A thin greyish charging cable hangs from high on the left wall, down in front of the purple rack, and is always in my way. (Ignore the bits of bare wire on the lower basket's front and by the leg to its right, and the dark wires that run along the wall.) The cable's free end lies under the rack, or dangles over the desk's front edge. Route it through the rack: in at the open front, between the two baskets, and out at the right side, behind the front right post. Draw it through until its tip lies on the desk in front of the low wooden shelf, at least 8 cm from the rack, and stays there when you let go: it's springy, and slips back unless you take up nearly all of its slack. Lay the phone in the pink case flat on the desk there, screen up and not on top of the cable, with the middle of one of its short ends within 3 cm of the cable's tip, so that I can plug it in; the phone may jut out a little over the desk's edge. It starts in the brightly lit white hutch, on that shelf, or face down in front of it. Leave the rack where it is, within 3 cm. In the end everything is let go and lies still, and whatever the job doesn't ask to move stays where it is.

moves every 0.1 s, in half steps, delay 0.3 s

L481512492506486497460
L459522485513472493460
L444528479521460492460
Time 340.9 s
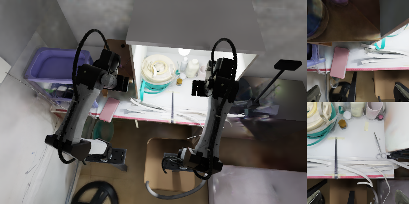C563 R559660349506586550600498491093 L458663357504588546599501489093

L435514487529450488476
L436508495535448489486
L436512501533446489500
L436516501533446489500
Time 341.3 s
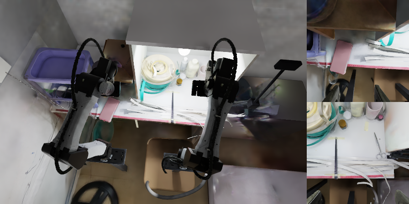C563 R559660349506586550600498491093 L451670350500588548600499502033

L434514501533446489500
L432514500535446489500
L434512501535446489500
L434514502535446491500
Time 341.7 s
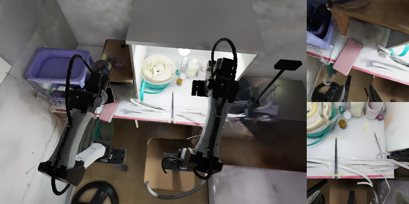C563 R559660349506586550600498491093 L442676347491582556596493526031

L436516503535448491500
L435518505537448493500
L433518506537448493500
L435516511539448493500
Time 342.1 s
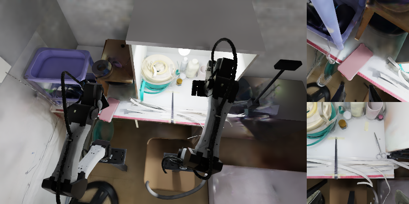C563 R559660349506586550600498491093 L432682343480576562586484548031

L435518513539448495500
L437518513541450495500
L437516515542450498500
L434516517544448498500
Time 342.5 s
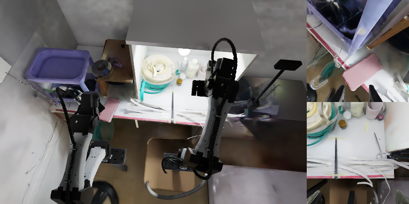C563 R559660349506586550600498491093 L423690341467570564571475565031

L436516519546450500500
L436516519546448500500
L436514519548448500500
L436512521548448502500
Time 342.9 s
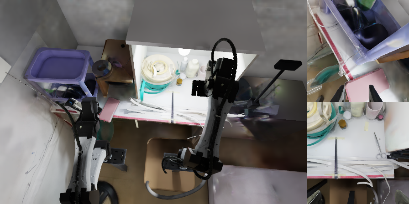C563 R559660349506586550600498491093 L416697341455564563557466575031

L434512521548448502500
L432514520548448502500
L432514518550448504500
L430510520552448506500
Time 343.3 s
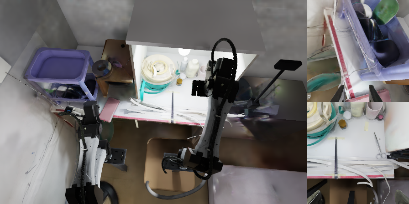C563 R559660349506586550600498491093 L407707343440555558536453581031

L426504522553448508500
L424494526555452511500
L430484526557456513500
L440472527555464515500
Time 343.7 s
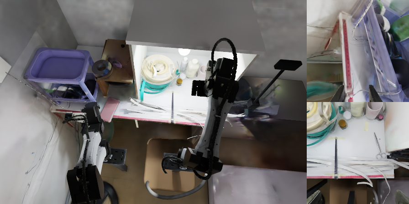C563 R559660349506586550600498491093 L399716343429550550519445582031

L456458522549474514500
L460454519545478514500
L465464513537480513500
L467482505527480510500
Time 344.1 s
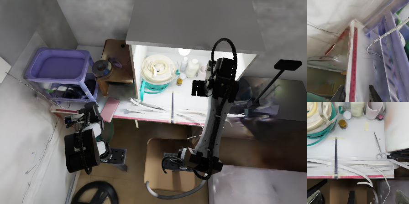C563 R559660349506586550600498491093 L390723346419543541504435576031

L470484503523482508500
L472480504525482508500
L472480504523482508500
L474484504521484508500
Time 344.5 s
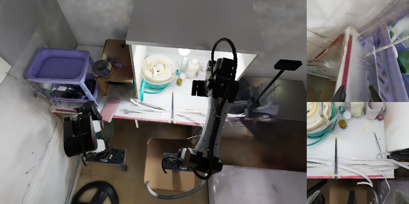C563 R559660349506586550600498491093 L387722348416537540502429570031

L473480506521484508500
L477474506519488508500
L483472507517490507500
L488472505515492507500
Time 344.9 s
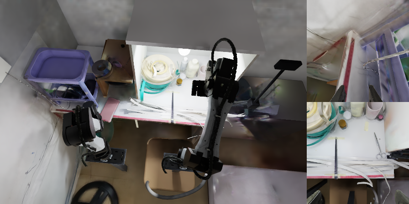C563 R559660349506586550600498491093 L384724348414535536498425566031

L488478503511492507500
L490480503510494505500
L490484503510494505500
L492486501508494505500
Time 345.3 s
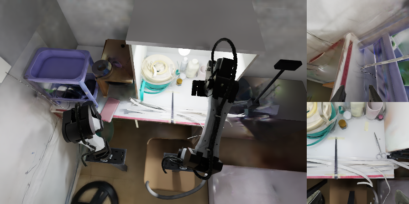C563 R559660349506586550600498491093 L383723348413532536498423564031

L494490501506496502500
L496494500
hold
hold
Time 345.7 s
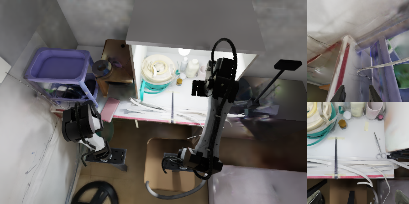C563 R559660349506586550600498491093 L382721349411529535498421561031

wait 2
L487508511
L472516522
L476518522
L478518526
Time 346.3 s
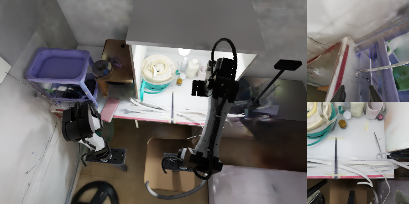C563 R559660349506586550600498491093 L381721349411529535498420560031

L482512527500508502500
L480514526498508502500
L484514525498508500500
L488510521498508500500
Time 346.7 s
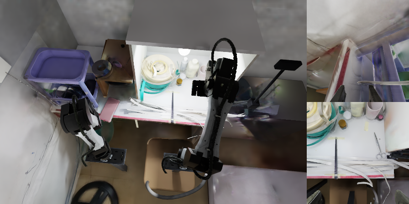C563 R559660349506586550600498491093 L376724351410529532496420559031

L488510519496508500500
L491514515494508500500
L495516512494508500500
L495516512494508500500
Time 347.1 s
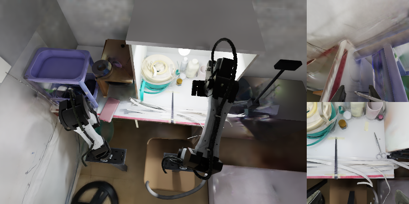C563 R559660349506586550600498491093 L373724353410528533496419558031

L493516513494506500500
L493512513496506500500
L499510512496506500500
L503510508494508500500
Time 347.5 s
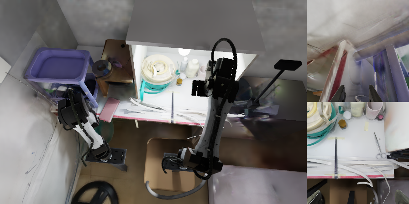C563 R559660349506586550600498491093 L371726354410528533496419559031

L505510506494508500469
L505510506494508500469
L505510506494506500489
L504510504494506500500
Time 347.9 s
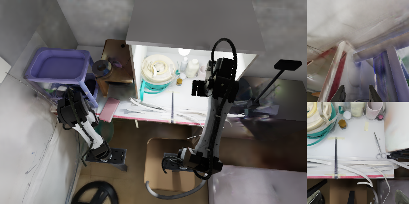C563 R559660349506586550600498491093 L370726355410528533496419558012

L504508502
L502504502
hold
hold
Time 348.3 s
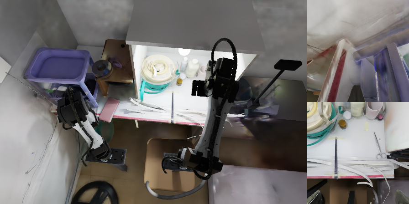C563 R559660349506586550600498491093 L371727355410528534498420560001

hold
hold
hold
hold
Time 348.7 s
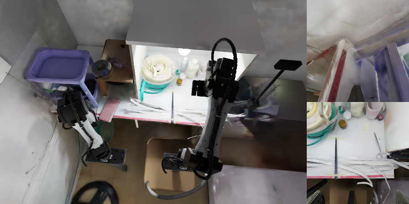C563 R559660349506586550600498491093 L371727356410528534498420560001

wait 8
R470506496504492500460 L493496483500508500500
R440512493510484499460 L489492469498518500500
R417516489514476499466 L482486456500524500500
R440504493514484499486 L486476477504522502500
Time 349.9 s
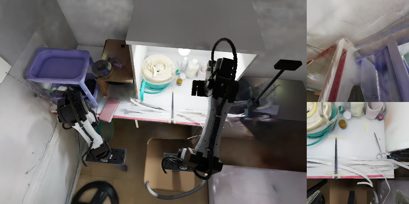C563 R559661349506586550600498492084 L371727356411529536498420561001

R446500500516486499492 L491472487504528502500
R440506503516486499500 L493468487504532502500
R418516499516480499500 L488466473506534502500
R442506501514488501500 L492470481504526504500
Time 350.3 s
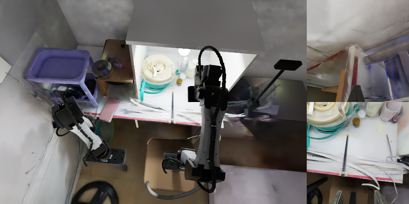C563 R547663346500583555600497504041 L368728348416533543502422563001

R446502501518490501500 L499476486502530502500
R441504505518488501500 L503476484502532502500
R420512499518482500500 L497472466502532500500
R444502503516490501500 L500478478502526500500
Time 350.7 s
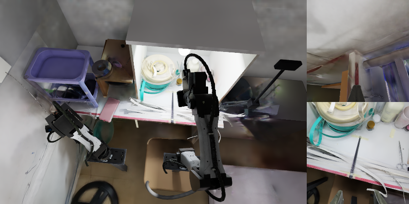C563 R536666345493581558599497516040 L365725342420532551508421561001

R447502506518492501500 L509482483500530498500
R441502507520490502500 L512486479500532498500
R421510503520484502500 L505480462500532498500
R443502507518490503500 L504480478500526500500
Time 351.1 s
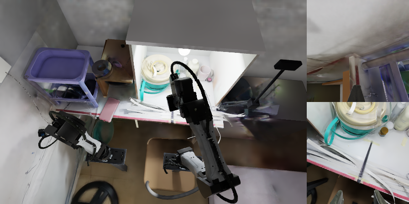C563 R524669343487577562596495527040 L364722336428531561516421559001

R447500512520492504500 L507474489502530500500
R439502513522492504500 L507470489504532498500
R417506509524484504500 L500462470504530498500
R441502513518490505500 L501466482504524500500
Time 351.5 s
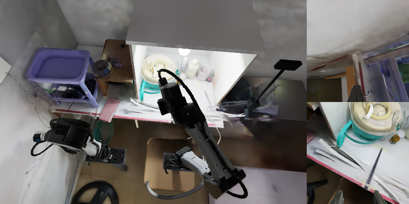C563 R514672342480574565593492537040 L364720330435533569521421557001

R444500519520494506500 L512464495504526498500
R434502523522492506500 L518460500506526497500
R414512519524484506500 L512442495508526499500
R436506519520490506500 L506450495508518501500
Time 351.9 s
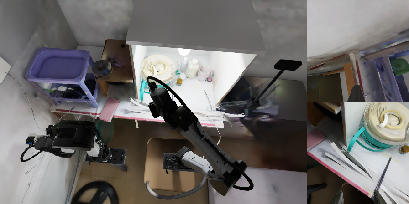C563 R503674342474569568589489545040 L363717325442532575526420554001

R438502523521490508500 L514448503510518499500
R430498526525488508500 L520446506510520495500
R414508525528482506500 L516426505512520497500
R434504521524488504500 L508434503510514501500
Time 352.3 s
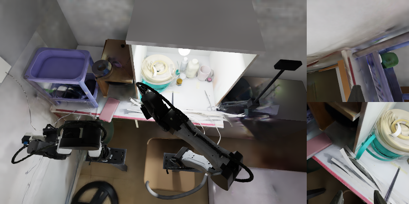C563 R493678343468564570585487551040 L364711324450530581530418548001

R432500522526488506500 L514438505510514499500
R426496526527486508500 L518440503512516495500
R411506527530482506500 L514424501514518497500
R432502520524486504500 L510432501512514501500
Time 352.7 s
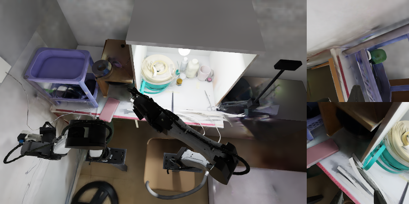C563 R483683345462559571581483557040 L365703324456526586533416543001

R430496520526484506500 L512454503508510501500
R424492522529484510500 L512474503504506498500
R410504523529480508500 L508478501
R432504516524484506500 L502476500
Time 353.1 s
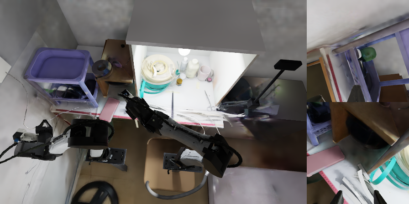C563 R472686348456552573576478562040 L367696325463522590533413536001

R430496516525484508500 L500472500
R422490516527482510500 L498476498501500506500
R410500515527478510500 L500484498
R427500510521482508500 L500496498
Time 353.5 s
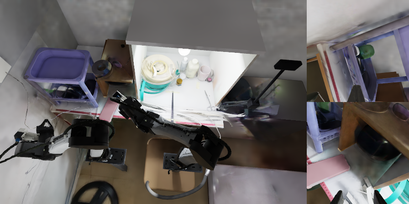C563 R462691351451546574571473565040 L368696325464523591532412535001

R435488509521482510500
R439478507521484512500
R439480507519484510500
R444482503517486509500
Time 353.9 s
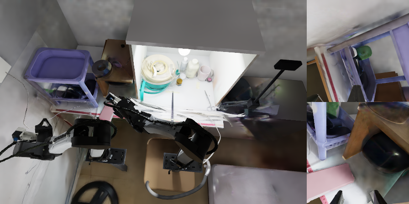C563 R452695354445540573566467568040 L368693325464521591535413534001

R450474504515488509500
R456472502515488511500
R460474503513490509500
R462478501511490509500
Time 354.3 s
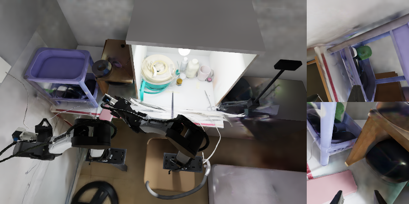C563 R446697355441536572562463569040 L368693325464521591534412534001

R462480501511490509500
R462480499511490509500
R468480497509492507500
R474478496507494507500
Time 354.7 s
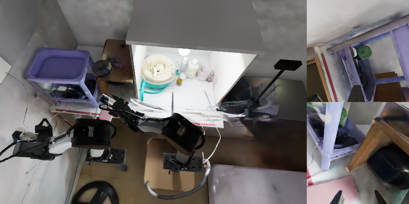C563 R443697356439532572561462569040 L368693325464521591534412534001

R478476496507494507500
R480478496505496506500
R482480497505496506500
R482482497505496506500
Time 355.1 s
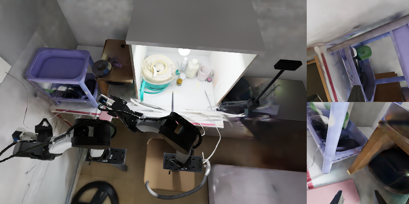C563 R441697356437531572560461570040 L368693325464521591534412534001

R484484499506496504500
R490492499
R494496500
hold
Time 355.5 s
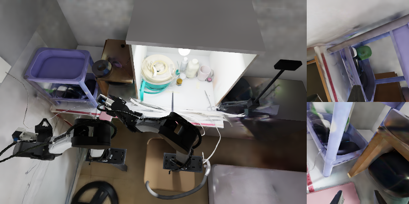C563 R440695356436529571560461570040 L368693325464521591534412534001

hold
hold
hold
L498502500509498487500
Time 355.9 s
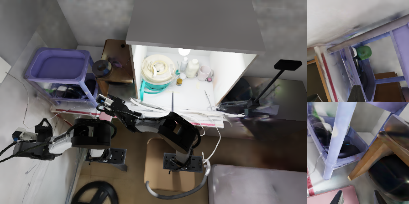C563 R439694356435527571560460570040 L368693325464521591534412534001

L498502500518496475500
L498504500525494464500
L502506502530494456500
L503502508530496456500
L503500512530496458500
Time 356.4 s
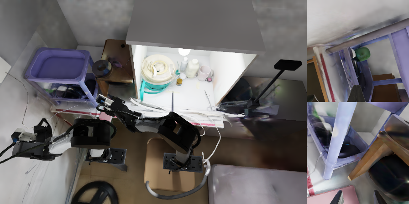C563 R439695356435527571560460570040 L367693324463519591526408530001

L505498531527502466500
L508496549522506472500
L512494573515514483500
L511490583511516491500
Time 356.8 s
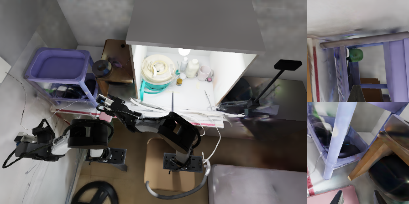C563 R439695356435527571560460570040 L367694325463514592506402517001

L503494562506508497500
L505496561504510498500
L510498567502516500500
L509500555500514498500
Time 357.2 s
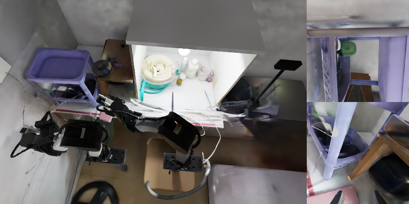C563 R439695356435527571560460570040 L370694338475510596500401510001

L513496557500522500500
L517492560502528504500
L528496569502538504500
L544502572500546504500
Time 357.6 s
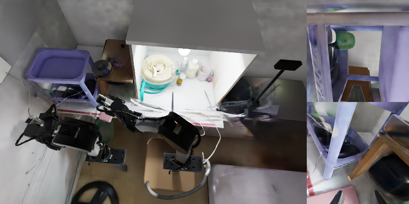C563 R439695356435527571560460570040 L373694346484510598499400510001

L532498547500534504500
L535500539500534504500
L537506535500532502500
L541510540500534500500
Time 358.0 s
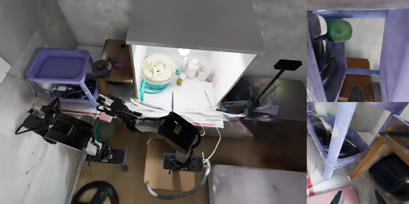C563 R439695356435527571560460570040 L377693356503509600502400509001

L532510529498526500500
L526508522498522500500
L524506520498520500500
L526508520500520498500
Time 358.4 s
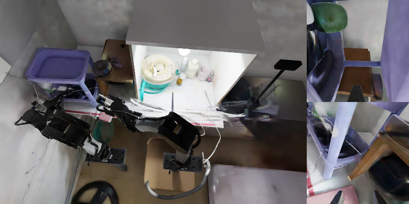C563 R439695356435527571560460570040 L381693361517509598505400508001

L524510520498520498500
L523510518498518498500
L523506518500518500500
L525508518500518498500
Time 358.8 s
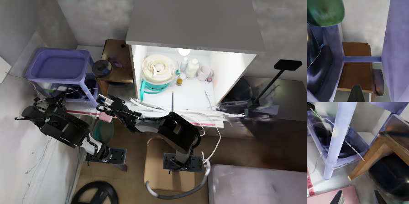C563 R439695356435527571560460570040 L384694363525509597506400508001

L521510514498514498500
L515506509498510498500
L512504505498508498500
L510504505500506498500
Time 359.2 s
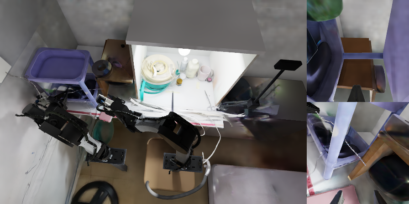C563 R439695356435527571560460570040 L385694365530509595507400507001

L510502505500506498500
L510502505
L508502505
L504502504
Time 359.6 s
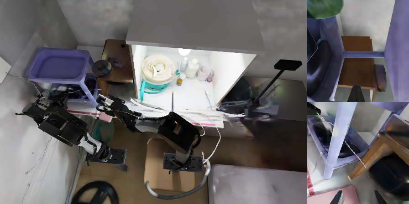C563 R439695356435527571560460570040 L386694366532509594507401507001

hold
hold
hold
hold
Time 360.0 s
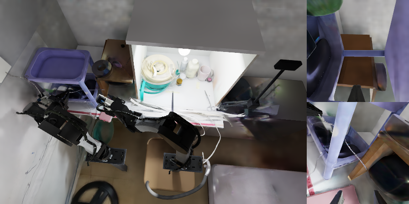C563 R439695356435527571560460570040 L387695366534509594507400507001

R493504509511496491500
R487506517524492482500
R482508525534488473500
R481504531541486469500
R481496533545484470500
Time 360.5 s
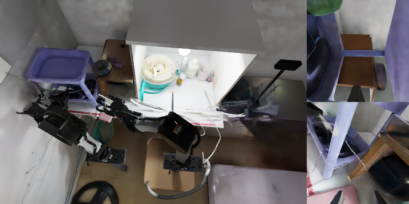C563 R438696356435528571557456569040 L387694366534509594507400507001

R481490537548484472500
R483492539548486472500
R483492539549486470500
R479492538545486472500
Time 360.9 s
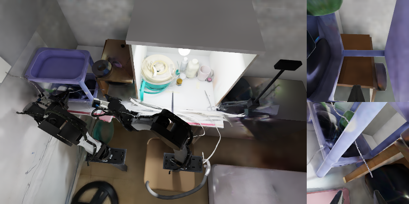C563 R433699359433526570542436564040 L387694366534509594507400507001

R477490540542486473500
R476492542536490479500
R479496540530492482500
R481498535523494486500
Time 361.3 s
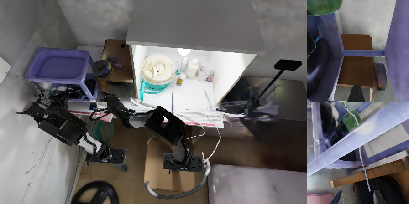C563 R430700363432523569527420554040 L387694366534509594507400507001

R485498531517496489500
R492496527513498493500
R494498526510500495500
R496504526508500495500
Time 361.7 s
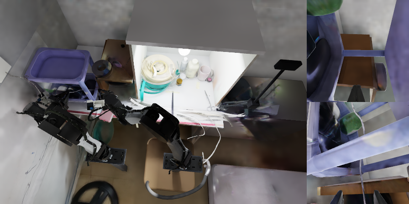C563 R425701368431521569517412544040 L387695366534509594507400507001

R496506526506500495500
R498506526506500495500
R502504522504502494500
R506506519
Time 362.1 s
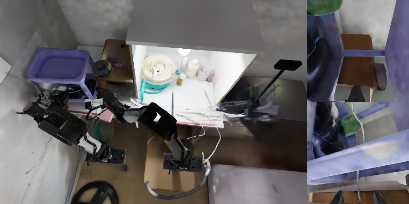C563 R422700370430519569514409539040 L387695366534509594507400507001

R509508515
R511510513500502498460
R511510513500502498460
R511510513500502498483
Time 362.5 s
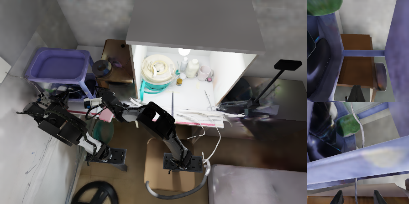C563 R421700371430519569512408537040 L387695366534509594507400507001

R509508511
R507504509
R507502507
R505502506
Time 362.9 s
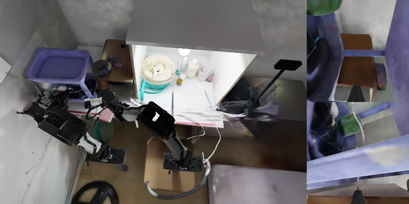C563 R421701372430519568511408537001 L387694366534509594507400507001

R505502506
R506502504
R506502504
R506500504
R504502502
R504502502
R504502502
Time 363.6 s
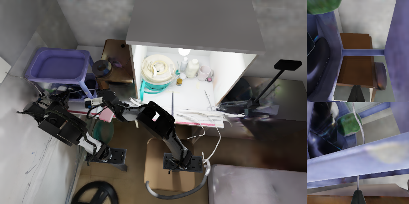C563 R421701372430519568511408537001 L388694367535509593506400507001

R504502502
R504502502
R504502502
R504502502
R504502502
R504502502
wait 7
L498500500500498500535
L498500500500498500535
R496500496 L500500498500500500522
R480496480500490502500 L504500498
R476496476500488502500 L506500497
R476494476500488502500 L506500499
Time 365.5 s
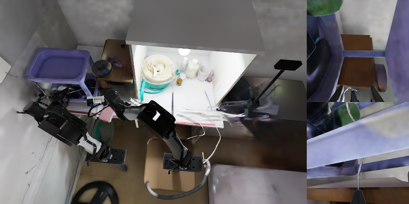C563 R426702377435520573513408536001 L387695367533509594507401508035

R478496478500490502500 L506500499
R483496483500492502500 L506500499
R491496491 L490498471500496502500
R496494500 L476498446500488504500
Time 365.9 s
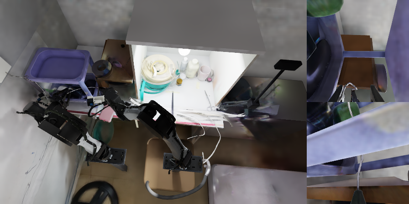C563 R424702375433520572512408536001 L387695367533509594507401508035

R500496502 L471494435500486504500
R524488500 L474486430499486508500
R550482500 L480482430501488510500
R560478499 L489486437501490510500
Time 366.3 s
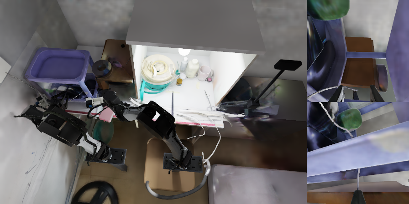C563 R423702373431520570511408537001 L382696360526511596506401510035

R572452500504500504500 L511494445497496514500
R582432505507500509500 L528500456494502520500
R566440503507498509500 L529500470495506516500
R566444501507498507500 L546514482490510521540
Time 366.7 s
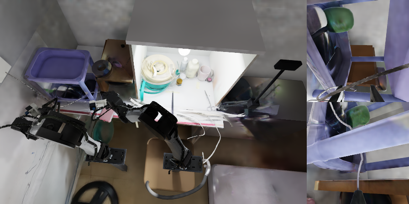C563 R429705371431524568508409540001 L376695350517514598512401512035

R567448496505496506500 L559522491484514527540
R581448491506498504500 L569524494481518537539
R587440493506498504500 L575522492478520542520
R583440493506498502500 L581522495478522546510
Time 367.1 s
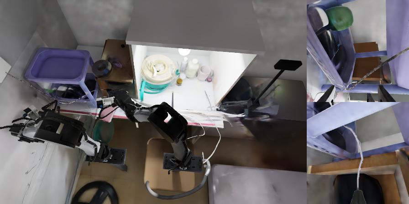C563 R438699371430522568509409540001 L378694346517517597524404513064

R583450491 L579526495478520546500
R557472491 L575528494478520544500
R533488493 L569530494478520544500
R512502495 L565532495480522547500
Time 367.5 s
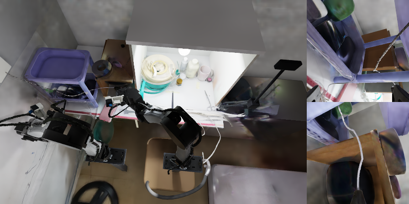C563 R451691370429519568512408538001 L387697345520530593546413518093

R512506497 L563534495480524547500
R510502497 L561536495482526547500
R510502499 L559536495484526547500
R510498499 L559538495484528547500
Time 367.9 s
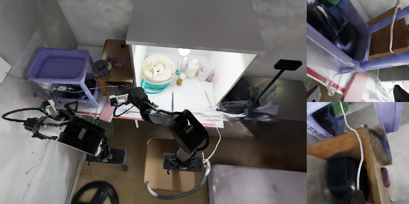C563 R455688370428519567511408538001 L399700345521544587569430519093

R508492501 L557538495486530545500
R506490502 L552538496486532545500
R504494502 L552540496486532545500
L552540496488532545500
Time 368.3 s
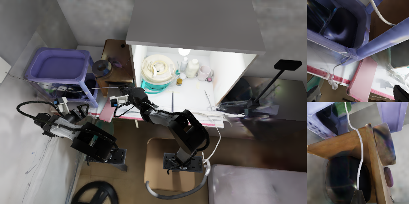C563 R456690369428520567510408538001 L408703345522553582584446512093

L553540494488530545500
L548540496488528545500
L544540498488528543500
L536544505491524539500
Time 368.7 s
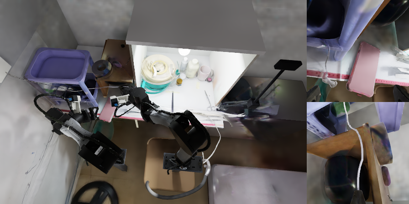C563 R456689369429519567510408538001 L417708345525562574594466498093

L529550512491520535500
L522552522494514530500
L512546529496506524500
L501538530499498518500
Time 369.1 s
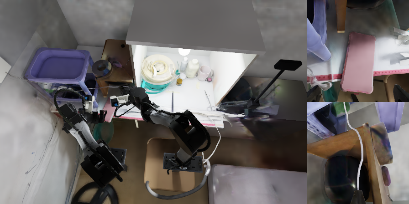C563 R456689369429519567510408538001 L427713345525571566597485480093

L496530530501496512500
L496526526501494508500
L496520524503494508500
L498518520503496506500
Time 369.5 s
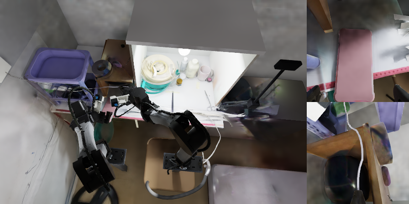C563 R456689369429519567510408538001 L432721349523575562596495471093

L498514520503496506500
L499516518502496504500
L503516516
L501514512
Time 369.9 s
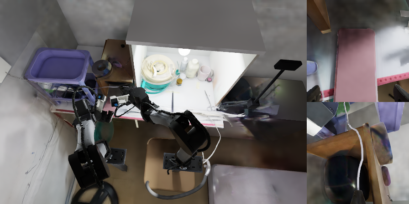C563 R456689369429519567510408538001 L432724351521576561595497470093

L501510508
L500506506
L500506504
L500506502
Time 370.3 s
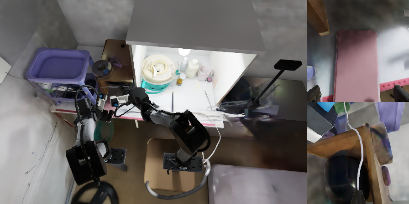C563 R456689369429519567510408538001 L432726353521577561595498470093

L500506500
L500506500
hold
hold
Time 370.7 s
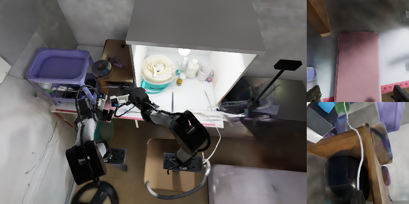C563 R456689369429519567510408538001 L432726353520576561596499471093

hold
hold
hold
hold
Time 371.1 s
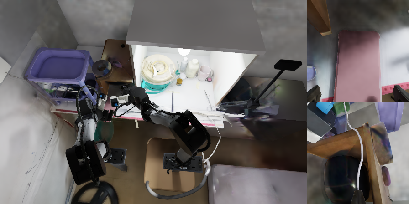C563 R456689369429519567510408538001 L432726353519576562596499472093

L504506504500502502500
L507512511500504502500
L505520510
L501522508
L498518506
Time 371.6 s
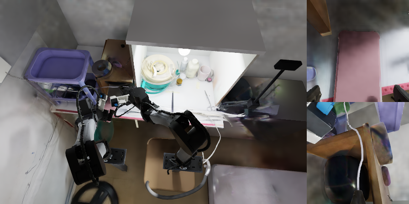C563 R456689369429519567510408538001 L433727354519576562596499471093

L497510508
L497510508
L498512506
L498510504
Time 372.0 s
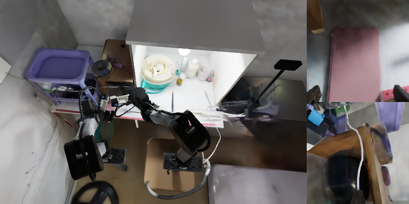C563 R456689369429519567510408538001 L433731354520577560596499470093

L498508504
L498506506
L498504504
L498502502
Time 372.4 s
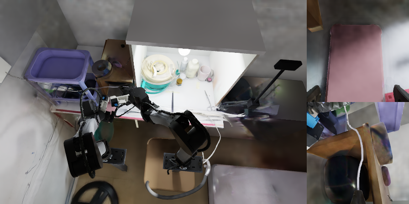C563 R456689369429519567510408538001 L433733354519577561596499470093

L498500502502500500470
L498500502502500500470
L498500502500500500485
L500500502500500498485
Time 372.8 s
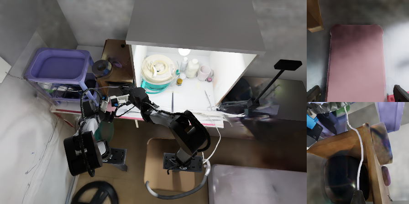C563 R456689369429519567510408538001 L433733355519577561596500471079

L500500500500500498485
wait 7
L499486492
L496470482
L491452465
L488436457500502500490
L486424453500502500490
L486418447
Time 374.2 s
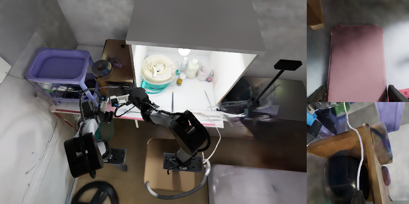C563 R456689369429519567510408538001 L432732352518578561596499473079

L494434451498506498490
L502432454498508498490
L507424458498510496490
L507422466502508496490
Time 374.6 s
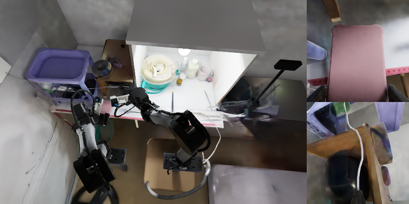C563 R456689369429519567510408538001 L426722344513578562598501478079

L506408478506506499490
L515404485506508497490
L515400489506506495490
L515394493508504495490
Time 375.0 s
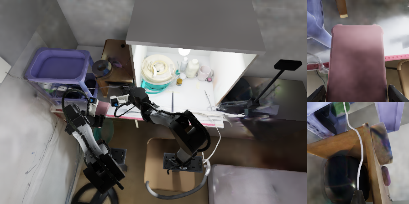C563 R456689369429519567510408538001 L424715339512579560598500479079

L515396493508504495490
L519396494506504495490
L518396498506504495490
L520396500507504493490
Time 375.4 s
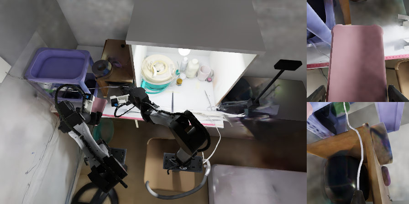C563 R456689369429519567510408538001 L424699338511578561598502480079

L522398500509504493490
R498506502498500502500 L524396502509504493490
R496510502494502501500 L528396502509504491490
R492516501492502501500 L528396504509504491490
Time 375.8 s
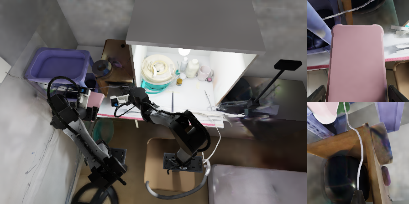C563 R456689369429519567510408538001 L423685339511577563598503480079

R484536501484508503500 L530398504509506491490
R476554502476512502500 L532398505509506491490
R472562502472514504500 L532400503509506491490
R462566501467516505500 L530428499509504491490
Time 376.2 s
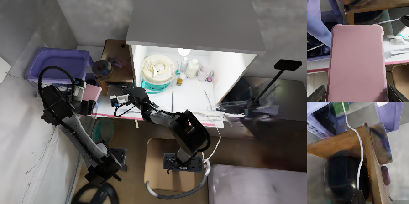C563 R456689370429520568512409539001 L424670341511576565598503480079

R458568502463520507500 L529458494507504493490
R455574504459524507500 L527480490505504492490
R458580502457526506500 L525480490504504494490
R468578501457530508500 L521478494506504497490
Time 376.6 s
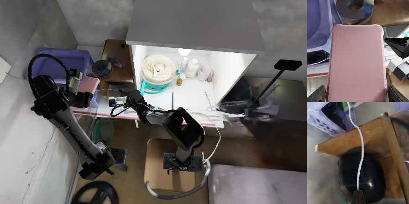C563 R453699370433528569515414549001 L424661343513575565598502479079

R476574502457534510500 L518476496508504497490
R484566503457536512500 L516478497508504499490
R488558503457538514500 L512484497508502499490
R492556501459540515500 L508490497
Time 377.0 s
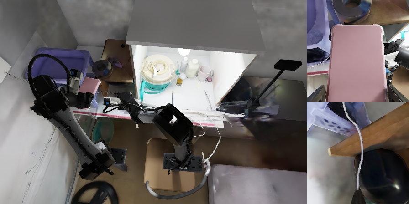C563 R447711370442541570526428564001 L426660342515575565598499479079

R492558499459540515500 L504496498
R494562498457540512500
R494560496459538511500 L498500502
R499548494467530507500 L496502502
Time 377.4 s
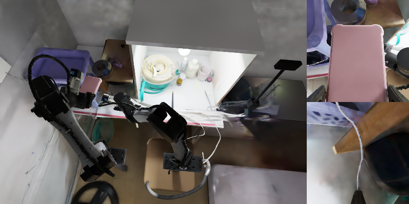C563 R446718371451549572544443569001 L428658341516572567597499478079

R501544492476522504500 L496500502
R503546492480518500500 L496502502
R504548494482516499500
R506546495484514495500
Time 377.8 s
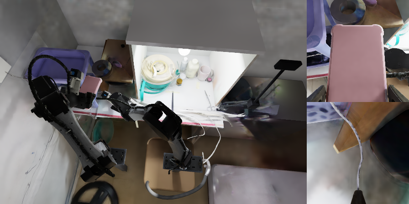C563 R444723372457556570558458570001 L428658341516572567597499478079

R512548497487512491500
R514550497489508489500
R516554497491508487500
R516552495491506487500
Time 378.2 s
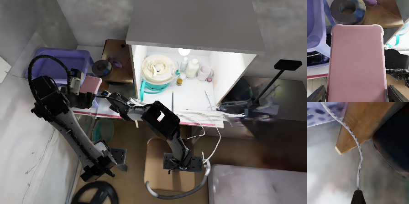C563 R443724372457558570563464569001 L428658341516572567597499478079

R516548495491506487500
R518544496491506485500
R520544496491506485500
R520544496491506485500
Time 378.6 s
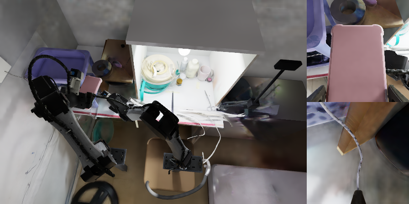C563 R442726372457558569563465569001 L428658341516572567597499478079

R520544496491506485500
R520540496493506485500
R521534494493506487500
R520526496495504490500
R520520500497504490500
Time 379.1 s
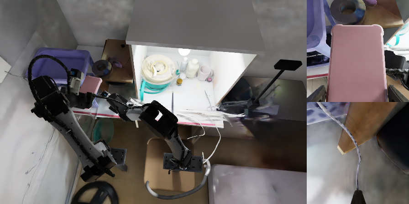C563 R442727371457559569563465569001 L428658341516572567597499478079

R518516500499504492500
R516514501499504494500
R512514501499502494500
R512514499
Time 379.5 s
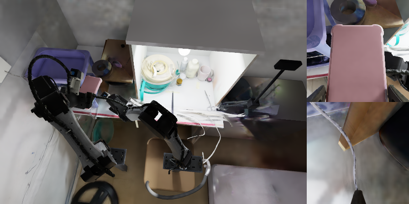C563 R442729371459560568563465569001 L428658341516572567597499478079

R510512499
R510512499
R510512499
R510512499498502496536
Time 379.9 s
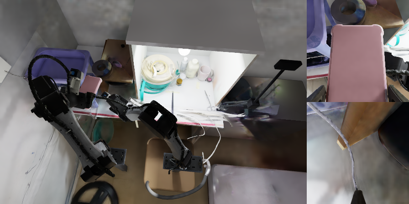C563 R443729371460561569563464569001 L428658341516572567597499478079

R510512499498502496536
R500502500500498500523
R480482498501492508500
R478484496501492508500
R478484496501492508500
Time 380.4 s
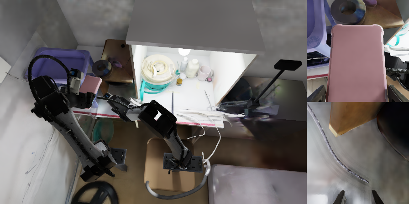C563 R447733371467564569564461566035 L428658341516572567597499478079

R480484496501492508500
R482484497501492508500
R482486497501494508500
R484486499501496506500
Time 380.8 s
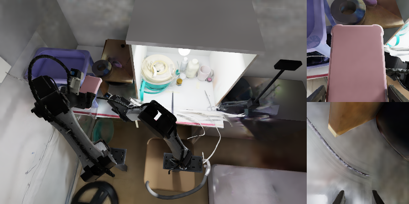C563 R447733371467564569564461567036 L428658341516572567597499478079

R488486501504498504500
R491474487
R494460475
R497448460501502506500
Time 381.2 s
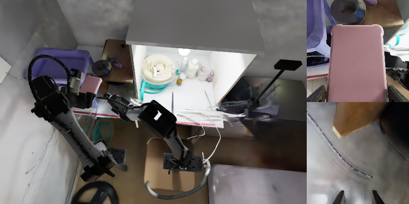C563 R446733371464564567563463569036 L428658341516572567597499478079

R496434448501504508500
R505424444497514516500
R514422447492522523500
R529428446486532529500
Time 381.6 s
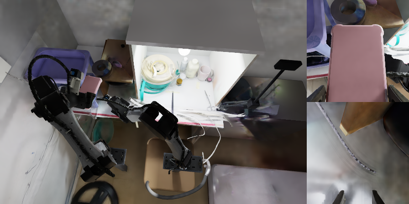C563 R446731365462565566561464571036 L428658341516572567597499478079

R535432445481536533500
R539436443479540536500
R539438441477540536500
R529454462484532527500
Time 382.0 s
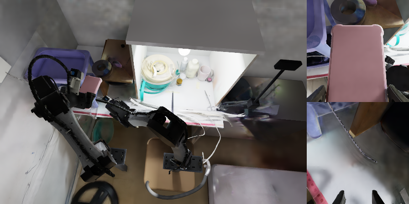C563 R448721356460565565570476567036 L428658341516572567597499478079

R519470484491524517500
R512486497497518508500
R510492501500514504500
R506488502502510504500
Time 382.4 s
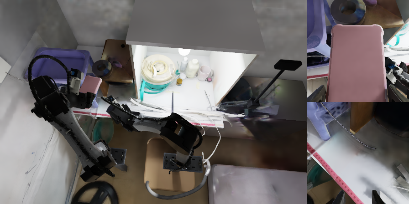C563 R451714349459566563579492560036 L428658341516572567597499478079

R504486502504508504500
R504486502504506502500
R502488502
R502488502
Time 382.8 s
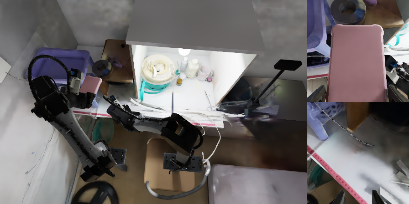C563 R452714348461567563582494557036 L428658341516572567597499478079

R500490502
R498494500
hold
hold
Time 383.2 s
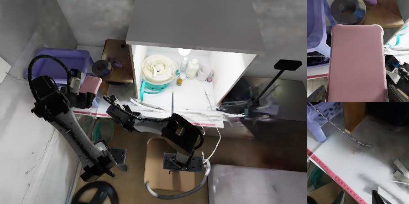C563 R453713349462565565584494555036 L428658341516572567597499478079

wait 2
R490510523503494490500
R480522547504490480500
R480520545504490480500
R482532549504488476500
R488536545502488474500
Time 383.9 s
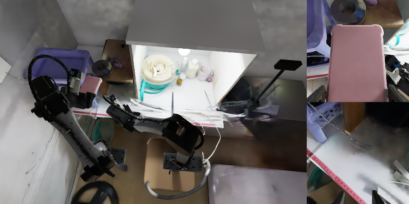C563 R451712350462565566583492556036 L428658341516572567597499478079

R484536549502488474500
R489532537502490480500
R494530530501490482500
R494528528501490482500
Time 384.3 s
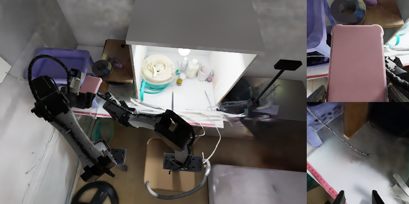C563 R448715357466567566579483558036 L428658341516572567597499478079

R491526531501492484500
R494526530499492484500
R498528528499494486500
R498528526499494486500
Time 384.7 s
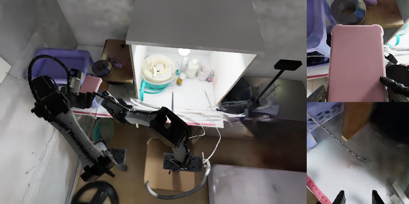C563 R446717360468568566576477561036 L428658341516572567597499478079

R498530526499494486500
R498528524499494488500
R498524520499496490500
R501520514499496492500
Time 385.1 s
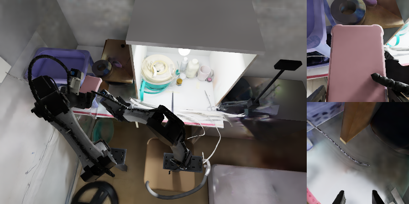C563 R445718363470569566573473562036 L428658341516572567597499478079

R501520512499498494500
R503520512499498494500
R503520512499498494500
R501518510
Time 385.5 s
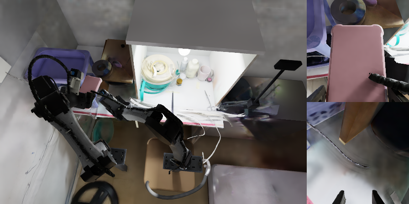C563 R445719364470569566572471563036 L428658341516572567597499478079

R500510506
hold
hold
hold
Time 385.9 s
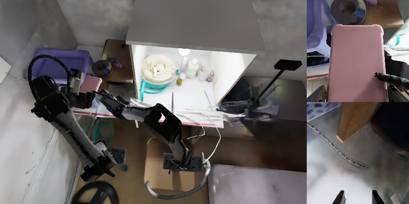C563 R445721365472570566571469563036 L428658341516572567597499478079

hold
hold
R498512520499514510464
R497524542499528518464
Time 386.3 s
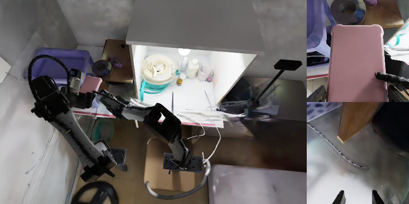C563 R445721365472570565570469564036 L428658341516572567597499478079

R495536560498540524486
R496536568500548530500
R497528566501548530500
R497520562503546530500
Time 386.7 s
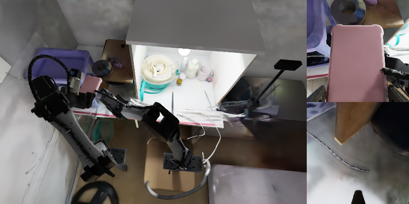C563 R444725369474571566576473559000 L428658341516572567597499478079

R498518554504534524500
R502520546504524518500
R505522533505516510500
R502520522505512508500
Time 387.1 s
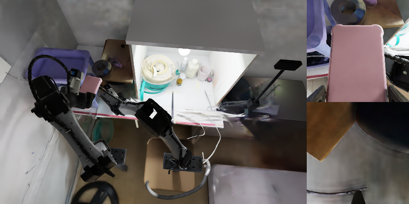C563 R443731377479569569587482545000 L428658341516572567597499478079

R499514508503508506500
R500512500504506504500
R501512488502506504500
R504512476502506502500
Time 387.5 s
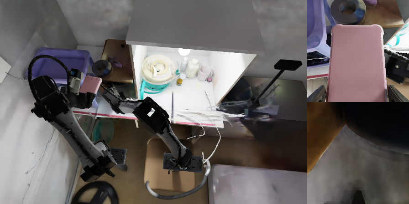C563 R444735382480568571591486539000 L428658341516572567597499478079

R507514468502506500500
R509512461
R510512453
R511514445
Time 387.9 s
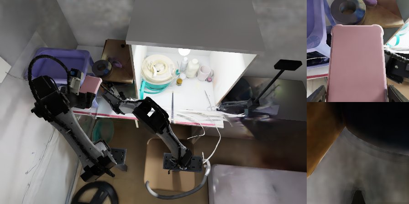C563 R443735382480566573592487537000 L428658341516572567597499478079

R511514445494500498500
R510514447494500498500
R512508457494500498500
R511502465494502496500
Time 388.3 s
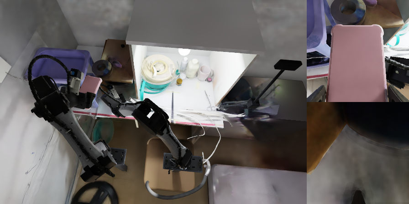C563 R443735379480564574592487536000 L428658341516572567597499478079

R511482467492500495500
R513464463492500495500
R516446449492498497500
R515430441494496501500
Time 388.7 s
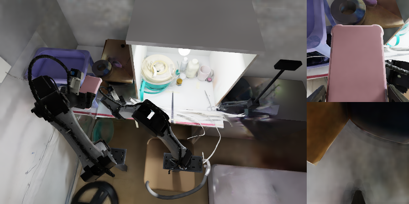C563 R444735376481565574592487536000 L428658341516572567597499478079

R516422431494494505500
R518426427492492505500
R517452443494496503500
R511476461494498501500
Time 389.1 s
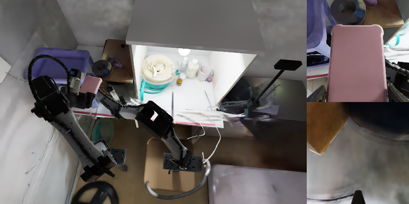C563 R446727370480567571591486539000 L428658341516572567597499478079

R508496475
R508502479
R505500482
R503498484
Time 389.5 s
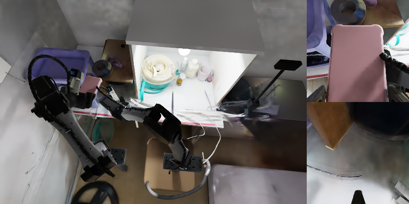C563 R447720365477568569590488541000 L428658341516572567597499478079

R503494486
R499488492
R498486498
R498492500
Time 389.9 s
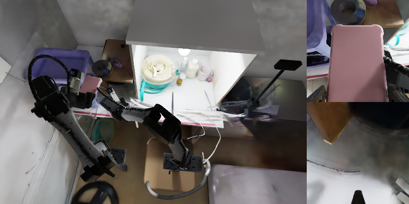C563 R448722363479570568590488541000 L428658341516572567597499478079

hold
hold
hold
R510482479499502508540
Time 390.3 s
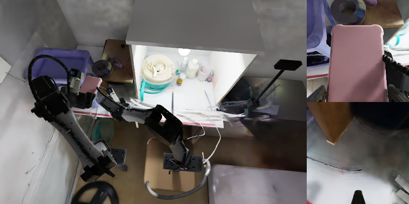C563 R448720363477569568591489541000 L428658341516572567597499478079

R520464457499506516540
R525444442498508524540
R511450461498506520540
R519454465496508522540
R531466462492510523527
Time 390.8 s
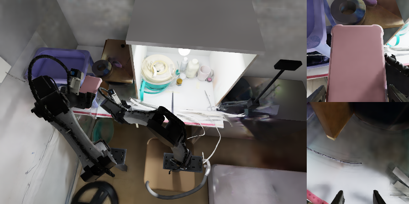C563 R450718358476569568591493540042 L428658341516572567597499478079

R538474459490510521512
R543466465487510531500 L510500501497500494490
R550464474483510537500 L518502501495498486490
R564472481479512540500 L534502499490494471490
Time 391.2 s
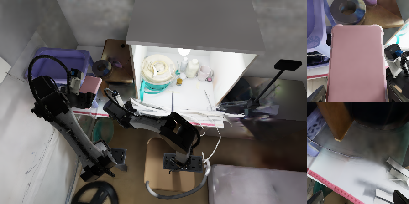C563 R455709351469566568593506536092 L428658341516572567597499478079

R567468490478512546500 L552502496487492459490
R567470494478512546500 L565504495484490449490
R563472491478510548500 L571504496483488442490
R559470491478508548500 L573506494481488438490
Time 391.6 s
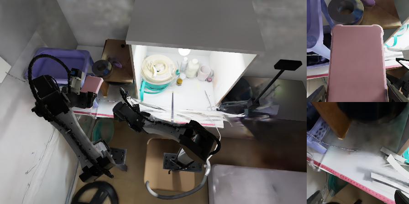C563 R465702346460564565592527530093 L430659342520573566597493479079

R557468491478508550500 L575506494479486436490
R555468491478508550500 L577502492479486436490
R553470488478506548500 L579500493481488436490
R549472490478504548500 L577496494483486438490
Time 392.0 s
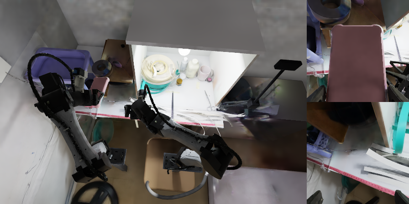C563 R478697345450559563584551519093 L439661342535572560593468485079

R547476490476502546500 L574494498485486439490
R543478494474502546500 L574492500487486439490
R539478495474500546500 L574494504487486439490
R532478497474500548500 L576494504487486439490
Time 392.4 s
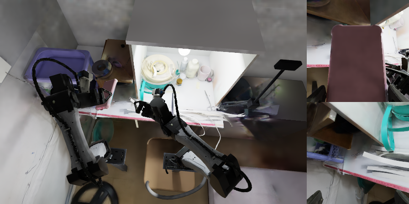C563 R489690344441550564569572507093 L449664341550567555582443495079

R530478499476500548500 L576492506487486439490
R526474500478500550500 L573492510489486439490
R526468504480500550500 L571490512489486439490
R526462506482500553500 L571490516489484439490
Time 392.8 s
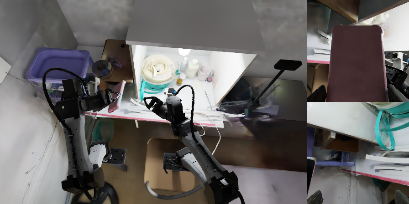C563 R498686345435542563550586494093 L461668340563557552564424506079

R527458508484500553500 L571486518491484439490
R525456508486500551500 L571484520491482439490
R523456508486498549500 L566482526493478439490
R507458507490498543500 L562476529493476439490
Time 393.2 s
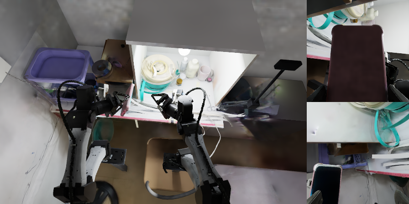C563 R504684347430534563530594483093 L471672339573546550545412516079

R495466508493498536500 L557468533497474442490
R490476505496496524500 L535456535502476452490
R477480508499496516500 L513444533509478465490
R465484509501496510500 L497436532516480475490
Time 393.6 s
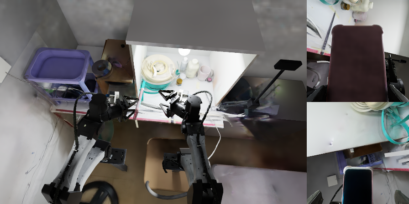C563 R509679349427522564507596474093 L483679338582533548522406528079

R465488509501498508500 L496442524517486483490
R475494514 L497456518515490489490
R482496519502506502500 L497462512513492491490
R485498517504506500500 L497462510513494491490
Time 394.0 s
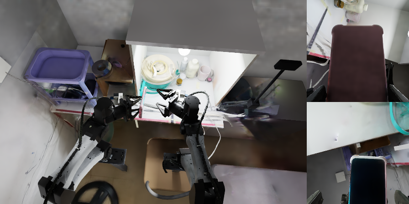C563 R504676348423517561499596472093 L487678340582525552508406532079

R487498517504504498500 L497466508513496493490
R487496517504504498500 L500476506508498495490
R487498515504504498500 L500482502506498497490
R485494515506504500500 L500488502
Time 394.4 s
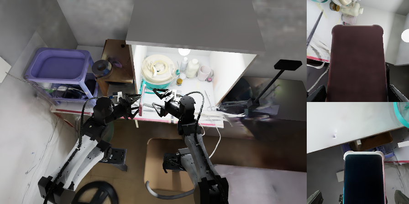C563 R500676348423517561497596471093 L487676342581521555504405530079

R493490513508504501500 L500494500
R497492514506504500500 L500496498
R501494512506504499500
R501496510
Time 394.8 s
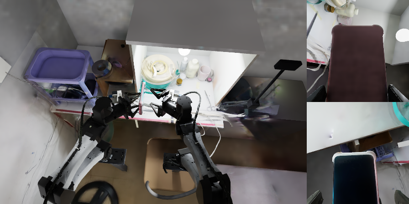C563 R497676349423517561497595470093 L486674343580518557503404527079

R499498510
R499496510
R499496508
R500496504
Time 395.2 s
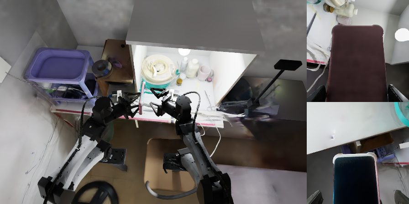C563 R498676349424517563497596471093 L486674342580518557502404527079

R500496502
hold
hold
hold
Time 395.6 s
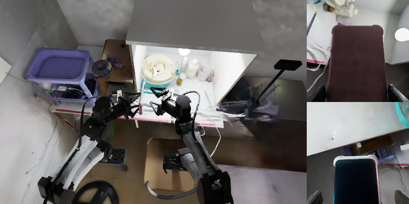C563 R498676350424516563497596472093 L487674342580518557502404527079

hold
hold
R490498497
R482496495502500500500
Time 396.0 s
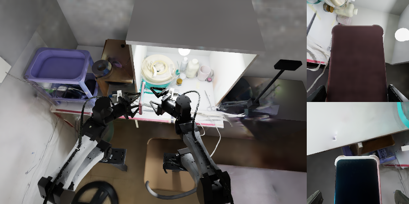C563 R498676350424516563497596473093 L487674342580518557502404527079

R474496496
R474496502504502500500
R486498505
R489498507
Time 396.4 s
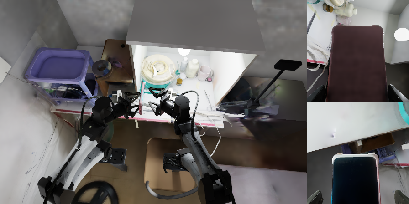C563 R495676349423516562498596474093 L487673342580518557502404527079

R491496507
R486498505
R484498505
R484496505
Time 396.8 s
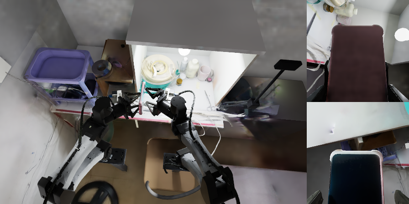C563 R492676349423515562499597475093 L486673342580518557502404527079

R485492507
R491490507498504504500
R498488506498504506500
R500488506498502506500
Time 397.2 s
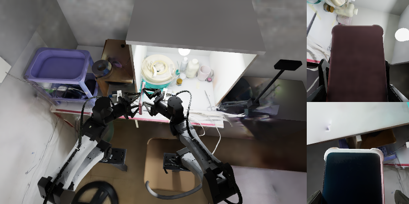C563 R489677349423516562500597475093 L486674342580518557502404527079

R500486504500502506470
R500486504500502506470
R500492502498502504484 L500494502
R500492500498500504484 L500494502
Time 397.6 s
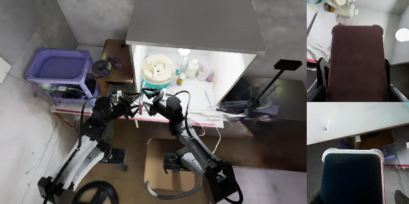C563 R488677350424515563499597476080 L487674342580519556503404529079

R500492500498500504484 L500494502
R500494500 L500494502
R500494500 L500494502
R500494500 L500494502
R500494500 L500494502
R500494500 L500496502
R500494500 L500496502
R500496502
R500496502 L502496500
R500496502 L502496500
R500496502 L502496500
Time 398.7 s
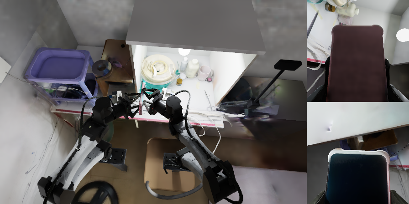C563 R488676350424515563500597476080 L486674342580519556503404528079

R500496502 L500496502
R500496500 L500496500
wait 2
L502498500502502500516
L502498500502502500516
L500502498500502500512
R498502498509496491490 L498518496492500503500
R498506496513496487490 L498522496490500503500
R498508496513496487490 L498522496490500503500
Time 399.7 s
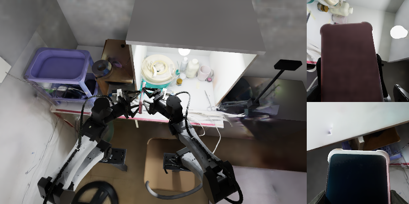C563 R488675351425514564492595470080 L487670342581513557501402522093

R498508496513496487490 L498522498490500503500
R500508498511496489490 L500522498490500503500
R500508498509498491490 L474520500490500503500
R500506500507500493490 L448518504492500503500
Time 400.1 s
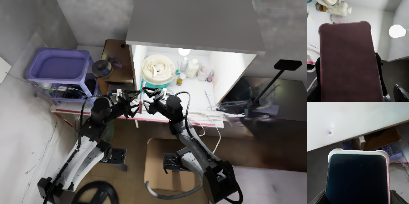C563 R488675351424514564493595471080 L487670342581514557501402522093

R502506500504500494490 L425516506492500505500
L426516496493506507500
L437520487493512517500
L445524481492514525500
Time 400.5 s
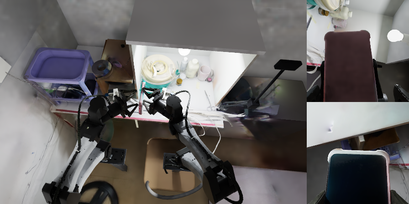C563 R488675350424515563497596474080 L480670344579514560500403523093

R494502500501500490490 L451528480491514535500
R486504499502496476490 L451534480492512544500
R476508496503494462490 L452540476492510548500
R472502500508492454490 L450544476492508549500
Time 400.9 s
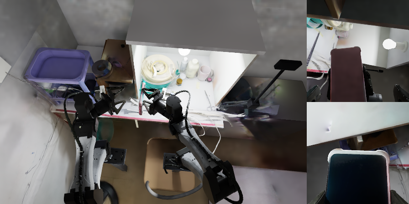C563 R488676350424516563499597475080 L467667346575519564508402519093

R474502500510492451490 L448544474492508549500
R478512500508494447490 L446544473492506549500
R480518498507494444490 L442542473492504551500
R482520499507494444490 L440542473492502553500
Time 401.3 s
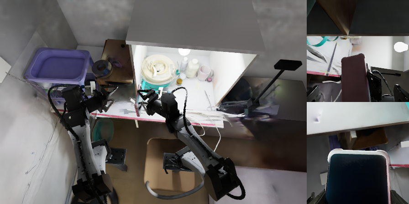C563 R483678349425530559520595477080 L455667347567536565534407516093

R482520500507494444490 L436540473492502553500
R482522500507494444490 L434540474490502551500
R478524502507494444490 L430540474490502551500
R476524502507496444490 L430540476490502549500
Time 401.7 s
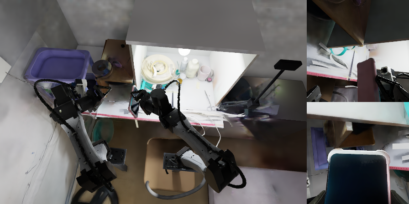C563 R478681348432547556546587482080 L444668346553549569558420513093

R473526506507496442490 L428540474492500549500
R471528506509496443490 L428538474492500549500
R471532510509498443490 L424536476492500549500
R471536510509498443490 L424534478492502549500
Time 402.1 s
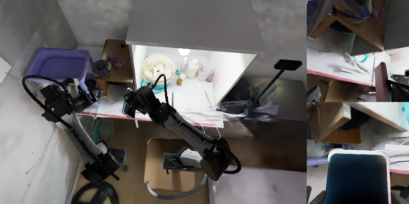C563 R472685347441561553566574487080 L433670346538559572575435514093

R469538511509498443490 L419532481494502550500
R467538511509498443490 L417532483496500550500
R467538511511498443490 L415532485498500550500
R467538511511498443490 L415536487496500550500
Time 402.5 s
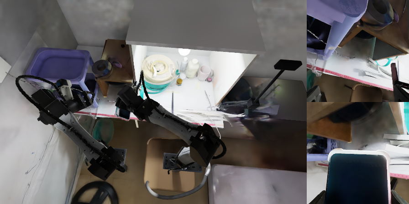C563 R462692348459575552586551495080 L419672343517565574590459516093

R473546512511498445490 L415540487496500548500
R481552512508498447490 L413538489496500548500
R493566511508500451490 L439534491495500534500
R501574512508502456490 L466528493494500520500
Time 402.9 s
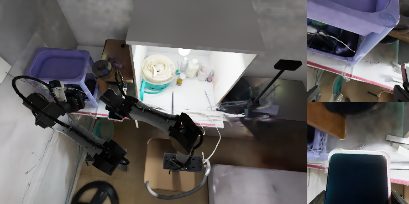C563 R453698349473580553595532501080 L407673342500565576597481517093

R511554509507502466490 L488526495493502507500
R511552511506502472490 L497528492492500499500
R509546513508502479490 L501530490490498495500
R505544512510504481490 L503532490491498493500
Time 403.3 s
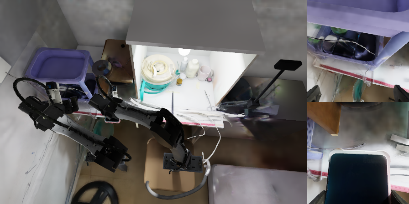C563 R448712350489584553599510505080 L398674342487562578599500516093

R505546510507504485490 L503526490491498493500
R509542509507504487490 L505518492495498494500
R513536509507504489490 L504512494497498494500
R517530507505504486490 L506510497497500494500
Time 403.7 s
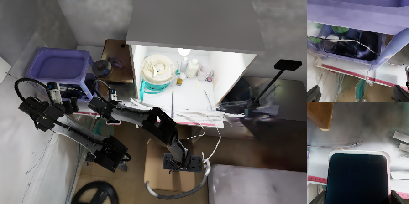C563 R447719351493584554600505506080 L398676342487563576599501516093

R520530506505504486490 L504506498
R522530506503504486490 L504504500
R524530504503504488490
R524532504503504486490
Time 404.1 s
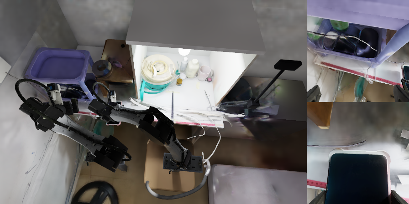C563 R445722352493583555600505506080 L398678341487565575599500517093

R524532504503504486490
R524530506503506486490
R526524506503506486490
R526520504503506486490
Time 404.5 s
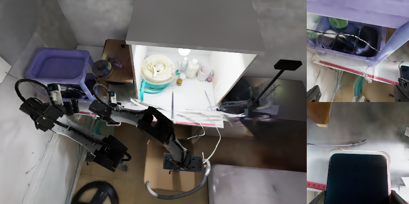C563 R445725352492583555600505507080 L398678341488565575599499517093

R526516504503506488490
R528514504503506486490
R528514504503506486490
R528514504503506486490
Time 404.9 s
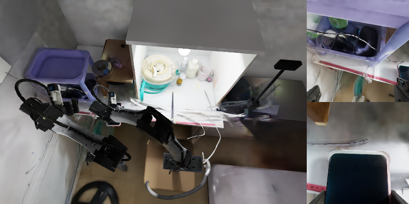C563 R445726352492583556600505507080 L398678341488565575599499517093

R526512502501504488490
R522510500501504490490
R516506499499504494490
R508502501
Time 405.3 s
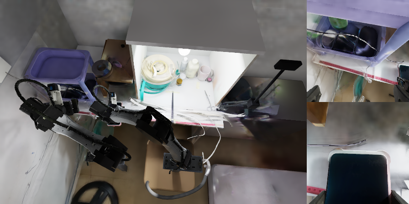C563 R446727352495582557600502506080 L398678341488565575599499517093

hold
hold
R496498500
R496498500
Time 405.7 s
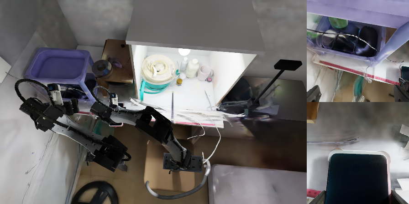C563 R448728352498583556600498505080 L398678341488565575599499517093

R496498502
R496496502
R496496502
R494496500
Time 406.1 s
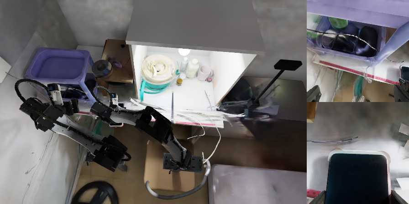C563 R449728352499583556600498505080 L398678341488565575599499517093

R496498502
R496498502
R496498502
R496498500
R496498500
R496498500
R496498502
R496508506504496500490
R495518512508492501490
R497528514508490499490
R503534514508490497490
R505530512506492495490
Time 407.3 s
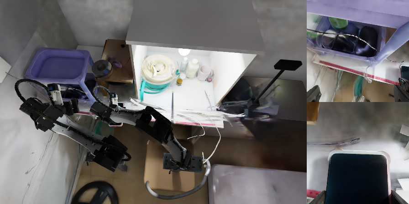C563 R447728353496582558600501505080 L398678341488565575599499517093

R509524513506494495490
R509522513506496497490
R511522511504496494490
R513524509504498494490
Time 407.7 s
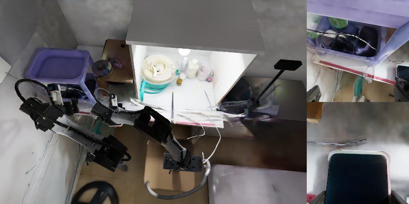C563 R446732354494581559600501509080 L398678341488565575599499517093

R513524507502498494490
R514520505502498494490
R514516503502498494490
R516512503502498494490
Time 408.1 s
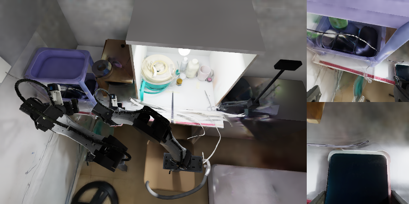C563 R445733355493580560600502510080 L398678341488565575599499517093

R516512501502500494490
R516510501500500494490
R516510503500500494490
R516510501500500494490
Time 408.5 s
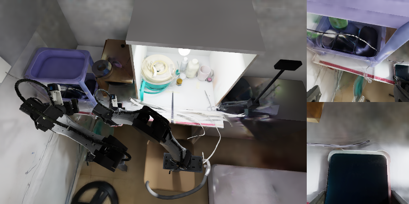C563 R445734355492580560599502510080 L398678341488565575599499517093

R516510501500500494490
R516510501500500494490
R516510501500500494490
R516510501500500494490
R516508503500502494490
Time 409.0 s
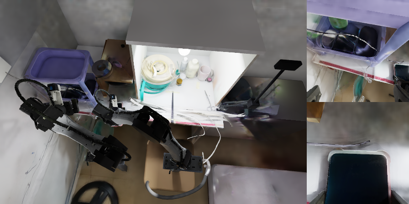C563 R445734355492579560599502511080 L398678341488565575599499517093

R516506503500502494490
R516504503500502494490
R516502503500502494490
R516502503500502494490
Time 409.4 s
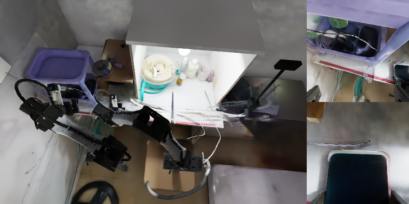C563 R445734355492579561599502511080 L398678341488565575599499517093

R518502503500502494490
R518502503500502494514
R518502503500502494511
R516502503499502494509
R506500497
R504500496
R504500496
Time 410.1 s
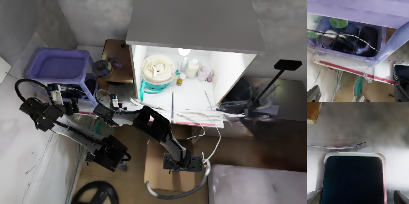C563 R447735356493578562599500510090 L398678341488565575599499517093

R504500496
R502500496
R500480494
R501462490
R500438482
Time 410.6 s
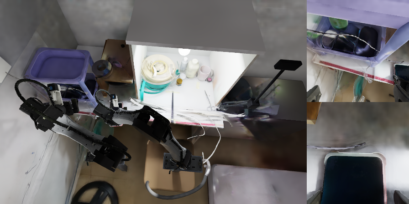C563 R447734356494579561599500510090 L398678341488565575599499517093

R498418476
R495396465501500506500
R493382459503500510500
R492380451503500510500
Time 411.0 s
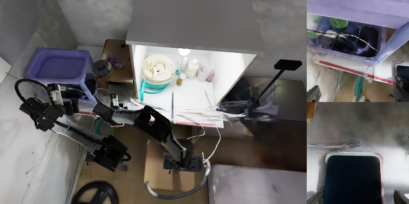C563 R450730354498580559599495510090 L398678341488565575599499517093

R491382445501498510500
R490420457501500508500
R488456471501500508500
R490486481500500506500
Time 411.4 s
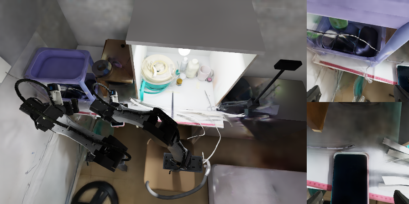C563 R451713350497580560599496510090 L398678341488565575599499517093

R483494487499500508500
R479492488501500510500
R477490488501500512500
R477490490501500510500
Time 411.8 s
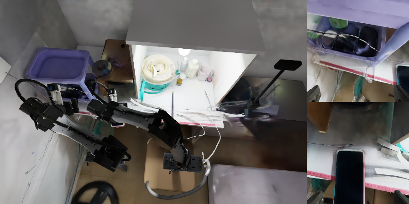C563 R453708348499580560599494510090 L398678341488565575599499517093

R480490494501500510500
R484490499501500508500
R490494501501500506500
R494496501
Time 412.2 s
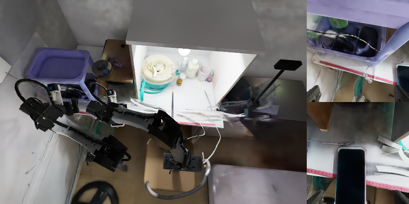C563 R451708346497580560599496509090 L398678341488565575599499517093

R496498500
hold
hold
hold
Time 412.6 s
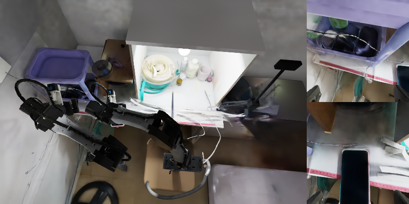C563 R450707346496579561600499509090 L398678341488565575599499517093

hold
hold
hold
hold
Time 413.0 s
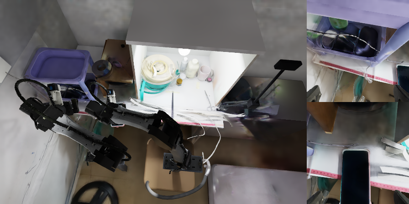C563 R450707346495579561600499509090 L398678341488565575599499517093

hold
hold
hold
hold
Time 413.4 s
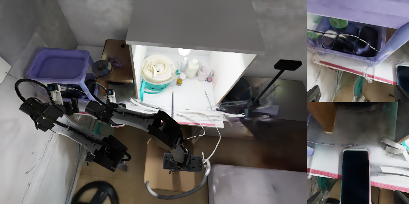C563 R450707346495579561600499509090 L398678341488565575599499517093

hold
hold
hold
hold
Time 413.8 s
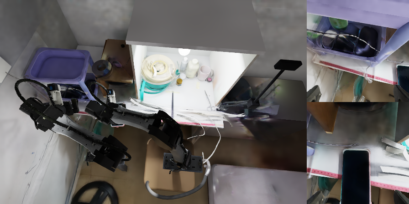C563 R450707346495579561600499509090 L398678341488565575599499517093

done
